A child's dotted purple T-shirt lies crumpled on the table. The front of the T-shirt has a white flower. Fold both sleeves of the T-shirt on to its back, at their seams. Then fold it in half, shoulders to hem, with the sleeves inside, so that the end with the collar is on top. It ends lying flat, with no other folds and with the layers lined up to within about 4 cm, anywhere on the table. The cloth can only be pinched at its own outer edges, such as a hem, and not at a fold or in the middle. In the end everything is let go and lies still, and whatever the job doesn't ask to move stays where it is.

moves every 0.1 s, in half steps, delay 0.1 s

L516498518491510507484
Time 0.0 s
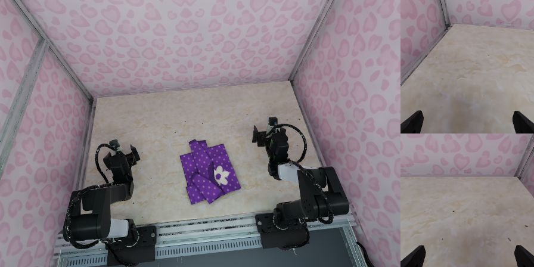C562 R573720378496531595600497506094 L408726352462541583592506539094

L531498535482520516484
L545494553476530524476
L550490561473534528484
L553498555467536529478
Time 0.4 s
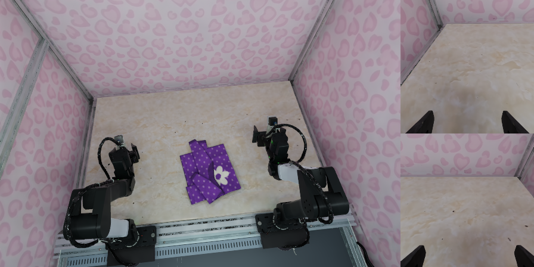C562 R573720378496531595600497506094 L412725357466544583594514531067

L554506549465538529486
L556508546465540531485
L556510542465540531492
L561510538465542531492
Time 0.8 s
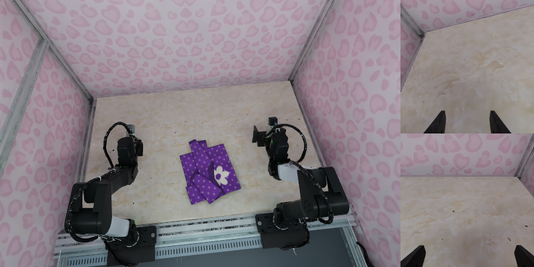C562 R573720378496531595600497506094 L419724366474552581595530512044

L561508536467542529500
L561508534469542529500
L563508530469542529500
L564508526469544529500
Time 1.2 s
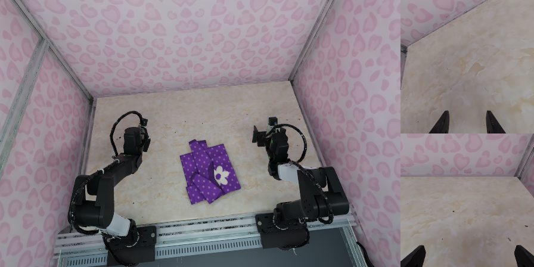C562 R573720378496531595600497506094 L428725372482561577590542488039

L564506524471544527500
L564504520471546527500
L565506516471546527500
L567506512471546527500
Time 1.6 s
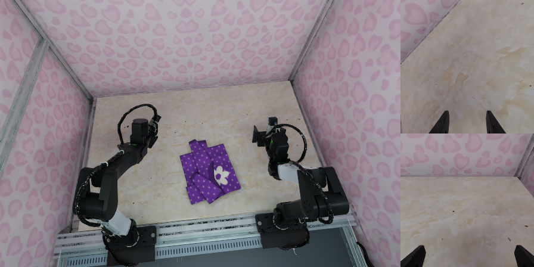C562 R573720378496531595600497506094 L436725376488568573580550467039

L567506510473546526500
L566508504473548526500
L566508502473548526500
L564506498474548524500
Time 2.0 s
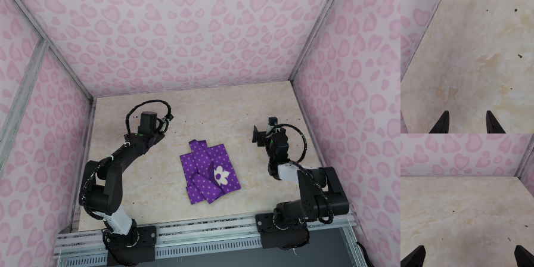C562 R573720378496531595600497506094 L447724380495575565562554443039

L567506496474548524500
L565504490476550524500
L566506486476550524500
L564508482476550522500
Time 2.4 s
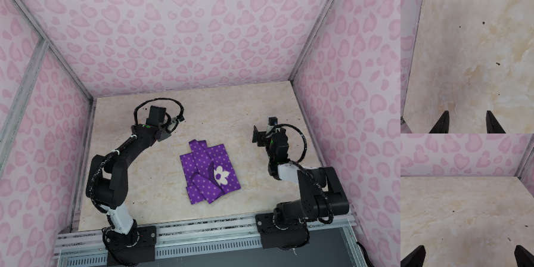C562 R573720378496531595600497506094 L457724381500581558540553426039

L564506480474550522500
L563506476474552520500
L563506472474552520500
L559508467474552520500
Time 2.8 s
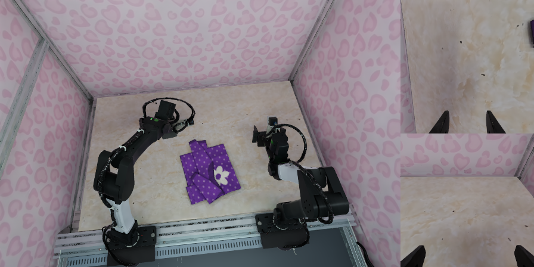C562 R573720378496531595600497506094 L467724380504587550516549414039

L560508464474552520500
L558508459474552520500
L557508455474554518500
L555508451474554518500
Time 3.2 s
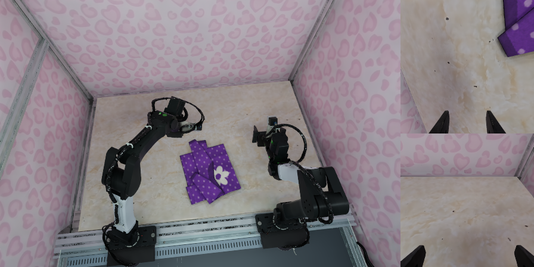C562 R573720378496531595600497506094 L476723377507591541490541410039

L553508449474554518500
L551508447474554518500
L550510442472554515500
L546510438472554515500
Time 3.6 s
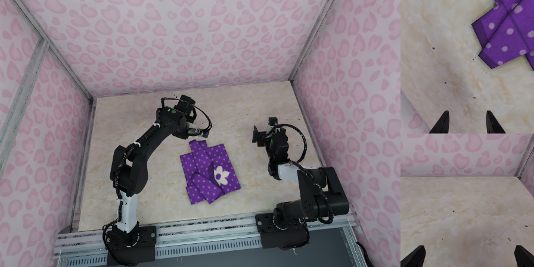C562 R573720378496531595600497506094 L484723373508594532465533412039

L542510436472554515500
L538510435472552515500
L534510437473546513500
L526510442475540512500
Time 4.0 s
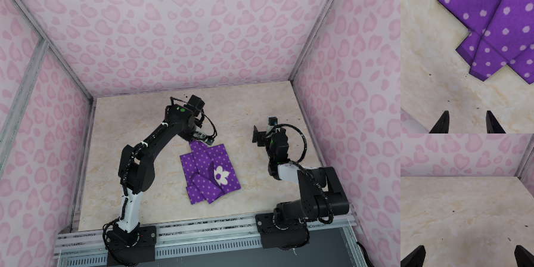C562 R573720378496531595600497506094 L492722368508597522442523422039

L513510451479528508500
L508510457481522506500
L510508461481520506500
L514506463484520504500
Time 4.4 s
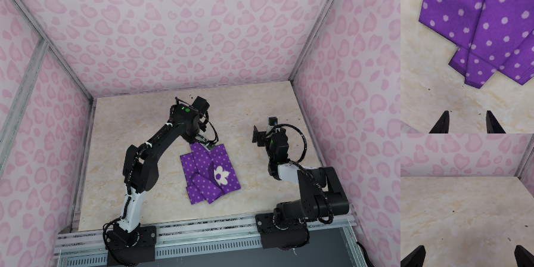C562 R573720378496531595600497506094 L494723364507598516432517429039

L518506462484520504500
L514508459482520504500
L514508461481520506500
L509508467484516504500
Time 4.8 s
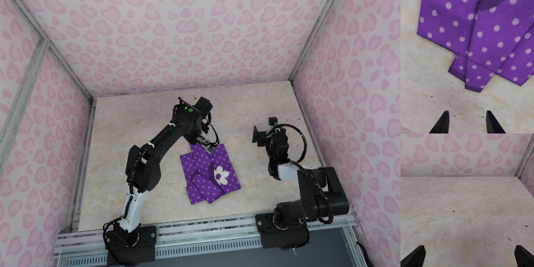C562 R573720378496531595600497506094 L496722362507599513426514434039

L505508468485512505500
L501508470486508503500
L500508474488506503500
L500506476488504501500
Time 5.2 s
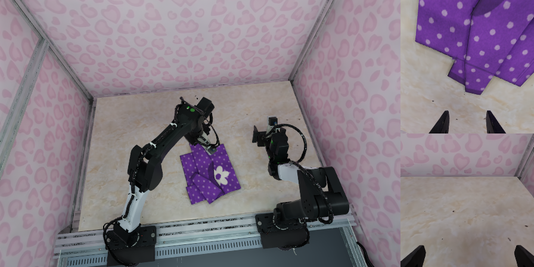C562 R573720378496531595600497506094 L497723361506599512423512437039

L500506476488504501500
L502506480490504501500
L501506486492504501500
L503504492
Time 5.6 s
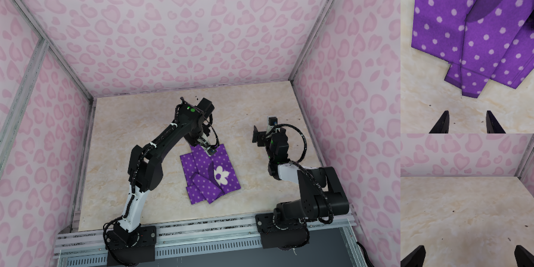C562 R573720378496531595600497506094 L497723358506600508422509438039

hold
hold
hold
hold
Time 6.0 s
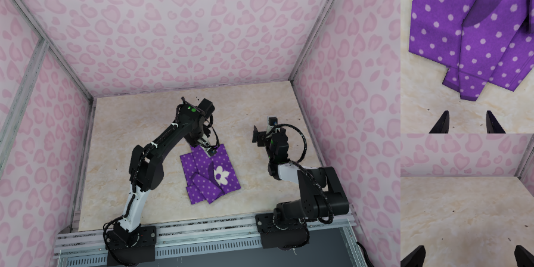C562 R573720378496531595600497506094 L497724357505600505422508438039

hold
L501526514498500496500
L504552526497500494500
L503558528495500491500
L503564530495498491493
L499556532497498492493
L499548530499498490500
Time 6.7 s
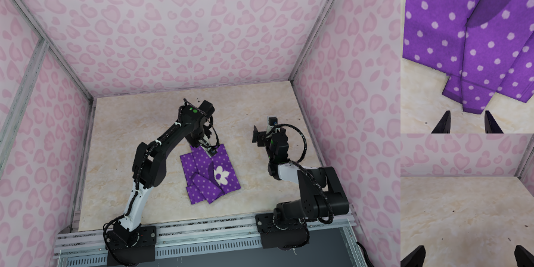C562 R573720378496531595600497506094 L499732360508600502421508439034

L502544526499500492500
L500534520499500492500
L499532514
L497526510
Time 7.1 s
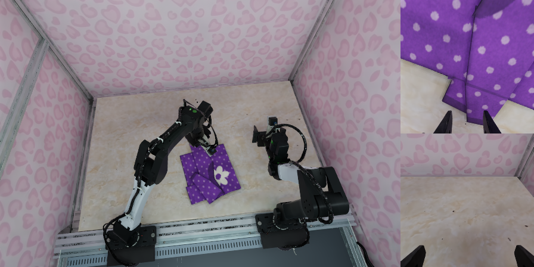C562 R573720378496531595600497506094 L499738363511599501421509439032

L495526508
L494530503
L492530503
L492530503
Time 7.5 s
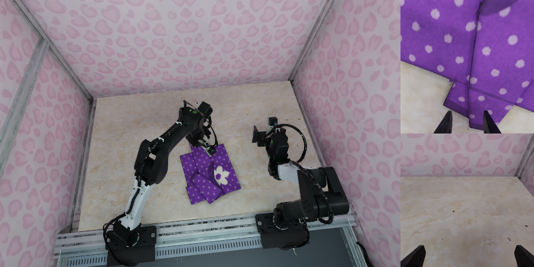C562 R573720378496531595600497506094 L500740364513599501421511439032

L492530503
L492526503
L492520503
L492516503498498500488
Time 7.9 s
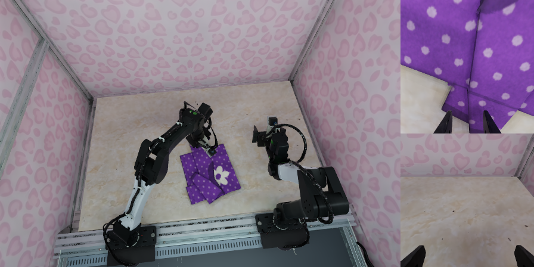C562 R573720378496531595600497506094 L500742364513599501421511439032

L490516501498498502488
L490516501498498502494
L490514501
L492512501
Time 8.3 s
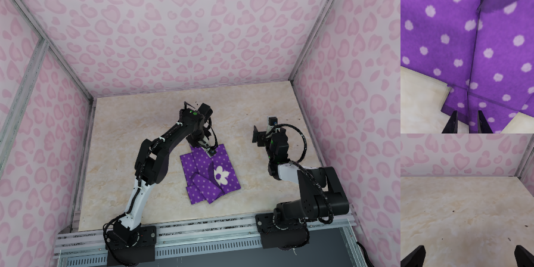C562 R573720378496531595600497506094 L500742364513599501421511439021

L494508501
L496506502500498500479
L498502500500498500479
L500500500500500500490
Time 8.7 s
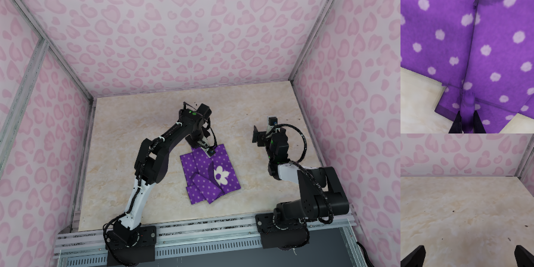C562 R573720378496531595600497506094 L499744364512599501422510439011

L502496500500500500490
L502494502500500498490
L502494502
L502494502
L502496500
L502496500
L502496500
L500496502
L500496502
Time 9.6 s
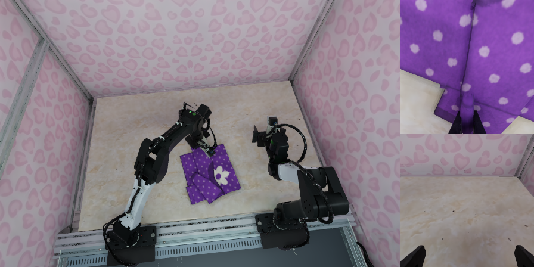C562 R573720378496531595600497506094 L499744364513599500422510438011

L500496502
L500496502
L502496500
L502496500
L502496500
hold
R492492499504496498500 L502466500
R484484498506494499500 L500438500
R478476500510490497500 L500414500
R480474500510490497500 L497434494
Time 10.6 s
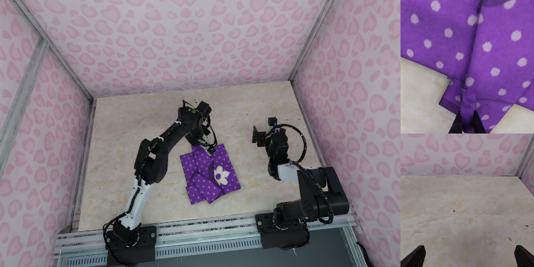C562 R572720378495532595600496507094 L500738365514599502422512439011

R480466500512490497494 L491438493502498504490
R476458500516488498494 L488438497506498505490
R470452499518486498500 L489422507514496503490
R476458500516488498500 L491432511514496501490
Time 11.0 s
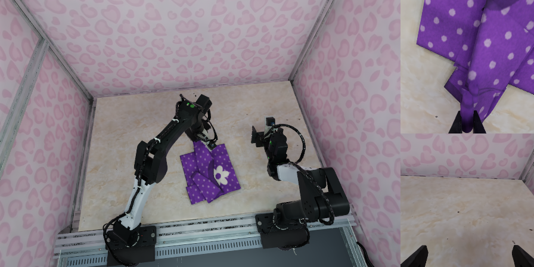C562 R570719378492530595599495510089 L500728366515599504422514439011

R474454500518488498500 L488426521524494500490
R472450497520486498500 L487416531532492499490
R470448497520486498500 L489410535536492497490
R470444497522486498494 L490398545543490496490
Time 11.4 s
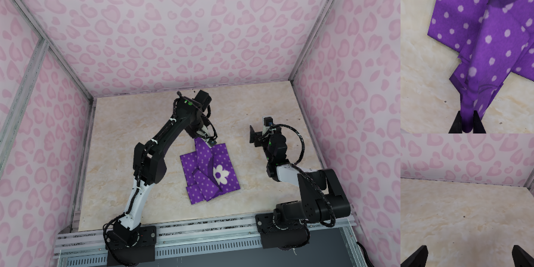C562 R567716378487526596599493515089 L500721369516598512423520440011

R468444495522486498494 L487396549545488494490
R470446495522486498500 L487408547541488496490
R471446493522486498500 L485404547543486494490
R471444493522486498500 L485394549547486492490
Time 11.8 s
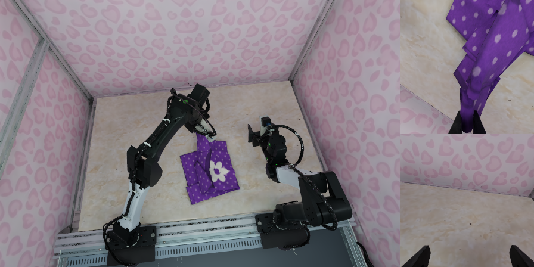C562 R563711377482521596598491520084 L499710373518595527424531442011

R471446491522486498500 L483394549547484492490
R471446491522486498493 L481382548549484491490
R469446489522486496493 L481376548549482489490
R471448487522486496500 L480380544547482488490
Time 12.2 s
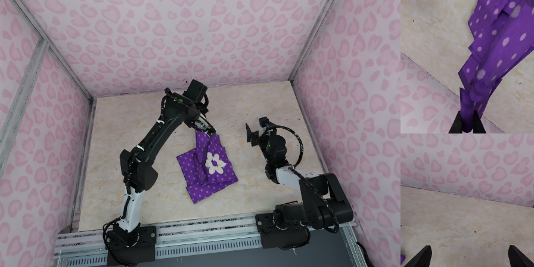C562 R559707377476515596596489525080 L498699377519589542427541446011

R471444487522486498500 L478376542549480487490
R473444487522486498500 L476372538549480487490
R471446485522486498500 L474370538549480487490
R471446485522486498494 L472362536550478485490
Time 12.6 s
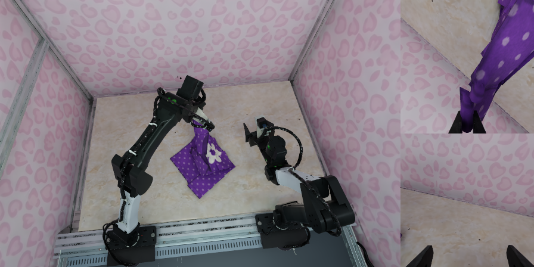C562 R555703375471510595594486530078 L496687380519580556431552450011

R471446483522486498494 L471362531550478483490
R473448483522486498500 L469360527550478483490
R474446481522486498500 L466356521552478481490
R474448479522488498500 L464354517552478481490
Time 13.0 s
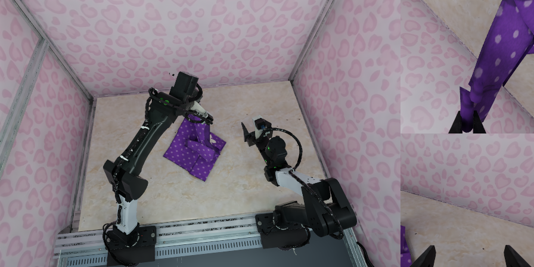C562 R551699374466504594592483535073 L493674383519570569436562455011

R472448479522488498500 L462352514552478479490
R479456484520490500500 L472376515544480480490
R483458484520490500493 L471376511542480480490
R482456482520490498493 L467374507542480480490
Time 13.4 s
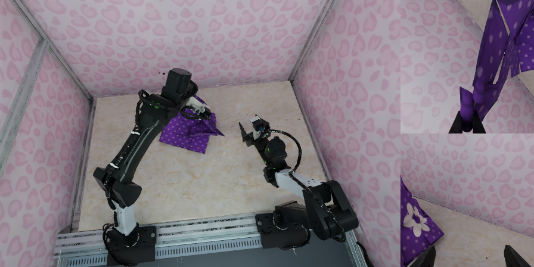C562 R548695372461499592590480538071 L490661383518558580441571462011

R478452478520488498500 L462362500546478478490
R482456480518490500500 L466372499542480478490
R482456480520490500500 L461364492544480476490
R482458480520490500500 L457360490547480474490
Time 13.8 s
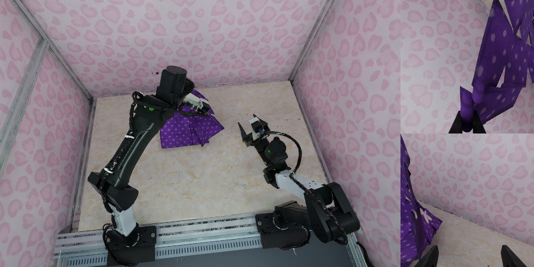C562 R546691370457495590588477541067 L487652383516549586445577466011

R478456478520490498500 L453356487549478475490
R484458480518492500500 L459370490544480476490
R484456478520492500494 L457366486545480474490
R484456476520490500494 L454364482545478472490
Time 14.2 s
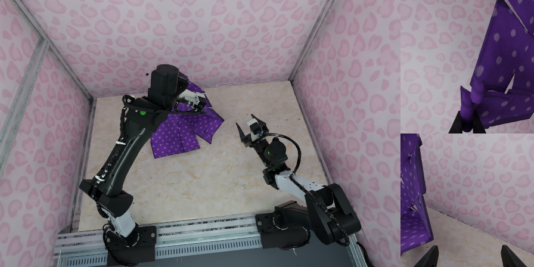C562 R543688368454491588587474543065 L483641381514538592450583473011

R480456474520490500500 L446360475547478470490
R486458479518492500500 L454374478543480474490
R484458476520492500500 L449370471545480472490
R486458477520490500500 L447364469547480470490
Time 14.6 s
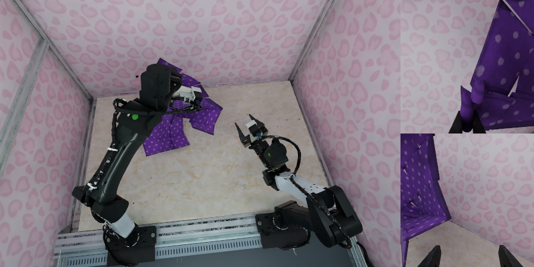C562 R541685366451487586585471545061 L479633379511529595455587479011

R483456472522490500500 L441360462547478468490
R486460477518492500500 L449374467543480472490
R486460475520492500494 L443372460543480470490
R487460473520490500494 L440370454545480468490
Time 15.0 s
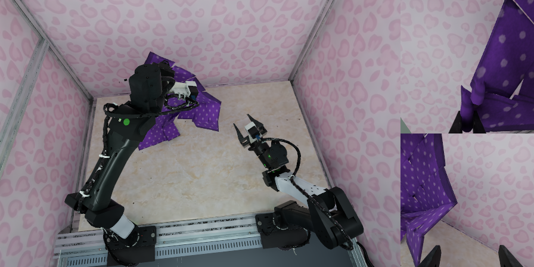C562 R538682364447483583583468546060 L474622375506516598461591487011

R485458470520490500500 L437368448547480466490
R487462473518492500500 L442380452543482468490
R488464475518492500500 L444386454541482470490
R492468479516494502500 L450396459539484472490
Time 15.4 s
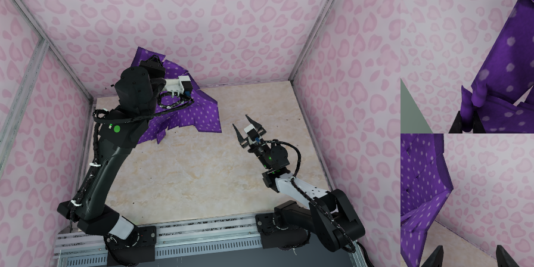C562 R537679362444479580581465547056 L470613371502507600467594494011

R492472479514494501500 L453406461535486473490
R492472481514494501500 L455412464535486473490
R494472481512496501500 L457416464533488475490
R496474484512496501500 L459420464531488475490
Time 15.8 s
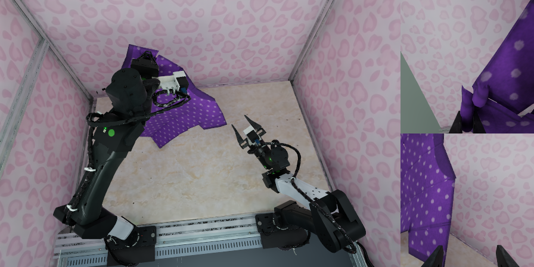C562 R535677360442476578579463548056 L466606368498499600471596500011

R496476484512496501500 L461424466530490477490
R497478486510496501500 L463426466528490477490
R497480486510496501500 L463426466528490477490
R495480485510498501500 L463426466528490477490
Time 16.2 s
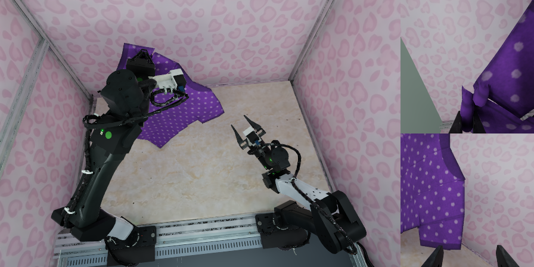C562 R534676359440474576579462549056 L464604367496496600473596503011

R497480488510498501500 L465428467528490477490
R499482488510498501500 L467428467528492477490
R503482490508500503500 L467430469526492478490
R503482490508500503500 L471434469526494478490
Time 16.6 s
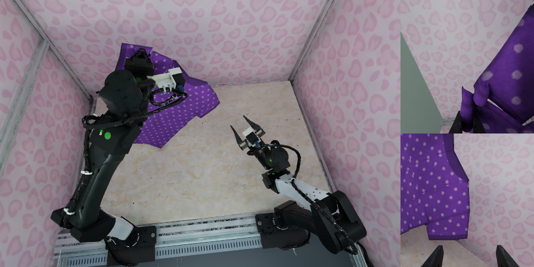C562 R534675358440474575578461549056 L463603366495495600474596504011

R503484492508500503500 L471436471526494478490
R501484492506500501500 L471436471526494478490
R500490496 L474442473524494480490
R500496498 L482454482519496486490
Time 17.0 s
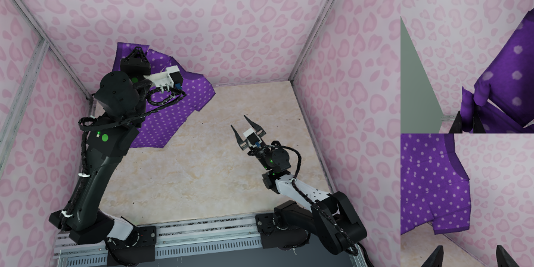C562 R534673357440471574578460548056 L461599364493491599477597508011

R498502500 L493472493513498491490
R498504502 L502490504507500495490
R498504502 L505502509
R500504502 L505506509
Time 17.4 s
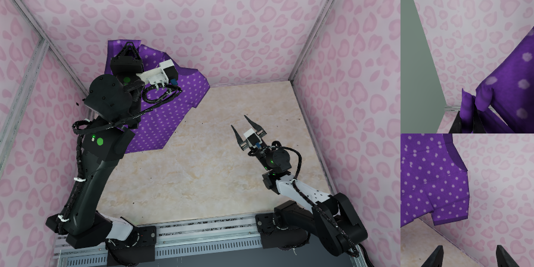C562 R534673357440470574578460547056 L459594362491483598483597515011

R500504502 L505506509
R500504502 L505506507
R500504502 L505506507
L505506507
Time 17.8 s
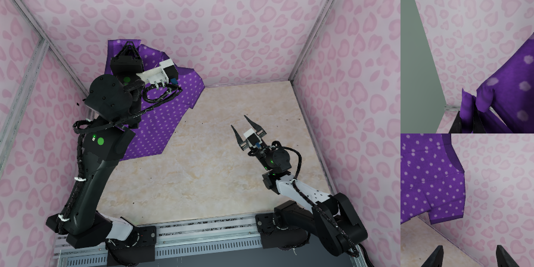C562 R534673357440471574578460548056 L459593362490483598484597515011

L505506507
L504504504
hold
hold
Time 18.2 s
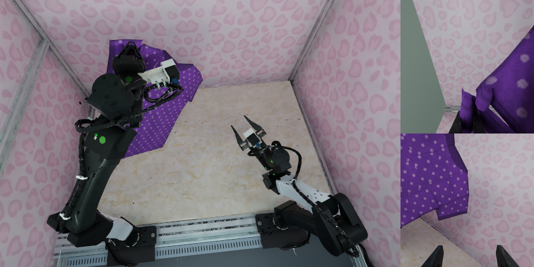C562 R534673357440471574578460548056 L459594363491484598483598514011

hold
hold
hold
hold
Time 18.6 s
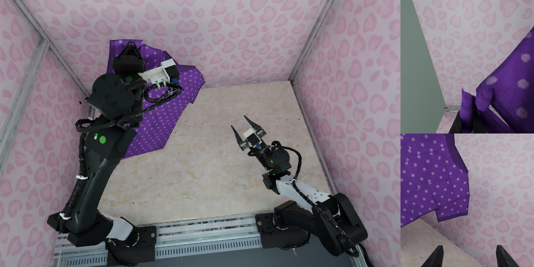C562 R534673357440471574578460548056 L459594363490484598483598514011

hold
hold
hold
hold
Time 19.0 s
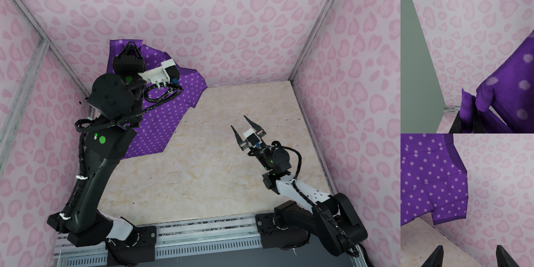C562 R534673357440471574578460548056 L460594363491484598483597514011

hold
hold
hold
hold
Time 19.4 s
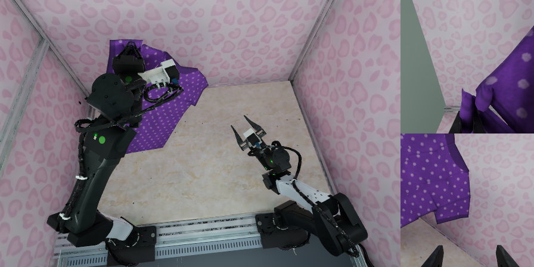C562 R534673357440471574578460548056 L460594363491484598483598514011

hold
hold
hold
hold
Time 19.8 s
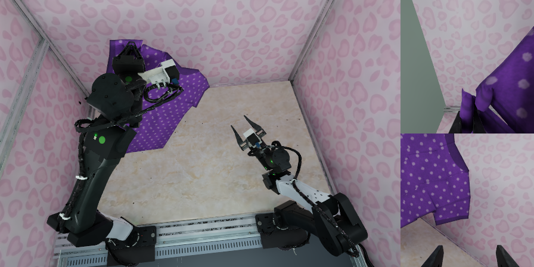C562 R534673357440471574578460548056 L460594363491484598483598514011

hold
hold
hold
hold
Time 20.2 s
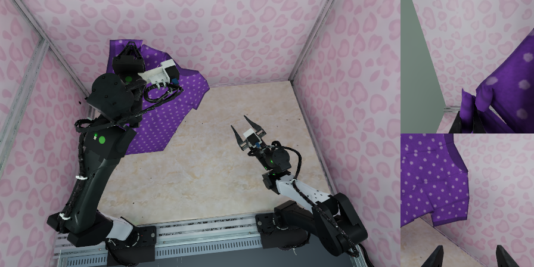C562 R534673357440471574578460548056 L460594363491484598483598514011

hold
hold
hold
hold
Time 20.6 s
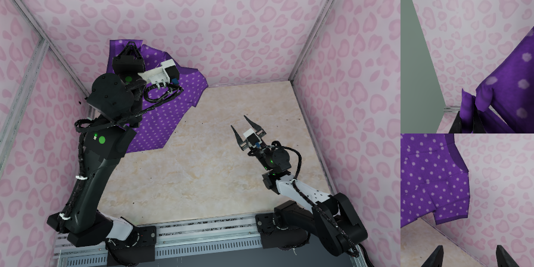C562 R534673357440471574578460548056 L460594363491484598483598514011

hold
hold
hold
hold
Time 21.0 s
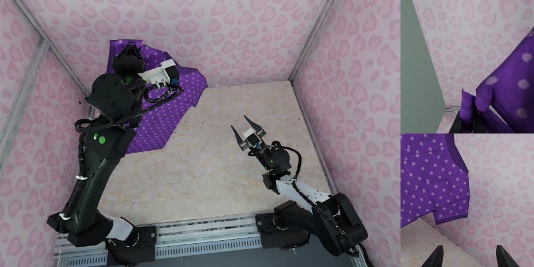C562 R534673357440471574578460548056 L460594363491484598483598514011

hold
hold
hold
hold
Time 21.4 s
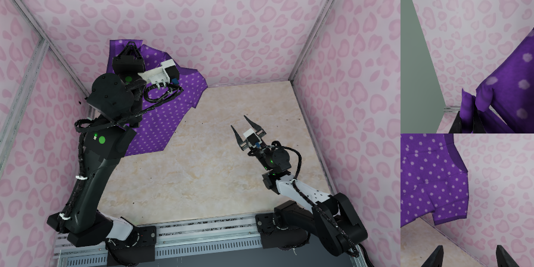C562 R534673357440471574578460548056 L460594363491484598483598514011

hold
hold
hold
hold
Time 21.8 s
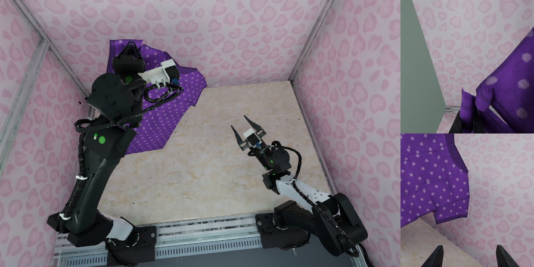C562 R534673357440471574578460548056 L460594363491484598483598514011

hold
hold
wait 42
R487500527500494502500
R475500554500488502500
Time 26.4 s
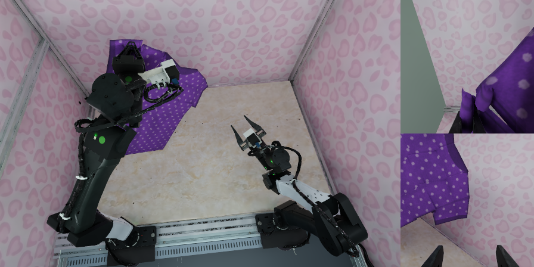C562 R534673357440471574578460548056 L460594363491484598483598514011

R465502573500484504500
R465498575499480506500
R463490569501478508500
R464488565501478508500
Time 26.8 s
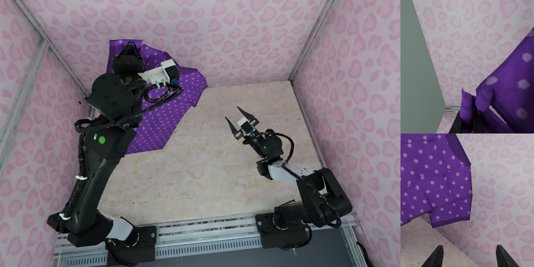C562 R528675370435473571575460553056 L460594363491484598483598514011

R461494567501478508500
R461502569497478508500
R463508571495478506500
R463510571493478505500
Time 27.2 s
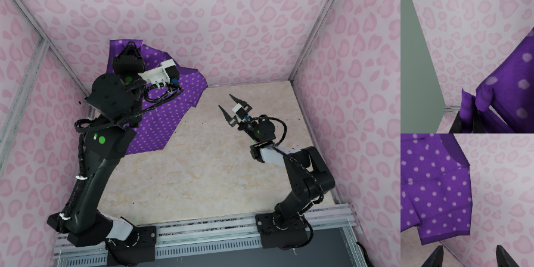C562 R522673382429469563570461560056 L460594363491484598483598514011

R463510573493478505500
R463514573492478503500
R464518557490484503500
R466520541488490501500
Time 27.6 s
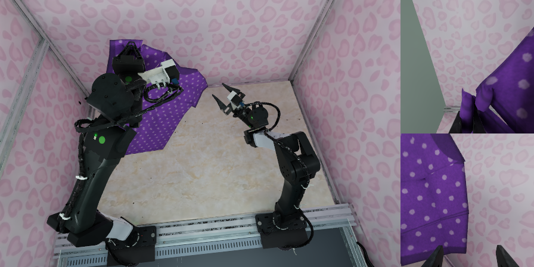C562 R516672394424466556565462565056 L460594363491484598483598514011

R465526531486494499500
R465528533486496499500
R457532534486496499500
R459534534484498498500
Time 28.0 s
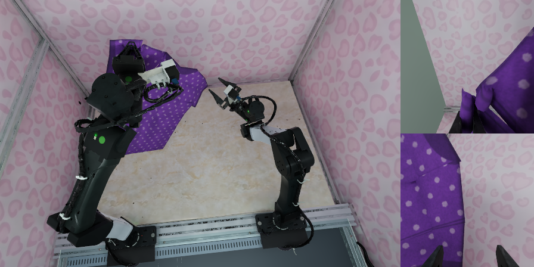C562 R512670399423464553564461567056 L460594363491484598483598514011

R469534529484500498500
R475532528484502498500
R479532528486504499500
R481532528486504497500
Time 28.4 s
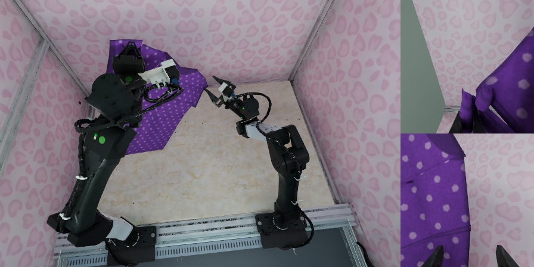C562 R507670401422465551562462568056 L460594363491484598483598514011

R481534526486504497500
R486534525486504497500
R488532523488504497500
R488534521488504497500
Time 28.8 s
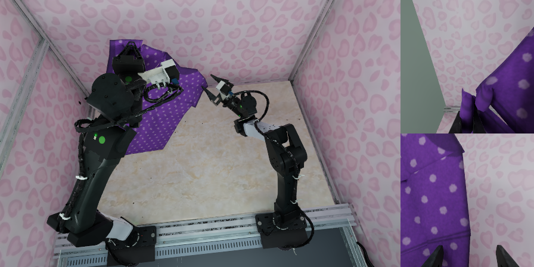C562 R505670403422465552562462569056 L460594363491484598483598514011

R488534521488504497483
R486532521488504497483
R486532521488504497473
R486530521488504499481
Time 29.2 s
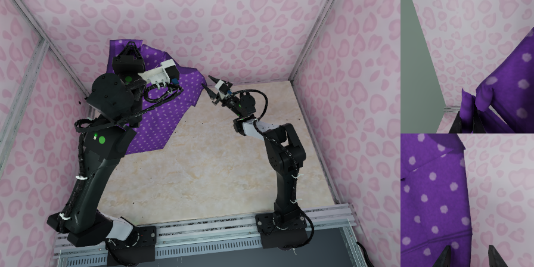C562 R504670404422465552562462569036 L460594363491484598483598514011

R488532519488504499469
R490534517488504497478
R493534515488504497490
R495532514488504497490
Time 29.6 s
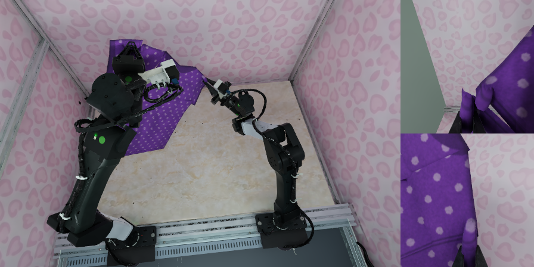C562 R503670405422465552562463569012 L459594363491484598483598514011

R495530514488504497490
R495530514488504497490
R495528512490502497490
R497522510492502499490
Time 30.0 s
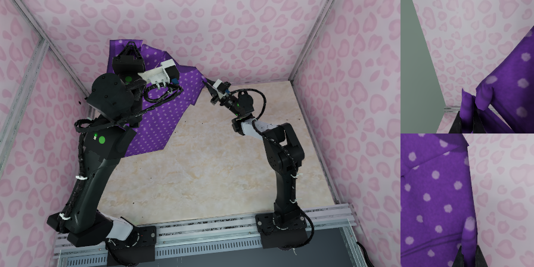C562 R503672405422467554563464569012 L459594363491484598483598514011

R499512506
hold
hold
R500496498
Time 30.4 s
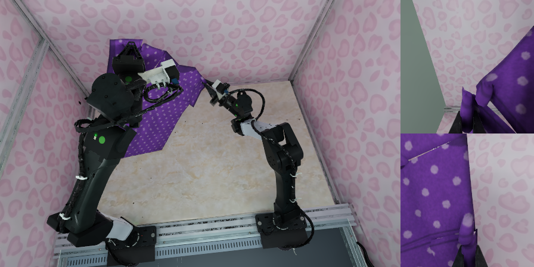C562 R502675407423469555563466569012 L459594363491484598483598514011

R500496498
hold
R500496498
R500496498
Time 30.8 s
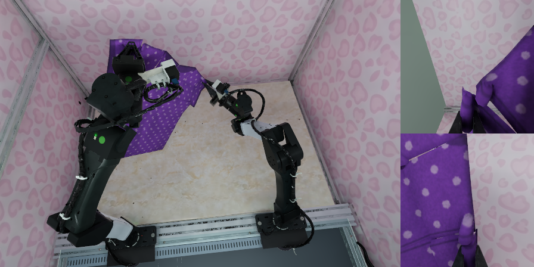C562 R502675407423469556563466569012 L459594363491484598483598514011

hold
R500496498
R500496498
hold
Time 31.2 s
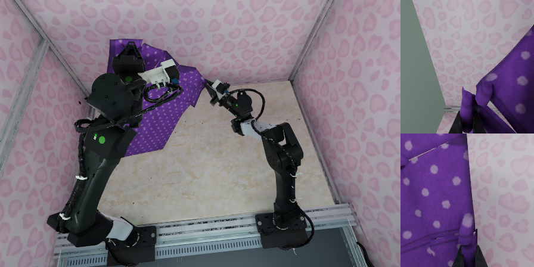C562 R502675407423469556563466569012 L459594363491484598483598514011

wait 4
R518488476501502492490 L496506484498500496490
R536476455501506486490 L489512469495500491490
R550468438502510478490 L484518456493502489490
R557450429504512476490 L480526452491502487490
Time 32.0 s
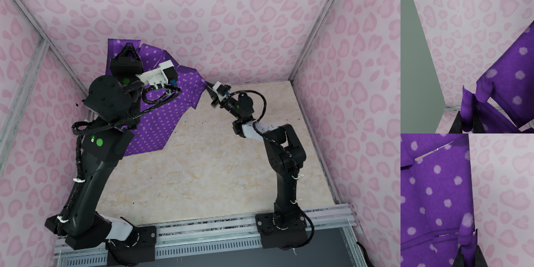C562 R503676404422472556563466570012 L459594361491484598484598514011

R561454431505514472490 L486534454489502487490
R560474439501514472490 L493544463487502487490
R558490443497514470490 L499552472483502488490
R556498443495516467490 L502560476481502488490
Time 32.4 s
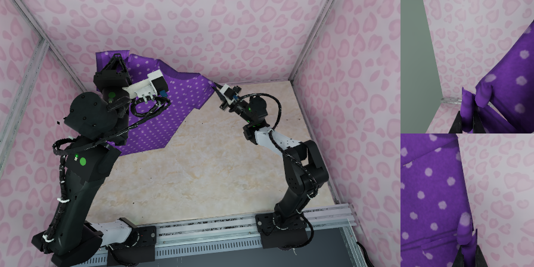C562 R512663391423477559563456564012 L453593350491484598493599515011

R554500443493516467490 L502560476481502488490
R554494439493516467490 L500560474481502488490
R554496439493516467490 L501558472483500488490
R554504443491516467490 L501558472483500490490
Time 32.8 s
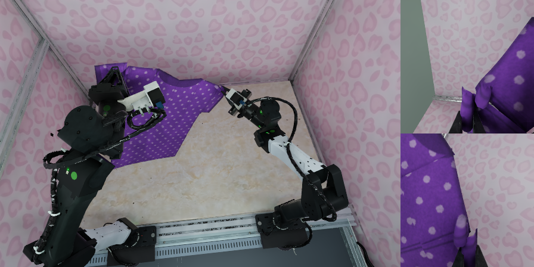C562 R520656380424485563560447560012 L452597343492488599500599512011

R554510443489518467490 L502562474483500490490
R552512443487518467490 L502562476481500490490
R550512442487518467490 L506562478481500490490
R548504440489518467490 L508564479481500492490
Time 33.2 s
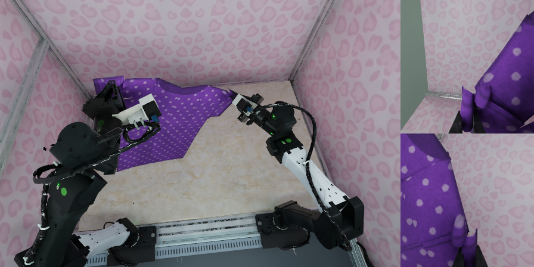C562 R527650369427494569557440555012 L451600335493492599508599509011

R548492438491518467490 L510568479481498492490
R546482438493516469490 L508568479480498494490
R545478432495516469490 L508564477483496492490
R539482429493514467490 L508564477483496492490
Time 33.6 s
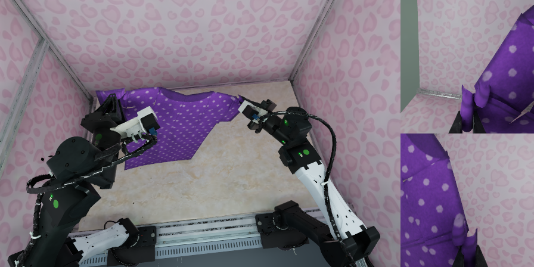C562 R534645360433504574554433552012 L451604329495496600516599505011

R537486431493514467490 L510564477482496494490
R539486431493516467490 L512566477482496494490
R541488430493516467490 L514568477482494496490
R541488432493516467490 L514568477482494498490
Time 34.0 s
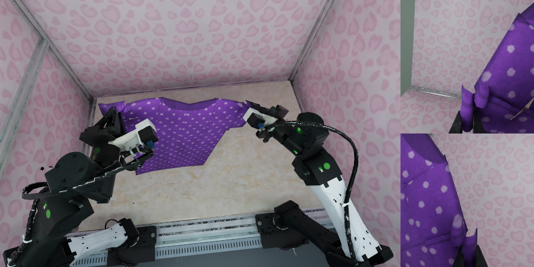C562 R538638350437510577549428549012 L451608323497499600523597502011

R543484432493518467490 L514566475482492498490
R543484432493520467490 L513566473484492498490
R542488438493520467490 L512564475484492500490
R542502460495520473490 L511558487487490507490
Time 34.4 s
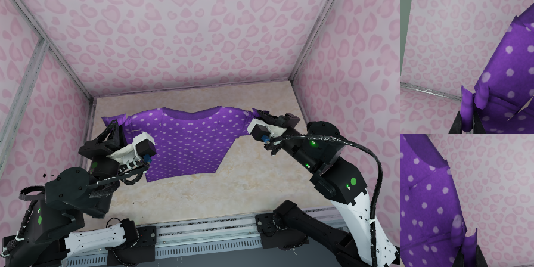C562 R541630335442518579541422547012 L452612316502503600533594496011

R547504472496522476490 L511554489489490509490
R540508480496522476490 L511548489491490509490
R532500477498518478490 L515546487491492509490
R532496483500518482490 L513542491491492511490
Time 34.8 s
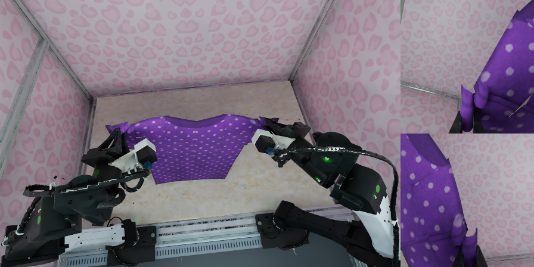C562 R545628328447523581536419546012 L453616313502507600538592493011

R535500491497522486490 L513536493493492513490
R530502497497520488490 L511534495494492516490
R526502496499518490490 L509532493496492516490
R526504496499518490490 L507530493496492516490
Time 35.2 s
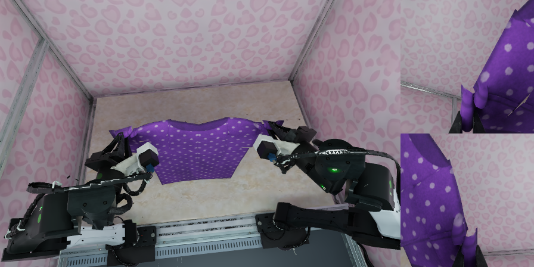C562 R546625323450526583532416545012 L454618311502510599541591490011

R523502494499516490490 L507526493498492516490
R524500498499516492490 L505526494498492518490
R524504504499516492490 L502526498500492520490
R522508506501514492490 L502520500502492520490
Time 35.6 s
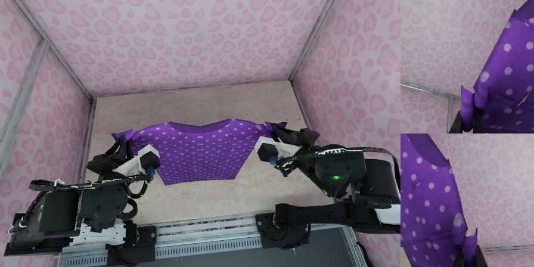C562 R547624321452527584531416545012 L455620310503512599543590488011

R518508506501510494490 L500518500502492520490
R512506505500506496490 L502516500502494520490
R510506505500506496490 L502516500502494522490
R508506505 L504512500502494520490
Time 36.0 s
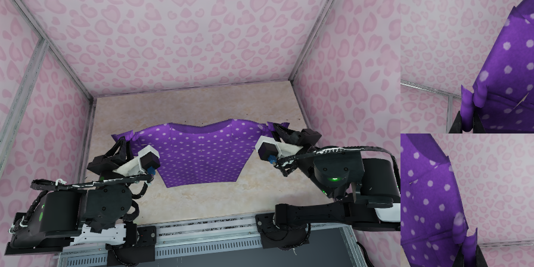C562 R548624322455528585531415544012 L455621310501512599542590488011

R508504503 L504510500502496516490
R504504502 L502508500501498510490
R502502502 L496502500
R500502500
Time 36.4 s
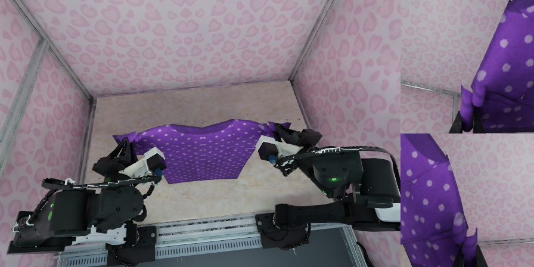C562 R549624322457528586530415543012 L456622310499512599536593490011

R500500500
hold
hold
hold
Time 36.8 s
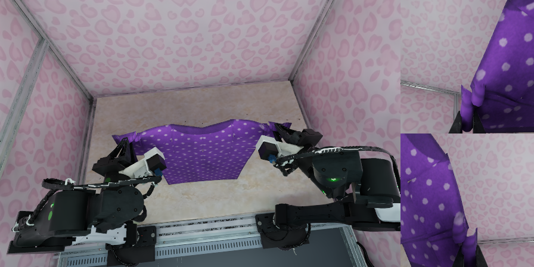C562 R550625322458528586530415543012 L456622310498511599535593490011

hold
hold
hold
hold
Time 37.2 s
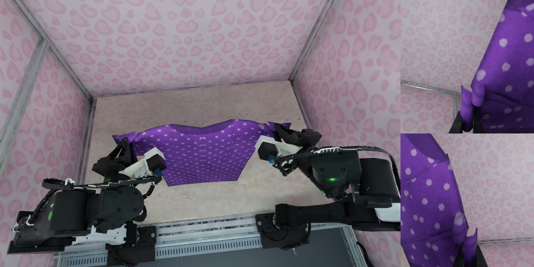C562 R549625322458528586530415543012 L456622310498511599535593490011

hold
hold
hold
hold
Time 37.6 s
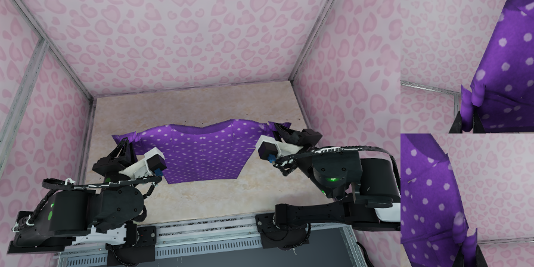C562 R550625322458528586530415543012 L456622310498511599534593490011

hold
hold
hold
hold
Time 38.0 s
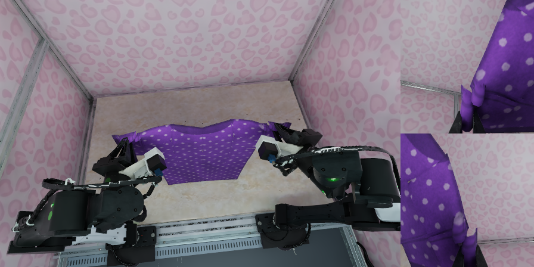C562 R550625322458528586530415543012 L456622310498511599534593490011

hold
hold
hold
hold
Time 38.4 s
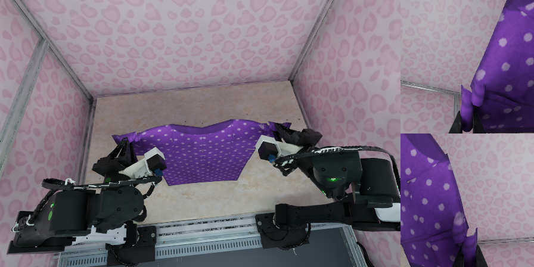C562 R550625322458528586530415543012 L456622310498511599534593490011

hold
hold
hold
hold
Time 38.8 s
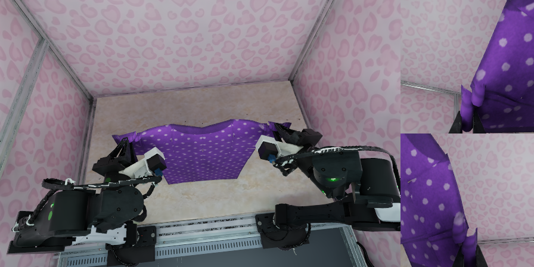C562 R550625322458528586530415543012 L456622310498511599535593490011

hold
hold
hold
hold
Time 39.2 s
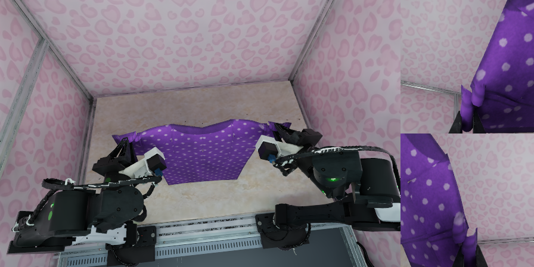C562 R550625322458528586530415543012 L456622310498511599535593490011

hold
hold
hold
hold
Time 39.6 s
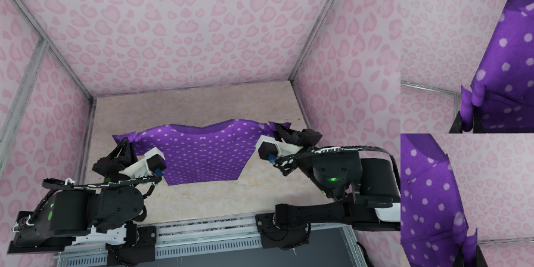C562 R550625322458528586530415543012 L456622310498511599535593490011

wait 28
R499514512496500500490 L499512512492496499490
R498526522492500499490 L498526522484494498490
R491532533494498499490 L497530536476494498490
R472530536496488500490 L500530544472498495490
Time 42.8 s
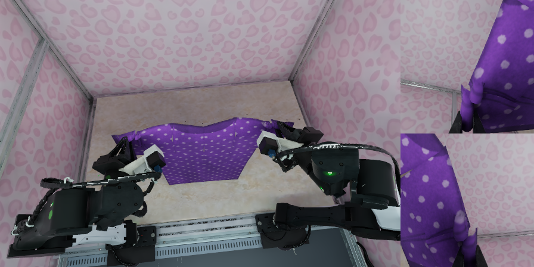C562 R553627325464531588533416543012 L454624312495516599536592487011

R462524539500484502490 L507530551468502495490
R458518542502482504490 L513526551466506495490
R458516542504482504490 L515526552466508495490
R462514545506484505490 L515530552467508493490
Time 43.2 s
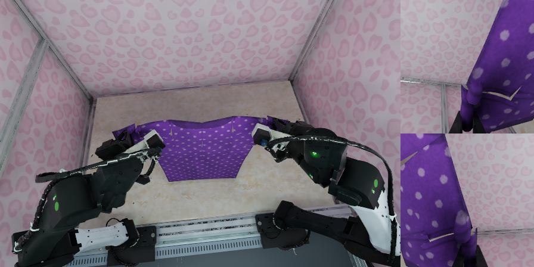C562 R552633332467535588532417546012 L452629319490530595538589476011

R464520545506486505490 L516542548474508496490
R468528543506488505490 L514552542482510498490
R470532543506488503490 L511552537492508497490
R472532546506490503490 L508546543496506496490
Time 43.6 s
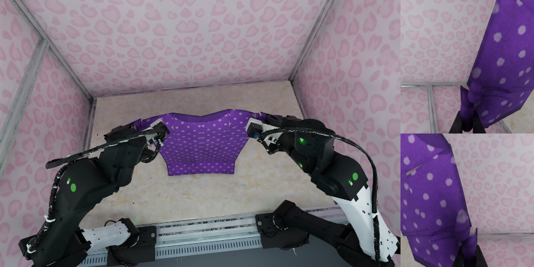C562 R550641340467538586531418548012 L453637329488546588538584461011

R471522555506490505490 L509528557503504494490
R472512564508492505490 L507512569505504492490
R473506572508492505490 L507506577507504493490
R471510576508490503490 L510508583507506495490
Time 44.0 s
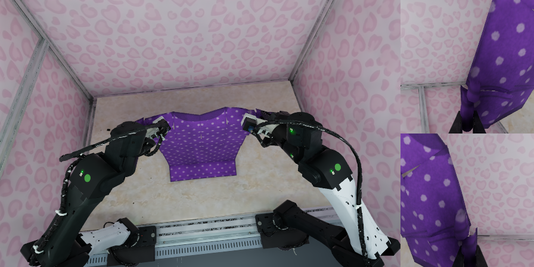C562 R549647348468540586532419549012 L452645336487549586538583458011

R472514578506490503490 L512516588504506496490
R472516578506490503490 L512516590504506496490
R475508576510490503490 L508514589504506496490
R474508578510492503490 L505514591507504495490
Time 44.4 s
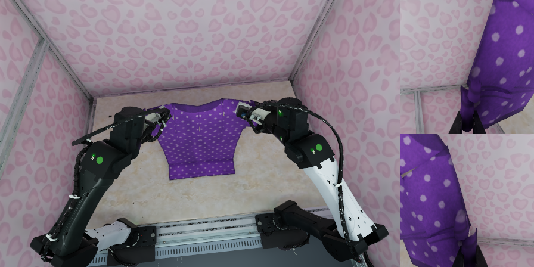C562 R547653361469543585532421552012 L451650348487551585539582457011

R476516582508492503490 L505516591506504497490
R476522582506492501490 L505520593506504497490
R478530578506494501490 L504532589504504496490
R479534572506494501490 L502540585504502496490
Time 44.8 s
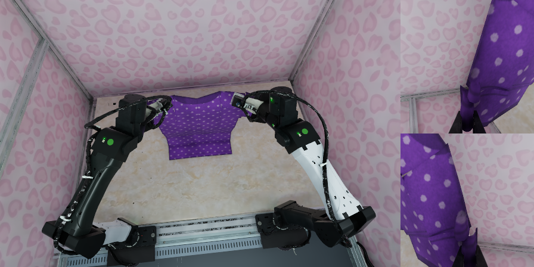C562 R545659374470545584531421553012 L450655361486553584539581455011

R483526555508494503490 L502532566506502497490
R485534555506494501490 L504532567506502497490
R484540559506494501490 L501534570506502497490
R484546567504494500490 L497540576504500496490
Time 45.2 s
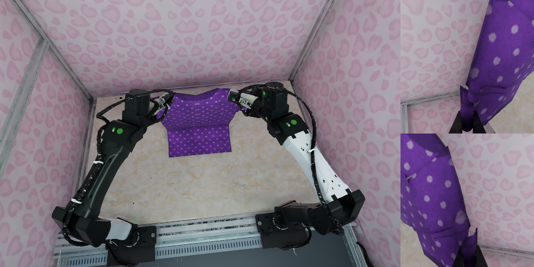C562 R544665383471546584532422554012 L450663370486555582539580454011

R483558569502494500490 L497552578502500498490
R484558567500494500490 L497556578500500498490
R484558565502494500490 L497554578500500498490
R487536547504494500490 L496534560
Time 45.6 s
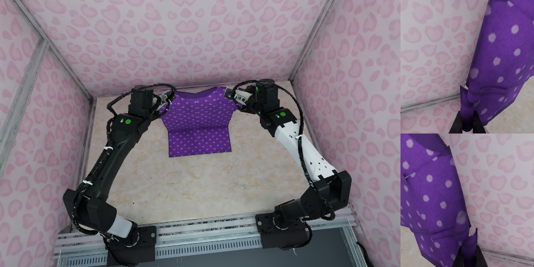C562 R542676393472549582531424556012 L449674380484558580539578451011

R487534549504494500490 L496530560504502496490
R485536553504494500490 L498526564507502495490
R486546565502494500490 L495534576506500497490
R487530553504494502490 L498524566506500497490
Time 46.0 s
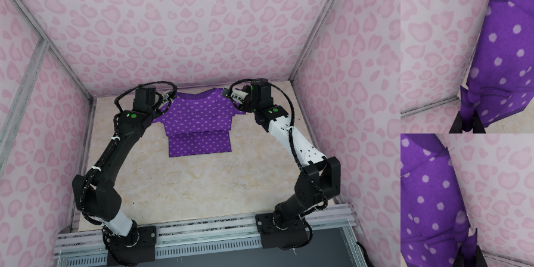C562 R541686400473553581530425559012 L448684388484562577539576448011

R487522553504494502490 L498524566506500497490
R485516555506494503490 L496520566506500497490
R484526567506494503490 L495526578506500497490
R487526551504494502490 L494520564506500497490
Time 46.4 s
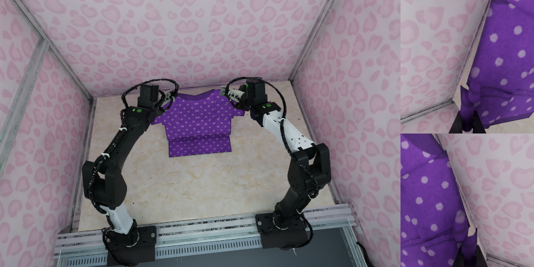C562 R540695408475556579530427561012 L448693396483564575540574445011

R489534549502494502490 L494530560502500496490
R487534553502494502490 L494532562502502496490
R484536563502494502490 L493538572502500496490
R487530549502494500490 L493532558
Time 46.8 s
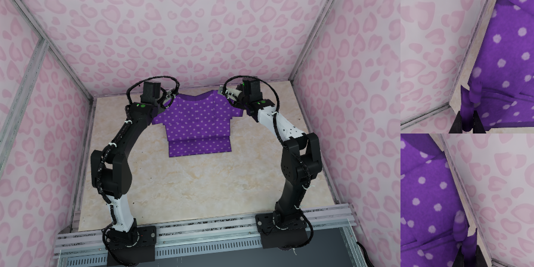C562 R540704415476559577530429564012 L447701403482567572540572443011

R487536547498494500490 L493538556500500498490
R489538551498494500490 L494538560500500498490
R488548561496494500490 L493544572498500498490
R494548542494494499490 L491540553
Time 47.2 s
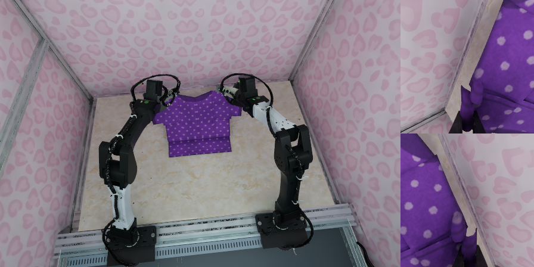C562 R538711424476561576530430565012 L447709411482568571540571442011

R493560531488494499490 L490554541
R491562529484492500490 L491562535494500501490
R490568539482492500490 L492568545496498502490
R494560526484492500490 L490554541
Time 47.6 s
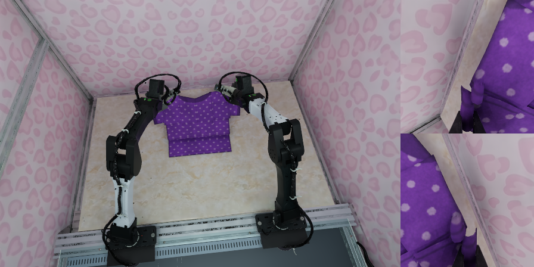C562 R537719430477565573530433568012 L446718418481571568541569440011

R496572520480494498490 L489560535498498502490
R494576518478494498490 L486560539500498504490
R491582529480494498490 L485564549
R494570516482494498490 L486552541
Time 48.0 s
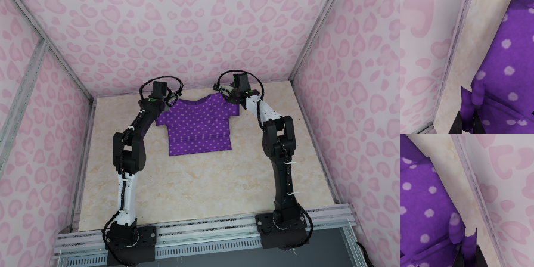C562 R537728435478569569529438572012 L446728421480573566540567438011

R498582500476494498490 L486560525498498500490
R499586490474494498490 L486560517496500496490
R497574492476494498490 L488548519
R502560456474494500490 L493534485495500493490
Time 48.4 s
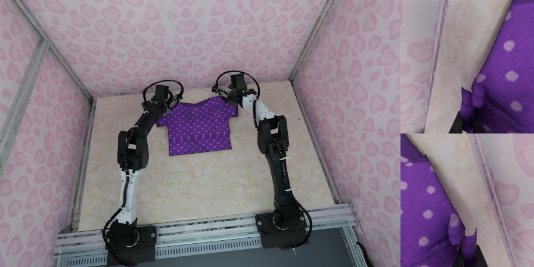C562 R536739439480576562528444578012 L445740424479575562539565435011

R505540424474494502490 L500516454489500493490
R508522400472494501490 L505506426485500493490
R501492424484496504490 L510492439487500491490
R497488421483496506490 L510488437487500491490
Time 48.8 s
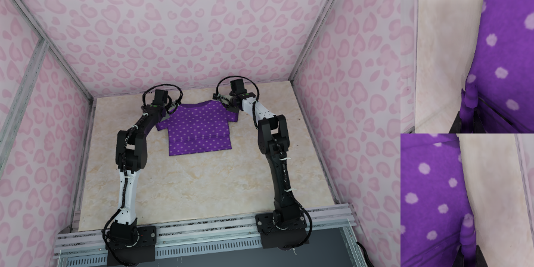C562 R539747429483583553526452584012 L443745417478579557540561431011

R498486415481496508490 L515488429485500491490
R501486406479496508490 L517486411483500490490
R495484421483494508490 L519484427485500491490
R493486425483494508490 L516484437487500493490
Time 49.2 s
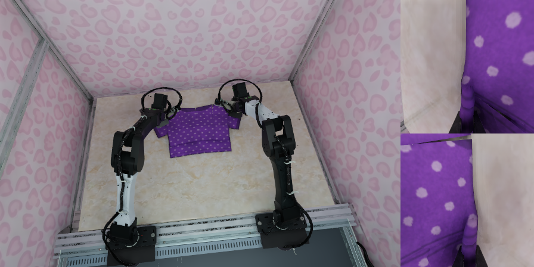C562 R541747419483587546527459587012 L444745407479583551541555427011

R493488431485494507490 L513482447489500493490
R491488431485494507490 L509484445489498493490
R490488437485494507490 L509480451491498493490
R489488445487494507490 L508480459492500495490
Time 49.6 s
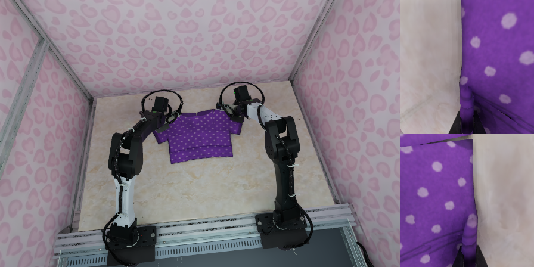C562 R542747412483589543527463589012 L445746400480586546541550424011

R489488449487494507490 L508480463494500495490
R491490449487494507490 L507482467494500495490
R489492451489494507490 L507484469494500495490
R489492451489494507490 L507482471494500495490
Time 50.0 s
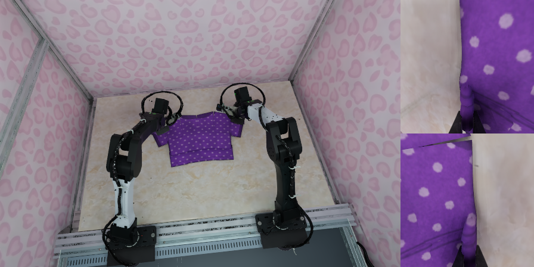C562 R542746408482590540527465590012 L446745395480588544542548423011

R488490453489494507490 L505484468494500495490
R488488461491494507490 L505482472494498495490
R487488465491494505490 L504484478496498496490
R489490469491494505490 L506484484
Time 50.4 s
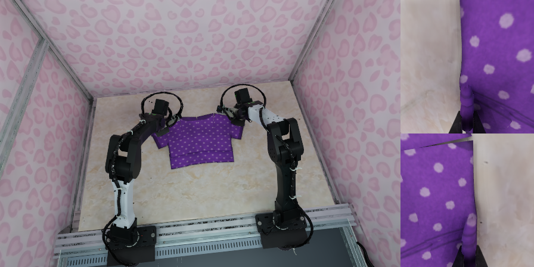C562 R543746405482590539527467590012 L446745393480589542542546422011

R489492469491494505490 L506484484
R489492469491496505490 L503484486
R489492471491496505490 L503484486
R490492475493496505490 L503484488
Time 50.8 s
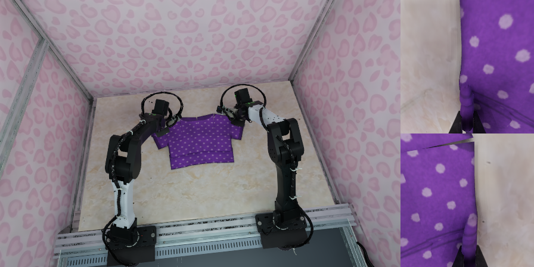C562 R542746404481591537527468591012 L446744392481589542543546422011

R492496483496496504490 L503490492
R497502490 L502498496
R499506494 L502506498
R500504498 L500506498
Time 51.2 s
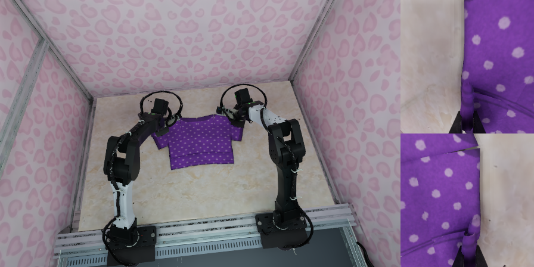C562 R541744402479591535526470592012 L447742391482589542543545422011

L500504500
L500504500
L500504500
L500504500
L500504500
L500504500
L500504500
R500502502500500500518 L500504500498500500518
R500502502500500500518 L500504500498500500518
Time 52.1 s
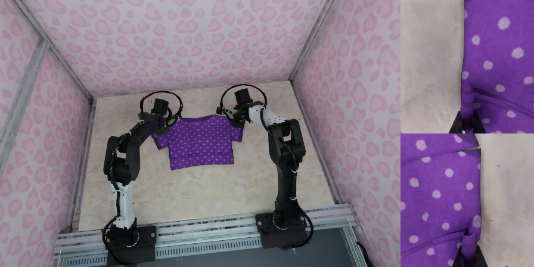C562 R541745401479591535526471592013 L447742391482589541543545422012

R500502502500500500515 L500504500498500500515
hold
L500502504
L500502504
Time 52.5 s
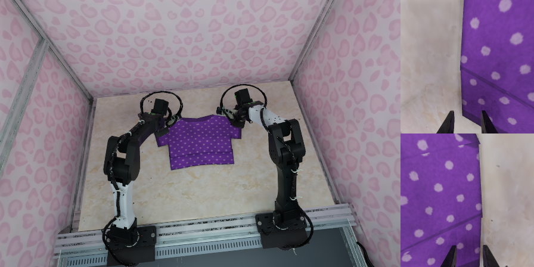C562 R541745401479591535526471592028 L447742390482590541543544422028

R502470496500508502507 L500470498502494496508
R507442489502516504507 L501440490505488494508
R507436489501530508506 L499434488507474489505
R507434493505540511500 L497428492514464483500
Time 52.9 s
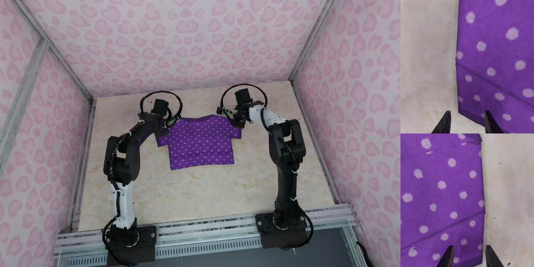C562 R542743400479592534529473592035 L446742389481591538546542422036

R507454491505548511500 L496432498520458482500
R511480487501554510500 L492444497520454480500
R513492489501556512500 L491458491518452480500
R512486499505558513500 L489470487514452479500
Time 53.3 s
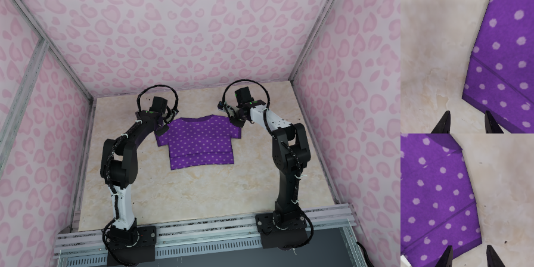C562 R542736398481591538545473585036 L446736388482590540561542433036

R512478505509558513500 L485474487514450481500
R509472507511560515500 L485474489516450481500
R509472507511560515500 L483472486516450481500
R511476507511560515500 L483472488518450482500
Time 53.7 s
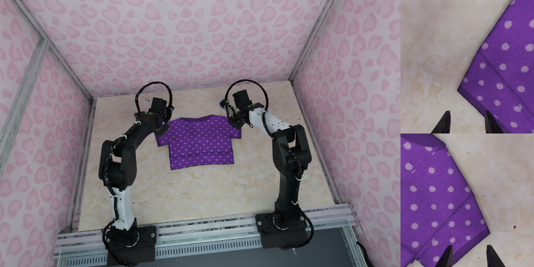C562 R542736395488590541568477570036 L445735386482590539580537453036

R511478507511560513500 L483468492520448482500
R512478505511560513500 L482470494520448482500
R512478503511560513500 L482468496520448482500
R514478503511560513500 L482470496520448482500
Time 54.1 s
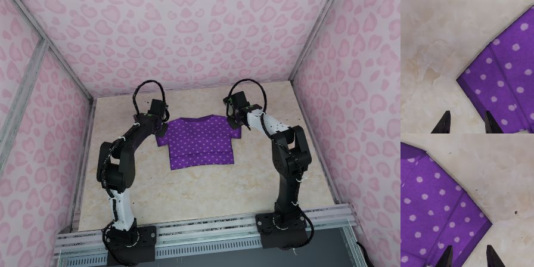C562 R543736394494589544585481550036 L444734383480590538592531474036

R516478502511560513500 L480470496520448482500
R516480500509560513500 L478470494520448482500
R516480496507560513500 L478470494520448482500
R516480496507560513500 L478470494520448484500
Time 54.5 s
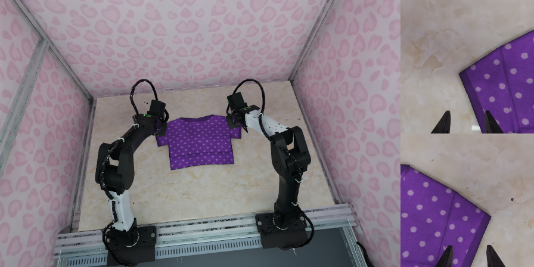C562 R543735394500589547594485529036 L443734382480590538597524495036

R516478498509560511500 L478472494520448484500
R516474502511560511500 L476474494520448484500
R513472507511546507500 L480476496517462490500
R511472511510532505500 L484476500515476495500
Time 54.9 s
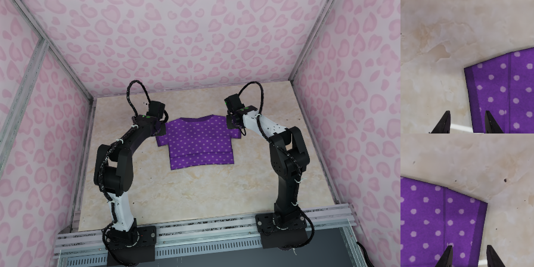C562 R544735391507589545600491502036 L442733380479590537597513521036

R509476513510520501500 L486474503512486499500
R509478513508512499500 L485476505510490501500
R507480515508508499500 L485476505510494503500
R507480515508508497500 L487476505510496503500
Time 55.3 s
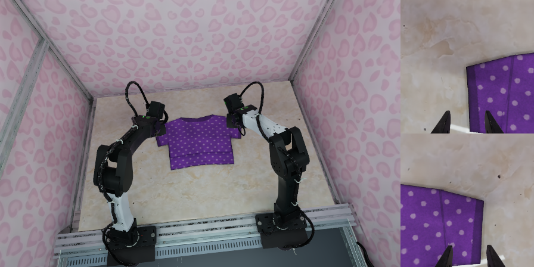C562 R545734391509589545600493494036 L442732380479590538595511528036

R505482515508506499500 L487478505508496503500
R503488508506504499500 L489484505506498503500
R502494504 L492494503
R500496502 L494502501
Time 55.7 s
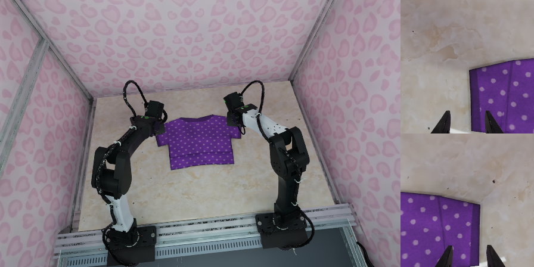C562 R545733392512588547599492491036 L441729380477588541595510530036

R498496502 L498504498
R498496502 L500504498
R498496502 L502504498
hold
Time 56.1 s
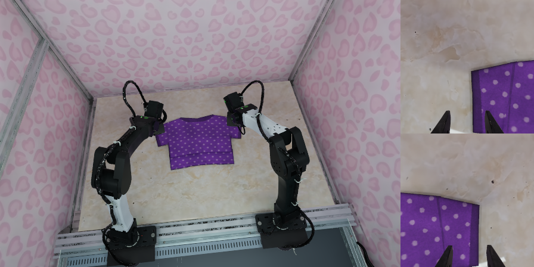C562 R546732392512587547599491490036 L440729380477588541595511531036

hold
hold
hold
hold
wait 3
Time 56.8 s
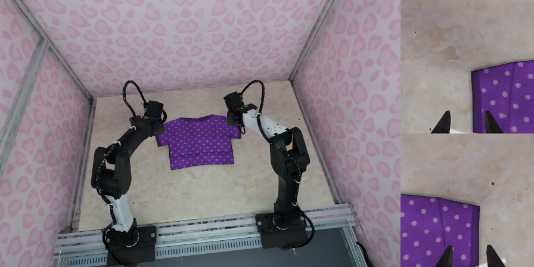C562 R545732393512587548599492490036 L440729380477588541595511531036

R507524489498502500500
R516546479
R521556472496504498500 L509524493500496500500
R520554476496504498500 L513542485500494500500
R515540487 L514556481498490500500
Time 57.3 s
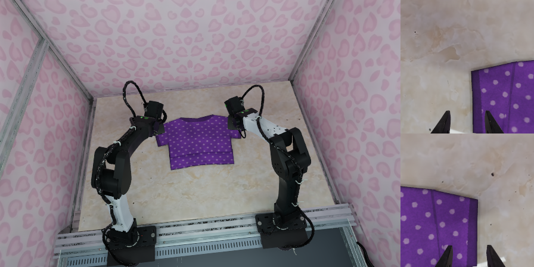C562 R547737389512588547599491490036 L440730380477588541594511531036

R515530493502506500500 L517552486500490498500
R515528491500506500500 L516544496502490498500
R515520493500506500500 L510540497502492500500
R513524495 L504542498500492500500
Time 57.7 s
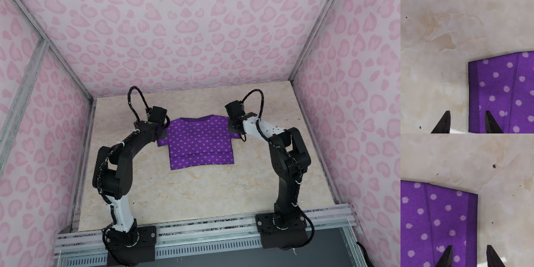C562 R547741388512587547599491490036 L442735377476588540594510533036

R513526495 L502544498498494500500
R513530495 L500544498
R513534493 L500544498
R513536493496504498500 L500542496
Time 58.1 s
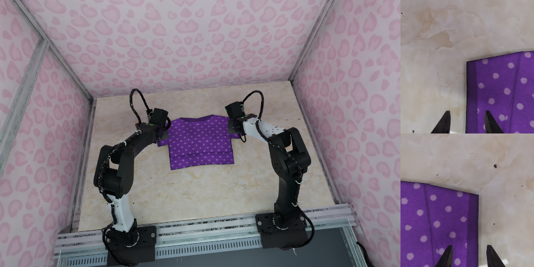C562 R547742388512587548599492489036 L443738378476588541593509534036

R513540491496504498500 L500542496
R513542491494504497500 L500542496
R513540491494504497500 L500538496
R513538491492504497500 L500532496
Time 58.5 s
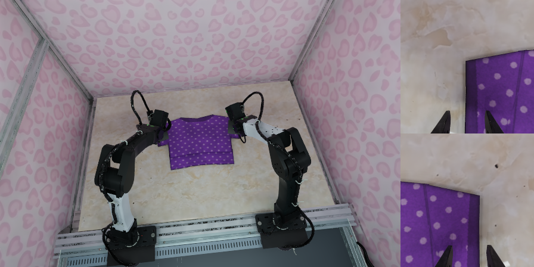C562 R547743389511586550599493489036 L443740378476588541593509535036

R513538489492504495488 L501528494496496502489
R515540487490504495488 L501528494496496502489
R515540487490504495493 L501528494496496502493
R515540487490504495500 L501528494494498501500
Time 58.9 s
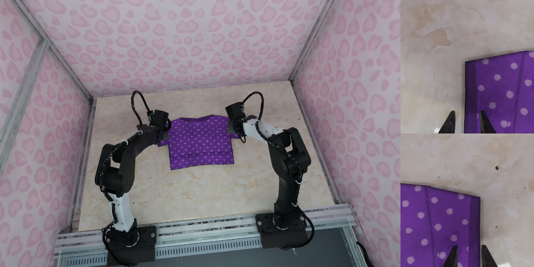C562 R547742389511586550599494489025 L443741378476588542593509535026

R513538487492504495500 L501526492494498501500
R511530489492504497500 L501516494
R509514495496502498475 L500504496500500500475
R504500500500502500475 L500498498500500500475
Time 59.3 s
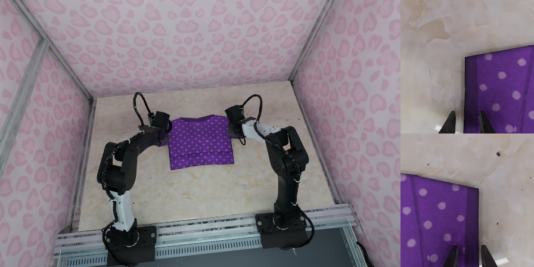C562 R548747387513587547599491488018 L443744377475588539593510536018

R502496502500500500489 L498498500500500500490
R500496502500500500489 L500494502500500500490
R500496502500500500489 L500494502500500500490
L500494502
L500494502
L500494502
L500496502
L500494502
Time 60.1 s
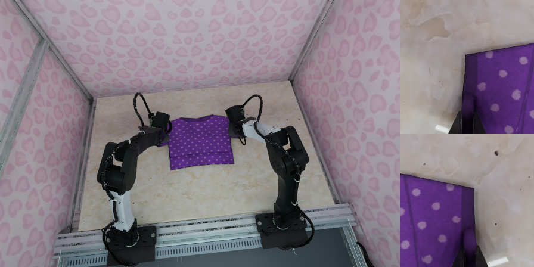C562 R549748387514587547599491488012 L443745377475589539593511536011

R498496502 L500494504
R498496502 L500496504
R498496502 L500496502
hold
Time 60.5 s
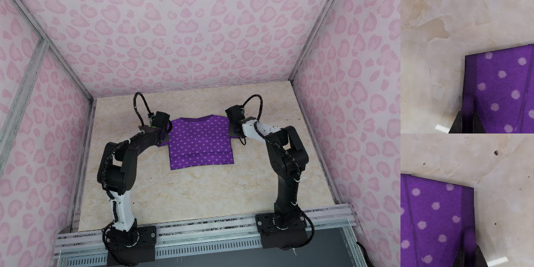C562 R549747387514588546599491488012 L443744377475589539593511536011

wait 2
L502490502500500516490
L506482501499500532490
L508476501498502546490
L506482497495502552490
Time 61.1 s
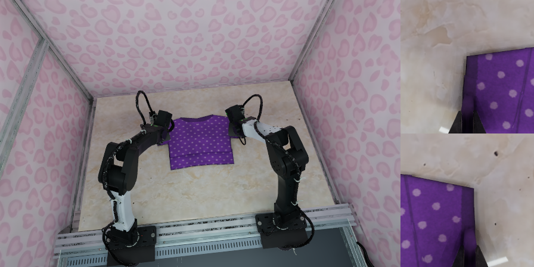C562 R549747387514588546599491488012 L444741378468586540592517535011

L499490488491500557490
L493488485490498559490
L497482488492498562490
L501476488492500562490
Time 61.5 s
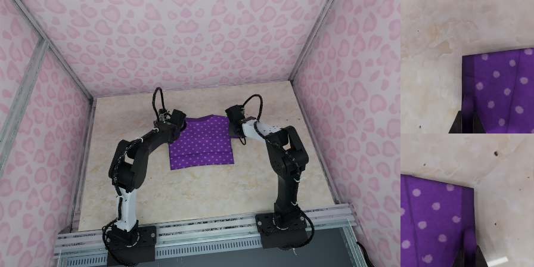C562 R549747387514588546599491488012 L448737379450576541586540532011

L507472489494502562490
L511470489494504562490
L523470490494508560490
L535470493494512558490
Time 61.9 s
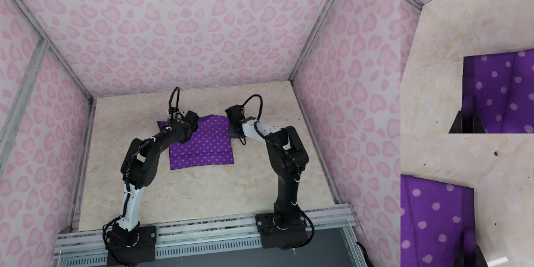C562 R549747387514587546599491488012 L453733380433561543574561529011

L545478494493516550490
L551484495494518542490
L553494497491520533490
L554502499487520527490
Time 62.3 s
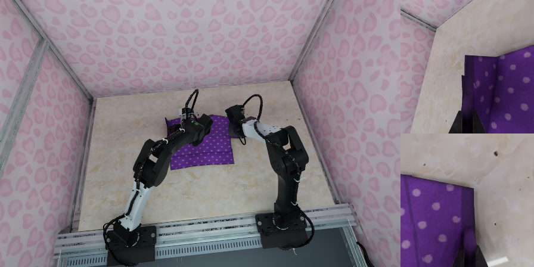C562 R549747387514587546599491488012 L462729381428549549565572524011

L542526500484520521490
L532548499482518518490
L512546497485512515527
L502540496489508513527
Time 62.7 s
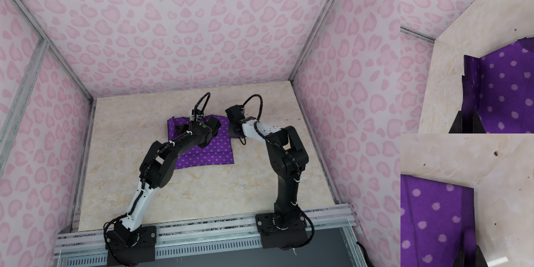C562 R549747387514587546599491488012 L471730382430546555562578514014

L499528494491504509521
L497524492493502509500
L495524491493502507500
L495522491493502507500
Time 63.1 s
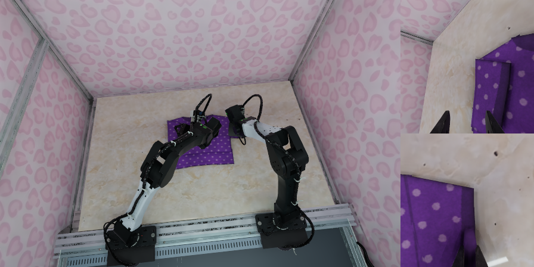C562 R549747387514587546599491488012 L472732383430546555561579511037

L508512481495502491500
L519496474496500474500
L518490478498500458496
L515476487502496442500
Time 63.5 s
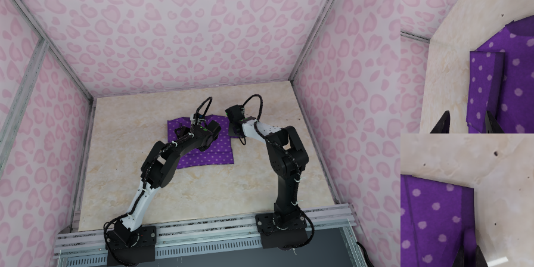C562 R549747387514587546599491488012 L472736380431549553561579507037

L508462501504494434493
L507460511505494430495
L496472516503494430493
L495484514501494430500
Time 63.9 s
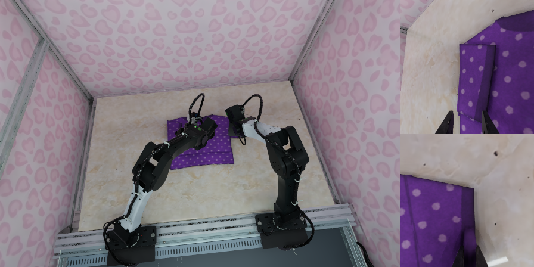C562 R549747387514587546599491488012 L472735378444566551578562506029

L501488514499496430494
L509482515501498430500
L512476517503500430494
L514472517503500430495
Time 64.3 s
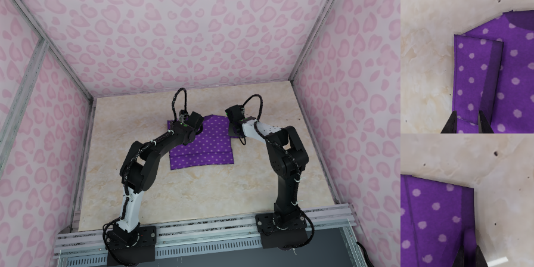C562 R549747387514587546599491488012 L467737378459579545590542508022

L514470519505500428493
L514468519505500428495
L514468519505500428494
L518464522505500428500
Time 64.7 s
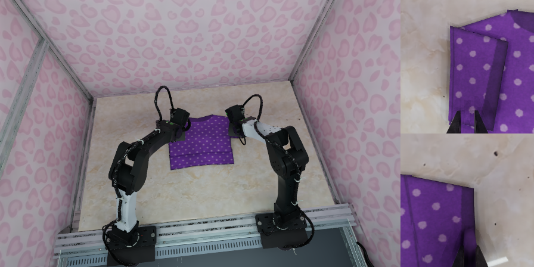C562 R549747387514587546599491488012 L464739378481589541598517510014

L520462522507500428500
L520462520507500428500
L518464522507500428500
L518466524509500429500
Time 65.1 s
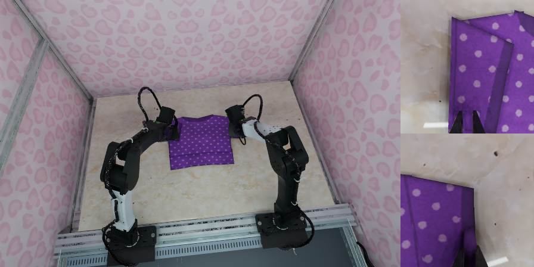C562 R549747387514587546599491488012 L461742379507593536598486515010

L522472524510502441490
L526476521513504453490
L530478521514504463500
L528480519513504471500
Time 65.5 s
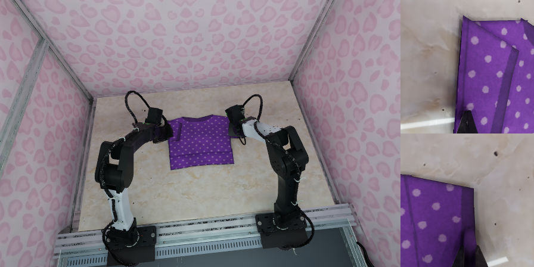C562 R549747387514587546599491488012 L459744380526590536592466519000

L524484518510504477500
L521488516510504481500
L517496514507504485500
L513504509505502486500
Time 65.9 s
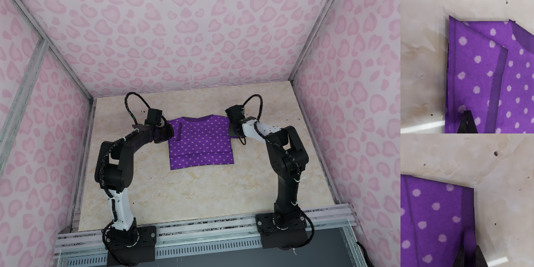C562 R549747387514587546599491488012 L461744380531587537590460517000

L513506511505502486500
L511502509505502488500
L509500507505502488500
L510500505503502488500
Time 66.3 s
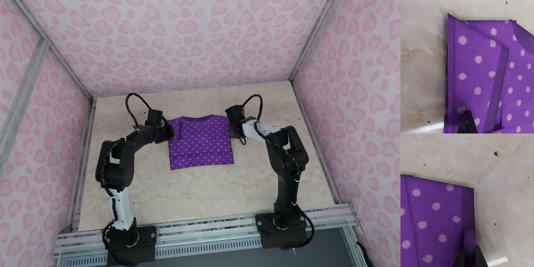C562 R549747387514587546599491488012 L461745381532586539590459516000

L510500503501502490500
L510500501501502490500
L510500501501502490500
L508500501501502490500
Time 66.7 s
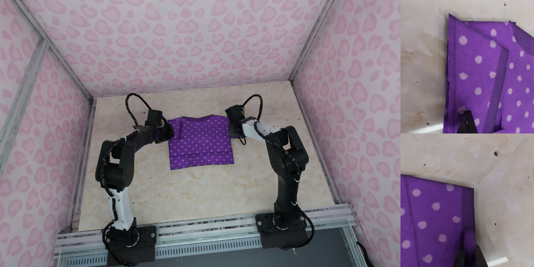C562 R549747387514587546599491488012 L462745382533586539589458516000

L506500501501502492500
L504500500
hold
hold
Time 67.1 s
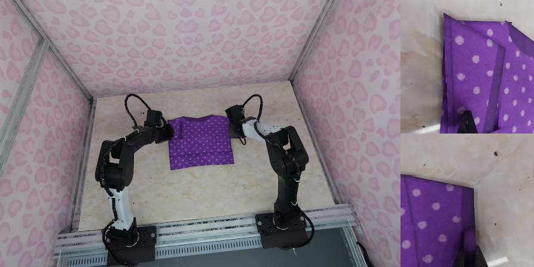C562 R549747387514587546599491488012 L462745382537584539588454515000

hold
hold
hold
R498492500504500484490
R496484500505498468490
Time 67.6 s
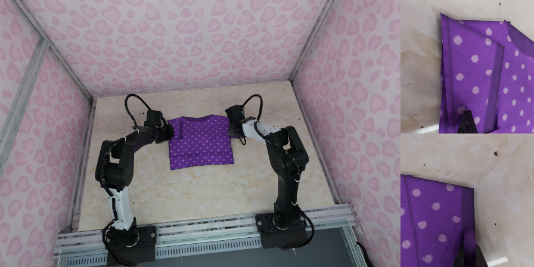C562 R549747387514587546599491488012 L463745382537584539588454515000

R494478499506498454490
R493482493505498446490
R501492488502500442490
R510500481498502438490
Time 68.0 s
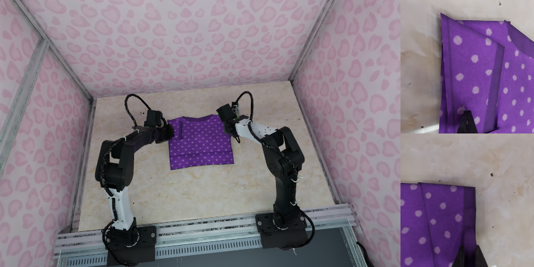C562 R545740390527580554596476488012 L463745382537584539588454515000

R510496483500502436490
R504488482502500436490
R496484484504498434490
R492480483504496434490
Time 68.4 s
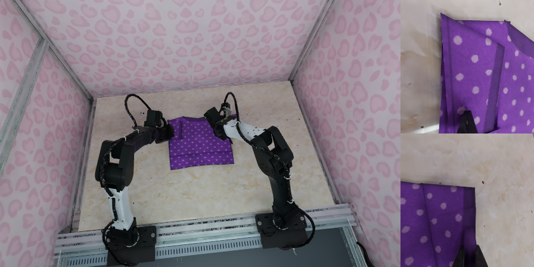C562 R542737389545568557587452488012 L463745382537584539588454515000

R480482482504492436490
R470482481504488440490
R460488482501484448490
R451492483498482454490
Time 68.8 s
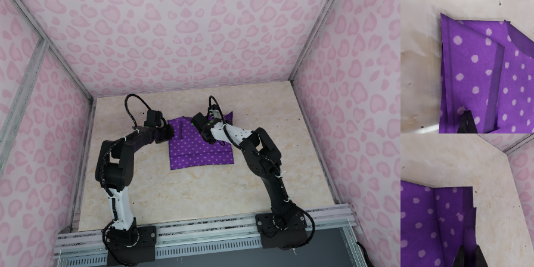C562 R535732388556553564574434490012 L463745382537584539588454515000

R449504485494480461490
R445514485489480467490
R459538486485480470490
R471558487482482474490
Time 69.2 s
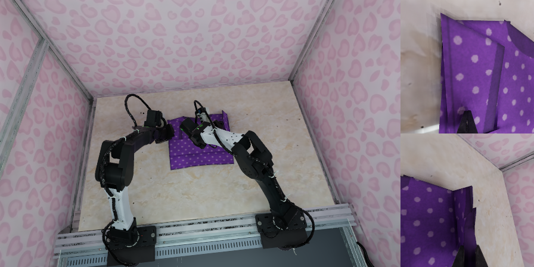C562 R524730387554546570568426497012 L463745382537584539588454515000

R491556489486488479527
R501546492488494483527
R505538490489496485521
R507536489491496485500
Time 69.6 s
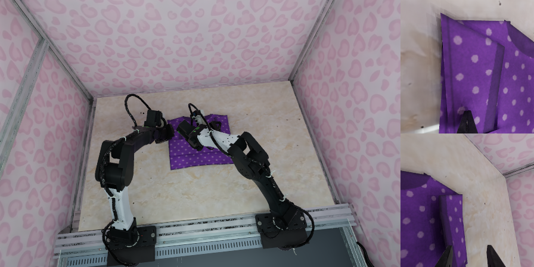C562 R521732387552546572565424502037 L463745382537584539588454515000

R507536489491498485500
R509536489491498485500
R500522478488494497500 L489474489502506504514
R491498469487488509500 L476448480503512506510
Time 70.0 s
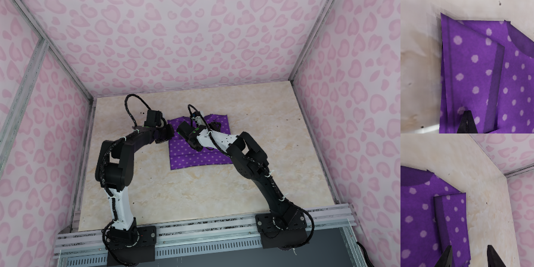C562 R521735387553546571563422504037 L463745382538584539587454515001

R487484473491490515500 L474446477503514508507
R485464493490480521500 L475446486507524513500
R485454513490472525500 L487442505517536514500
R494460524484464523500 L498440518523546516506
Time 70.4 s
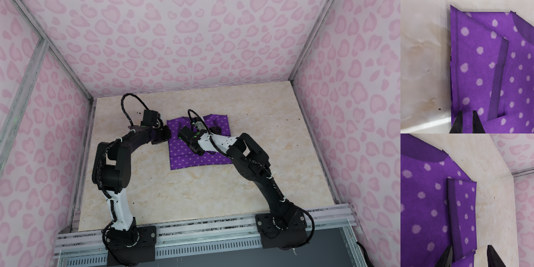C562 R521738382548552570561423515037 L459744378536587535590459511010

R493466535482460522500 L501432532527550515506
R492472541482458520500 L504436539529554515507
R490474541482454520500 L505448535527556515500
R484472537482452518500 L507464531523556516505
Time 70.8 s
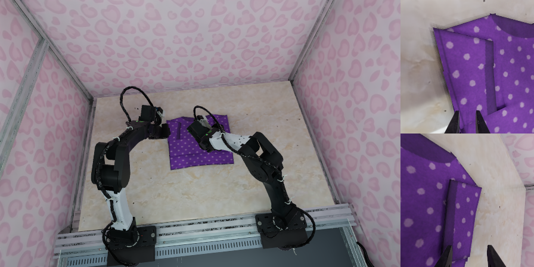C562 R524737385534563570561429534037 L458739381535587535594467488018

R482468536482450520500 L508474525519556516500
R482466536484450521500 L508474525519556516505
R485466535484448521500 L508470525519556516500
R485466533484448521500 L505466527521556516505
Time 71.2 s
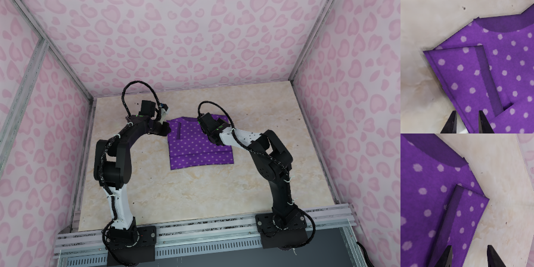C562 R526738390518573566555437554037 L458738384535588532590477463024

R483466531484448519500 L505468527521556516500
R481462528484448519505 L505470527521556516505
R479456530484448521505 L506472525519556516500
R477450534486448521500 L504470524519556516505
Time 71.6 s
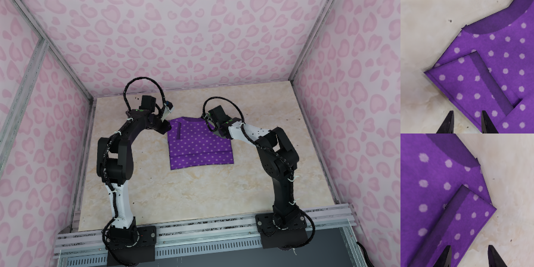C562 R528740393503582557545448572040 L458737388534589529580489441029

R481452532484448521500 L504470524519556516500
R483464527482446518500 L502470524519554516505
R486478521478446516500 L502472522519554516500
R489494513475446514500 L502474522519554516500
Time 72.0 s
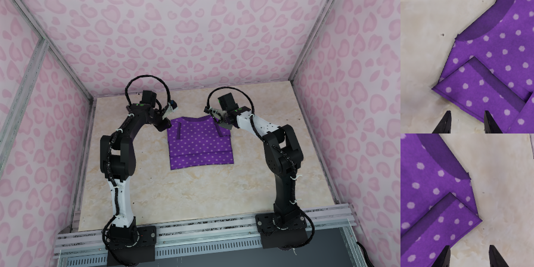C562 R529735400487585550532456584041 L458735392533590527563500422035

R489498507473446513500 L500474522518554518500
R486496499479458514500 L500476516515540511500
R486492497481460514500 L499476514513538511506
R486490495483464514500 L499476512513534511506
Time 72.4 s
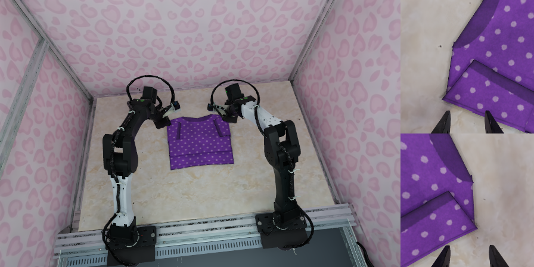C562 R531736404477590537516466593041 L458735394533591525544509411037

R488488501483464514500 L498474518513534511500
R492488501483466514500 L498474516513534511500
R496488500483466514500 L500474516513534511500
R496488496481466514500 L500476516513536511500
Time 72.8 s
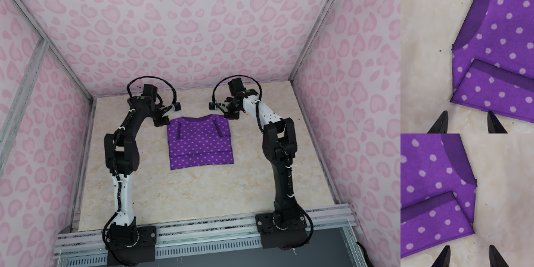C562 R530736406470592527503472596041 L458734396531592525529516406041

R493490489483472512500 L501478510511528507500
R490490483487480513500 L503480506508518503500
R488490475489488513500 L504482502504512500500
R488488481491492513500 L504480504504508498500
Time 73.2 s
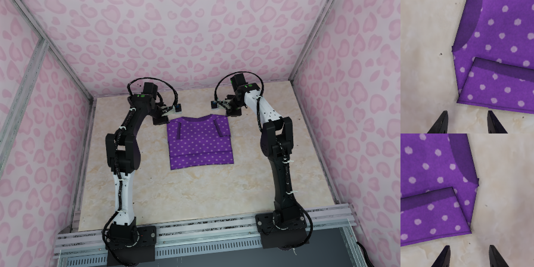C562 R531736407467593519494478597041 L458734397530592524517520404041

R487486487495494514500 L503480506504506498500
R487486491495494512500 L503478506504504498500
R488486495497496512500 L503480506
R492486499499498508500 L504488502
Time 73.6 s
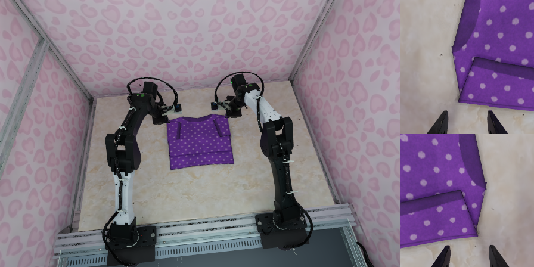C562 R531736405465592516492480598041 L458733397530592524515520403041

R496492500 L502496500
R498496502
R500496502
R500496502 L504498500
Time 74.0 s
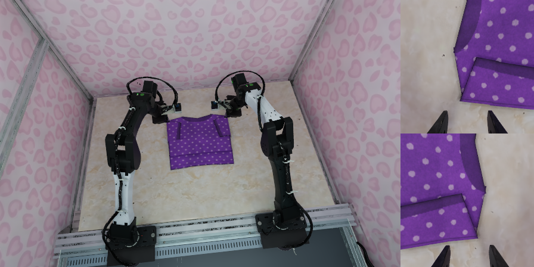C562 R530735405462591515492481598041 L458731398530592525514521403041

hold
hold
hold
hold
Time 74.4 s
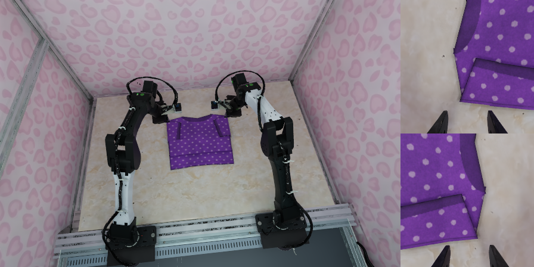C562 R530735405462591515492481598041 L458731398531592525514521403041

hold
R503516512502498500500 L497518512502502498500
R504528522502496500500 L496532520
R505540529 L494544526502504498500
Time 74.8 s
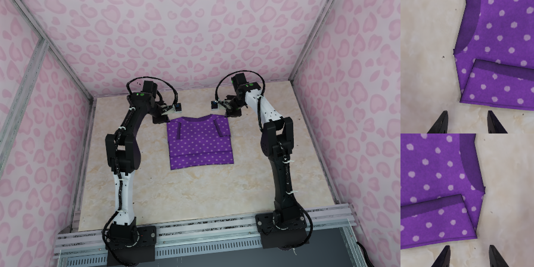C562 R530734405462591515491481598041 L458731398531592524514521403041

R506548525500494500500 L493544527504504498500
R503542512 L496528522504504498500
R499534508 L498514518506504499500
R495526506 L503508514508504499500
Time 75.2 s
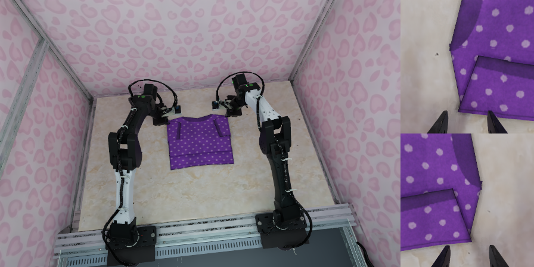C562 R531740409462591515490480597041 L457740400532592522514519403041

R495526506 L501510512506502499500
R496532502 L501518508
R498536500 L500522502
R499542494 L500528498
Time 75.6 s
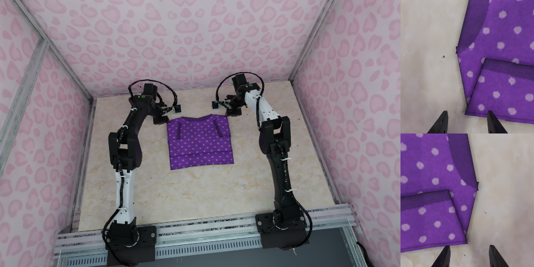C562 R531740410461591516489478597041 L457740402533591525513522403041

R501544494 L498532498
R501542492 L498528498
R501536492 L498524498
R501532492496500500488 L498518496498502500488
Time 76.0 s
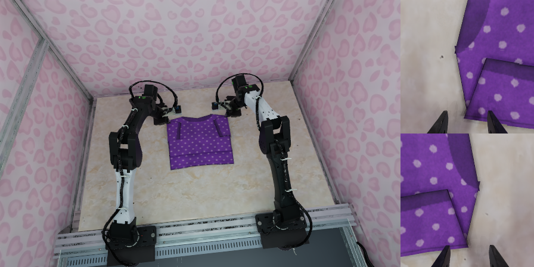C562 R530742410461591517489477597041 L457741402533591525513522403041

R501530492496500500488 L498516496500502500488
R501528492494500499492 L498516496498500500493
R501524492 L498516496
R501520494 L498508498
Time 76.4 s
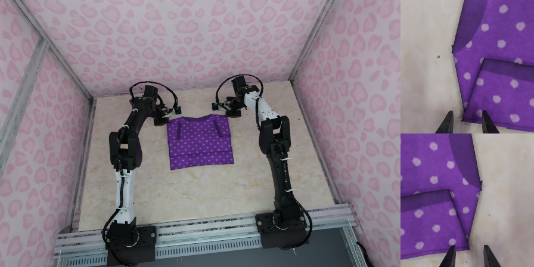C562 R530744410461591516489478597030 L458743402533591525513522403030

R501518494 L498506500
R500512496498500500471 L498506498500500502471
R500506498498500500471 L500502500500500500471
R498502500500500500488 L500502500500500500489
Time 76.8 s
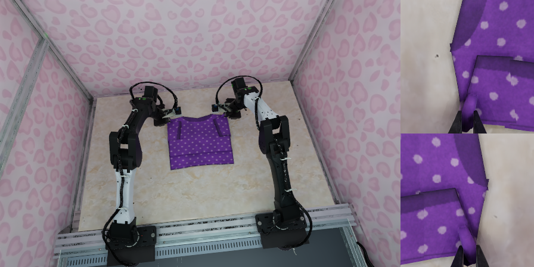C562 R531746409462591515489480597013 L457744401533591525513522403012

R498498502500500500488 L500498500500500500490
R500496502502500500488 L500498500500500500490
R498496502
R498496502
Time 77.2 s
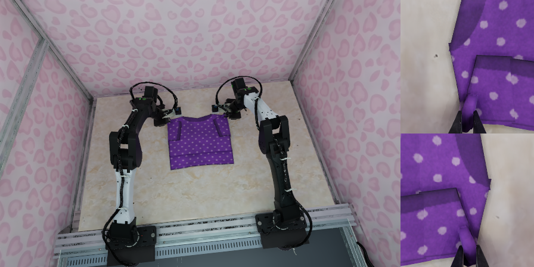C562 R531747409462591514489480597013 L457744401533591525513522403012

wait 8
R502496500
R502496500
R500496500
R495452487 L505458486506502503490
R492410477 L513416473510504503490
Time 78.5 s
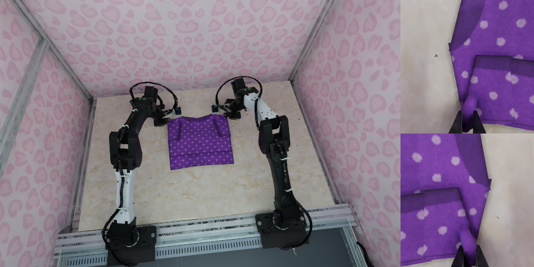C562 R531747409462591515489480597013 L457744401533591525513522403011

R496374459510502499490 L514378455518504504490
R495342449520502498490 L512336455530502505490
R496370461520502498490 L515356473530502505490
R497378466532504499490 L514364475536502505490
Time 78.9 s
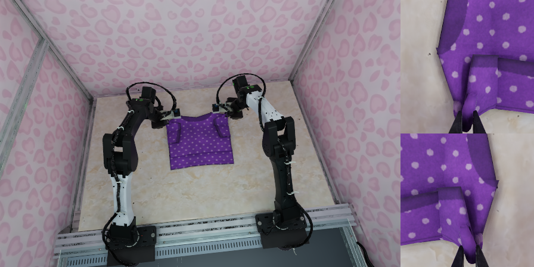C562 R531733403462591516488478597013 L457733393533591526512523403011

R504398460534506499490 L509384465535500507490
R512398439541508496490 L504388438539498510490
R505368448554508499490 L508362438551496511490
R502352458564508502490 L509344447563496510490
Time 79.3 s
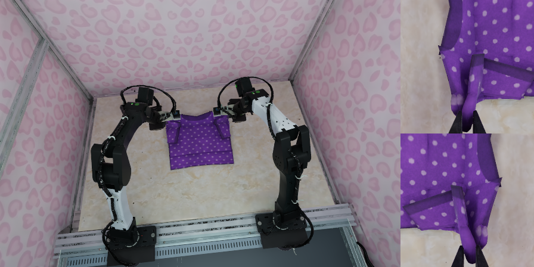C562 R532720391463589527487466593013 L459719383531588536509535407011

R503352464566508504490 L510340457568494508490
R503356486560510504490 L504346476562494506490
R504358502552510503490 L499350494554492505490
R499360532542508504490 L494358524544492504490
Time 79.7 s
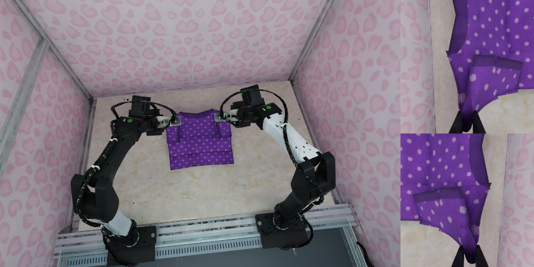C562 R532699381462578549487443581013 L461698373529577557507558419011

R500366546534508505490 L492364537536494503490
R497380572526506506490 L492378564528496503490
R496412586516502504490 L489406577520496502490
R497460572 L490456561508496503490
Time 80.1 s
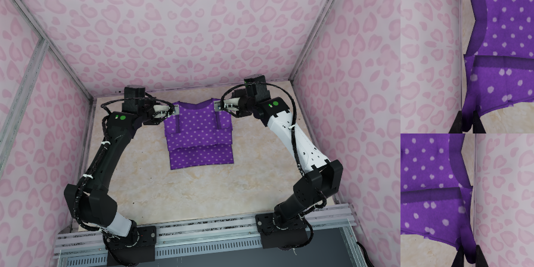C562 R530680388459567562491430571012 L461679379529566569507571430011

R499500572496500500490 L486498561498498502490
R497514570492496501490 L488510563494500499490
R496502566496496504490 L492498560
R496512568496496504490 L494508560500500498490
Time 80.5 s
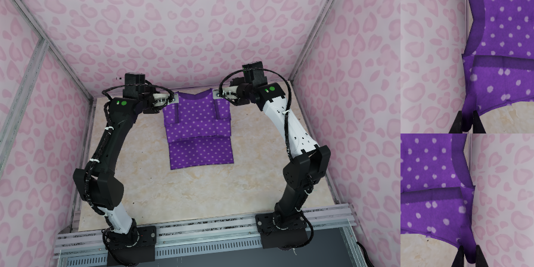C562 R529681399460570559491433573012 L460680390528568568507569428011

R492522566496496504490 L496516558500502498490
R491516557 L497508552
R493532550498498504490 L495524548
R496538540 L497530536506500497490
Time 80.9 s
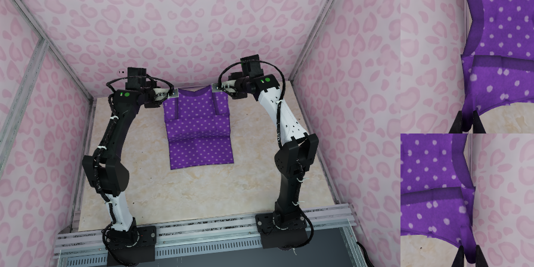C562 R528687408458572555490436576012 L459686399528571565507566425011

R496532540502498504490 L500526538510500497490
R497516536506498505490 L503514532510500497490
R498512524512498503490 L502514520512500499490
R499508512516500504490 L503510506512500499490
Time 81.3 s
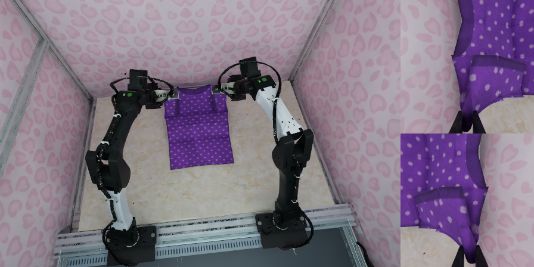C562 R528694410457574551490440579012 L458692401529572563507564424011

R500508504516500502490 L502508500512500499490
R500482504520500504490 L502484498516500498490
R499450510528502505490 L504458502522500498490
R499442512529502507490 L506446503524498498490
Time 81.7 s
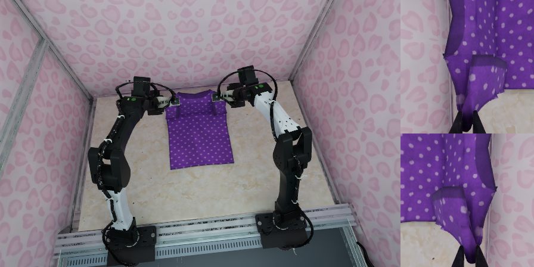C562 R529705408458577548489443581012 L458703400529575559507560420011

R499450510526502504490 L506442503526498498490
R501460510524502504490 L504446502524498498490
R501464510522502502490 L502450502522498498490
R501460512520502502490 L501448506522498498490
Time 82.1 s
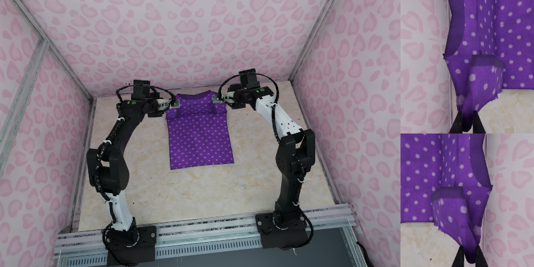C562 R529705407457574552490439579012 L458704398529574561507562422011

R498452516520502502490 L501444508520498498490
R498448516520502502490 L501440508520498498490
R499450514518502502490 L501440508520498498490
R499452512518504502490 L503440508520498498490
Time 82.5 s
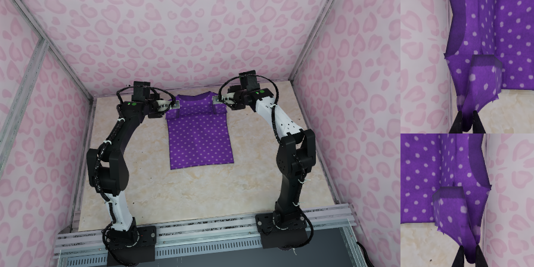C562 R529705407457573553490438577012 L458705398529573562507563422011

R499458510514502501490 L501446506518498500490
R499472508510502501490 L501466506512498499490
R499490506 L500490504
R500502504 L500510502
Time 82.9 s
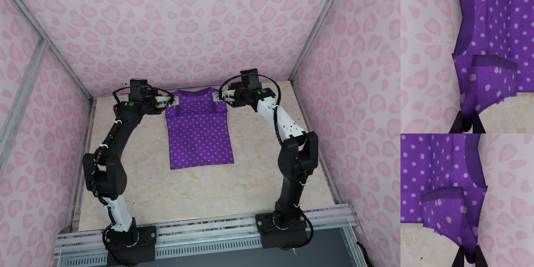C562 R529699409457569558491432573012 L458696399530567569508570429011

L500516498
L500514498
L502510500
L502508500
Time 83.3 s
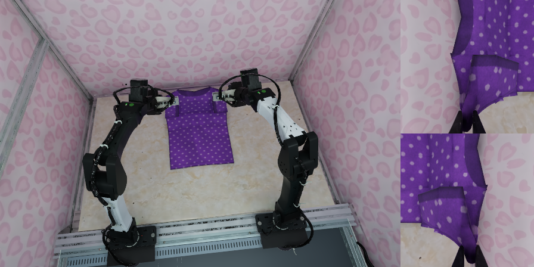C562 R529699409457569559491432573012 L458697399529567569508570429011

L500506500
L500506502
L500506502
L500506502
L500506502
L500506500
L500506502
L500506502
L500506502
L500504500
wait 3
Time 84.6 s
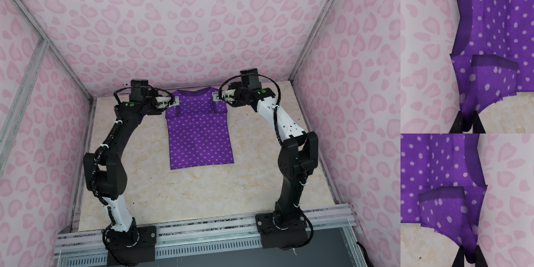C562 R529699409457569559491432573012 L458697399529567568508569428011

R502500476506506497490 L501498472508496503490
R504498454515512491490 L504496442517494508490
R508494440519514490490 L505490426521492508490
R510472433527516493490 L507454426531492507490
R518456437535518495490 L504430438542492504490
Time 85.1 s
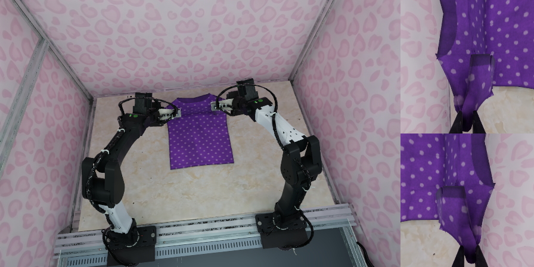C562 R529705402462571559488433573012 L459707390525571566506566426011

R522464440532518497490 L499440444538492504490
R520478440528516499490 L502462440532492501490
R520488440526516500490 L504478440528494501490
R520494442522514500490 L502486440526494500490
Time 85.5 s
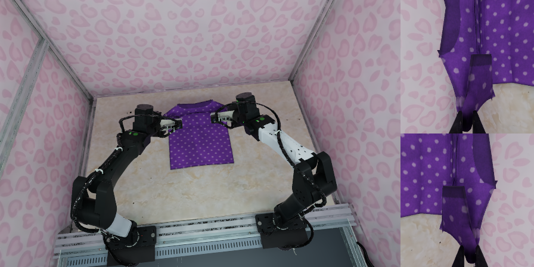C562 R530703390467564569489425565012 L460703378522563575505576435011

R518504441520512502490 L502492442524494500490
R517510443520512504490 L503496446524494498490
R517518447516510504490 L503500450522494498490
R517524449514510503490 L503508450520494498490
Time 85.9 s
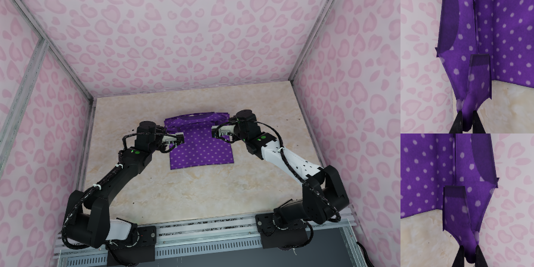C562 R532708376470560574489421560012 L461710365521559578504579439011

R515526451514510503490 L501510452520494498490
R515526453514510505490 L500510454518494496490
R515532453514508505490 L500516456518494496490
R514536457514510505490 L502520460518494496490
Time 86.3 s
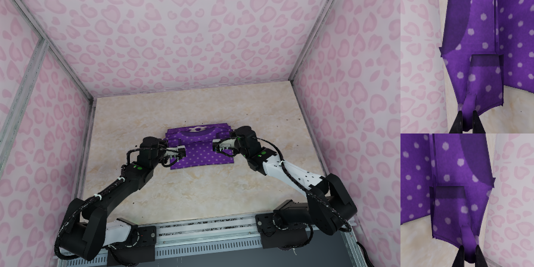C562 R533716366471559575488420558012 L462717355520558579503580441011

R514534461514508505490 L503520464518496496490
R512538463513508507490 L503524466518496496490
R513538465513510507490 L503522468521494494490
R511536469513510507490 L503520472519494494491
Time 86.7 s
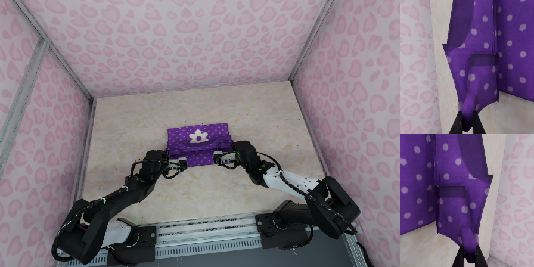C562 R534726357472558576488419557012 L463727346519557580502581442011

R510530475513510507490 L502520478516492496491
R510526483512512505490 L499514486515490495491
R511524485510512505490 L499510488515490495491
R511518489508512505490 L497504492515490495491
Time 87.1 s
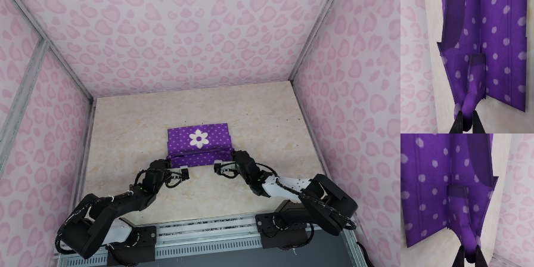C562 R535733351473556578488417555012 L464734341518555582502583444010

R513514491508512503490 L497500494512490497491
R511512493506512503490 L496498496510490497491
R511512493506512501490 L496496496510492499491
R515514493504512500490 L495502493508492499491
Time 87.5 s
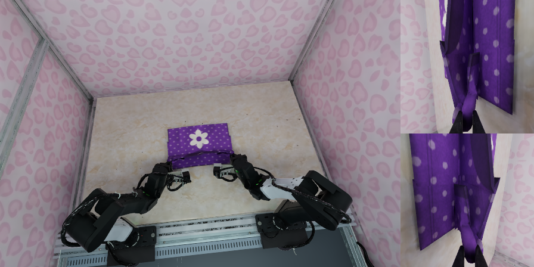C562 R535736349474554580490416553012 L465736339516553583503584446010

R515516491504512498490 L495504491506492501491
R517516492504512498490 L495504491506492501491
R515512493502512498490 L495500493506492499491
R516508498502510500490 L492498497506492499491
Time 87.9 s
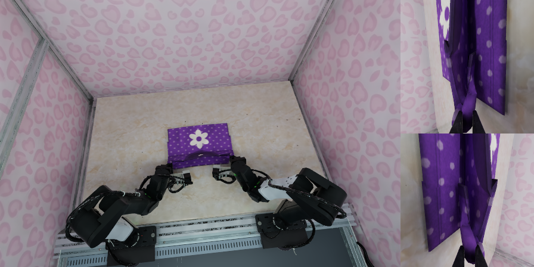C562 R535738348477554581490416553011 L465738338514552584503585447010

R516504500502508500490 L492494499506494499491
R516504500502508500490 L494492499506496499491
R514506497502506500490 L494492499504496498491
R514506497502506498490 L494494497
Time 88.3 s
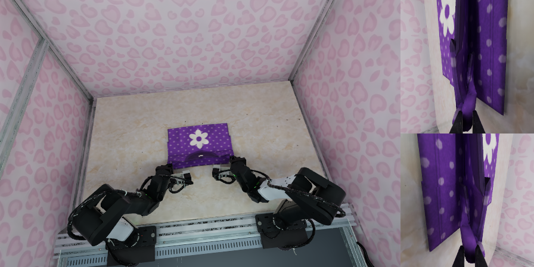C562 R535738348478553582492415552011 L465739338513552585504585448010

R512506497 L496494498
R508502501 L498494500
L500492502
L500492502
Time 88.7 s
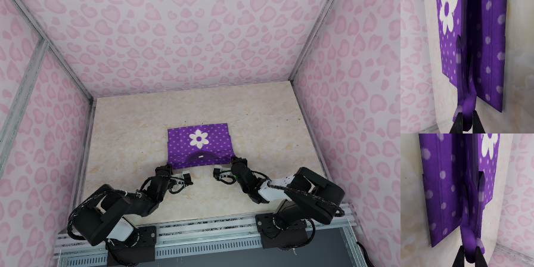C562 R536738348480552583492415552011 L464739337512551585504585448010

L500494502
hold
hold
hold
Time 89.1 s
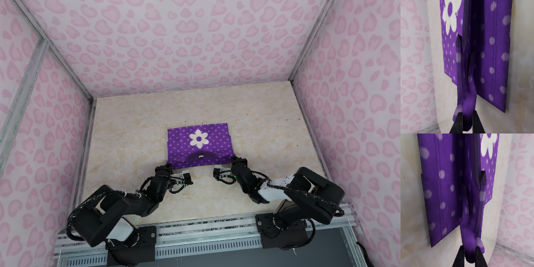C562 R537738348480552583492415552011 L464738338512550586505586449010

hold
R500500500498500500534 L500500500500502500535
R500500498498500500534 L500500500500500500535
R500500498498500500525 L500500500500502500525
hold
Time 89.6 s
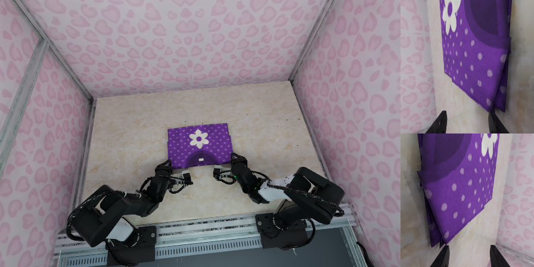C562 R537738348480552583492415552043 L464738338512550586505586449044

hold
hold
R498456496492500501500 L500462496492502499500
R499416494486500501500 L497422492484500498500
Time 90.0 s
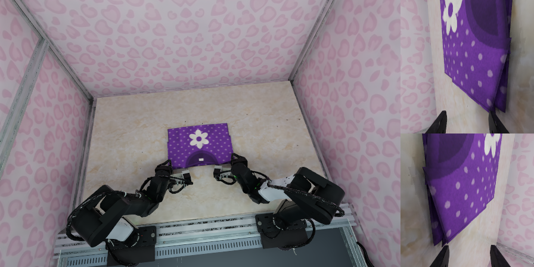C562 R537739347480553582492415553044 L464738338512550586505586449044

R496390516472498499500 L493398511470500497500
R499404530456498494500 L489412527452500501500
R528454545439496482500 L458468536431502509500
R546486549434492478500 L439506532420506513500
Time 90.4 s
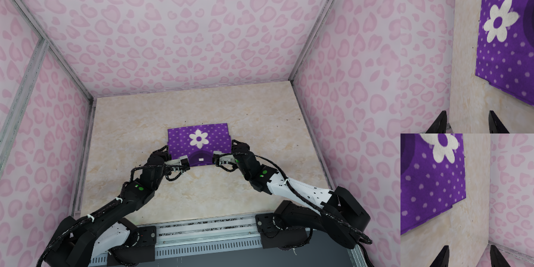C562 R535715355479555581500418557044 L465712346515549586513585449044

R550502543438488480500 L433522524427510509500
R539502534445482485500 L448520515435514506500
R526498525455480490500 L463514507445516503500
R513500511466482495500 L480512498458516500500
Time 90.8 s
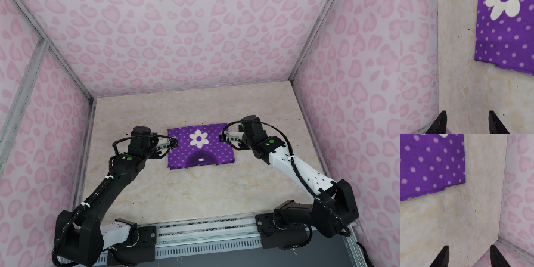C562 R545710367486575565497434575044 L453707356512570570513569429044

R509500509472484495500 L484510496466514501500
R507500507474484496500 L486510495468512499500
R509494515478488496500 L486504503472510499500
R509492515482488498500 L486502503476508500500
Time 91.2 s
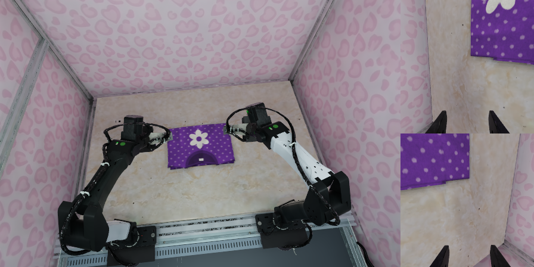C562 R548708371485582555494444582044 L449705360514578561511560421044

R505496509484490498500 L490504499478508500500
R501500506486490499500 L492506495478506498500
R499502506486490499500 L492508495480506498500
R501500508488490499500 L494508495480506498500
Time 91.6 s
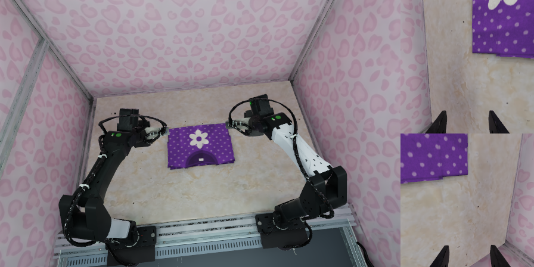C562 R550706374486584551494447585044 L446703362515580558511557418044

R501498508488492499500 L494506495482506498500
R501498508490492499500 L494506497482504498500
R498500504490492501500 L497508492484504498500
R496506500492492501500 L501512490486504499500
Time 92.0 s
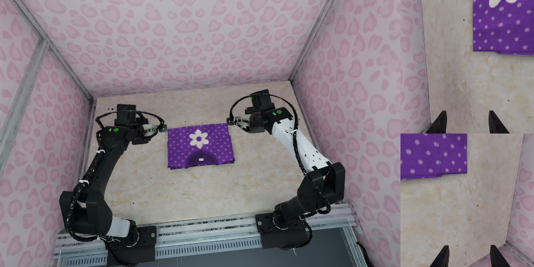C562 R551704376486586548493450586044 L444702364515582555511554416044

R494508497492492501500 L503514486486504499500
R494506497494492499500 L503514488486504499500
R494506499494492499500 L503512490488504499500
R494506499496492500500 L503512490488504499500
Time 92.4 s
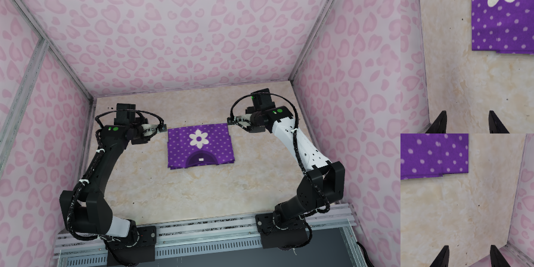C562 R551704376485587547492452587044 L444702364515583553510552415044

R494504501496494502500 L503510490490504499500
R496502500 L501508492492502499500
L500504496
hold
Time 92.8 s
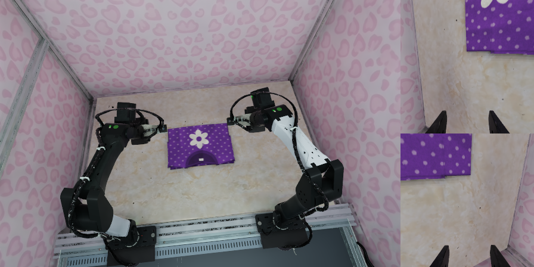C562 R551705376484588545490453588044 L445703363517585550509549413044

hold
hold
hold
hold
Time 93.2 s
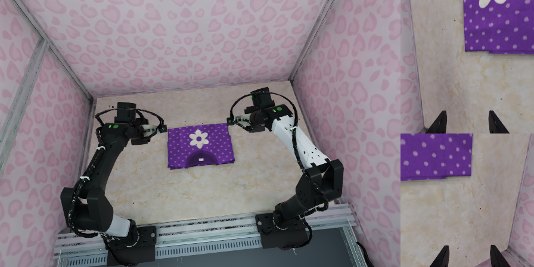C562 R550705376483588544490454588044 L445704362517586548509548413044

hold
hold
hold
hold
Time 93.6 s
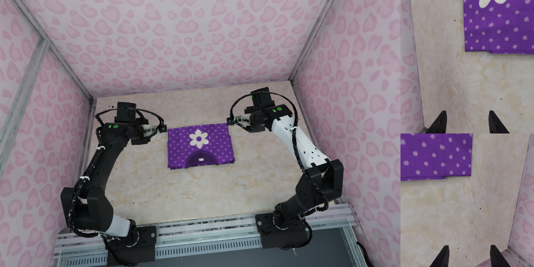C562 R550705376483588544490454588044 L445704363517586548509548412044

hold
hold
hold
hold
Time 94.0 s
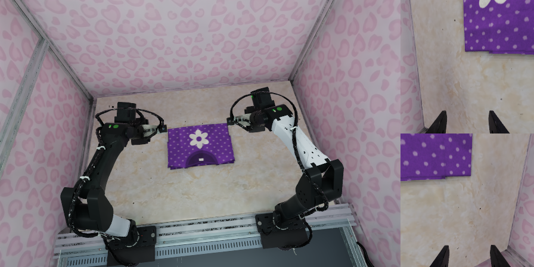C562 R550705376483588544490454588044 L445704363517586548509548413044

hold
hold
hold
hold
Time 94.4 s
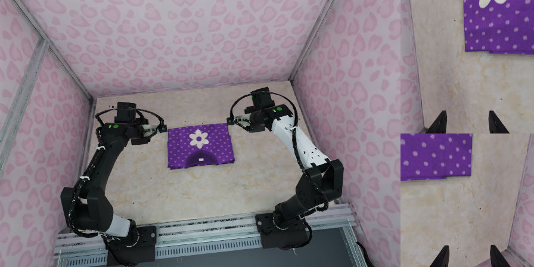C562 R550705376483588544490454588044 L445704363517586548509548413044

done
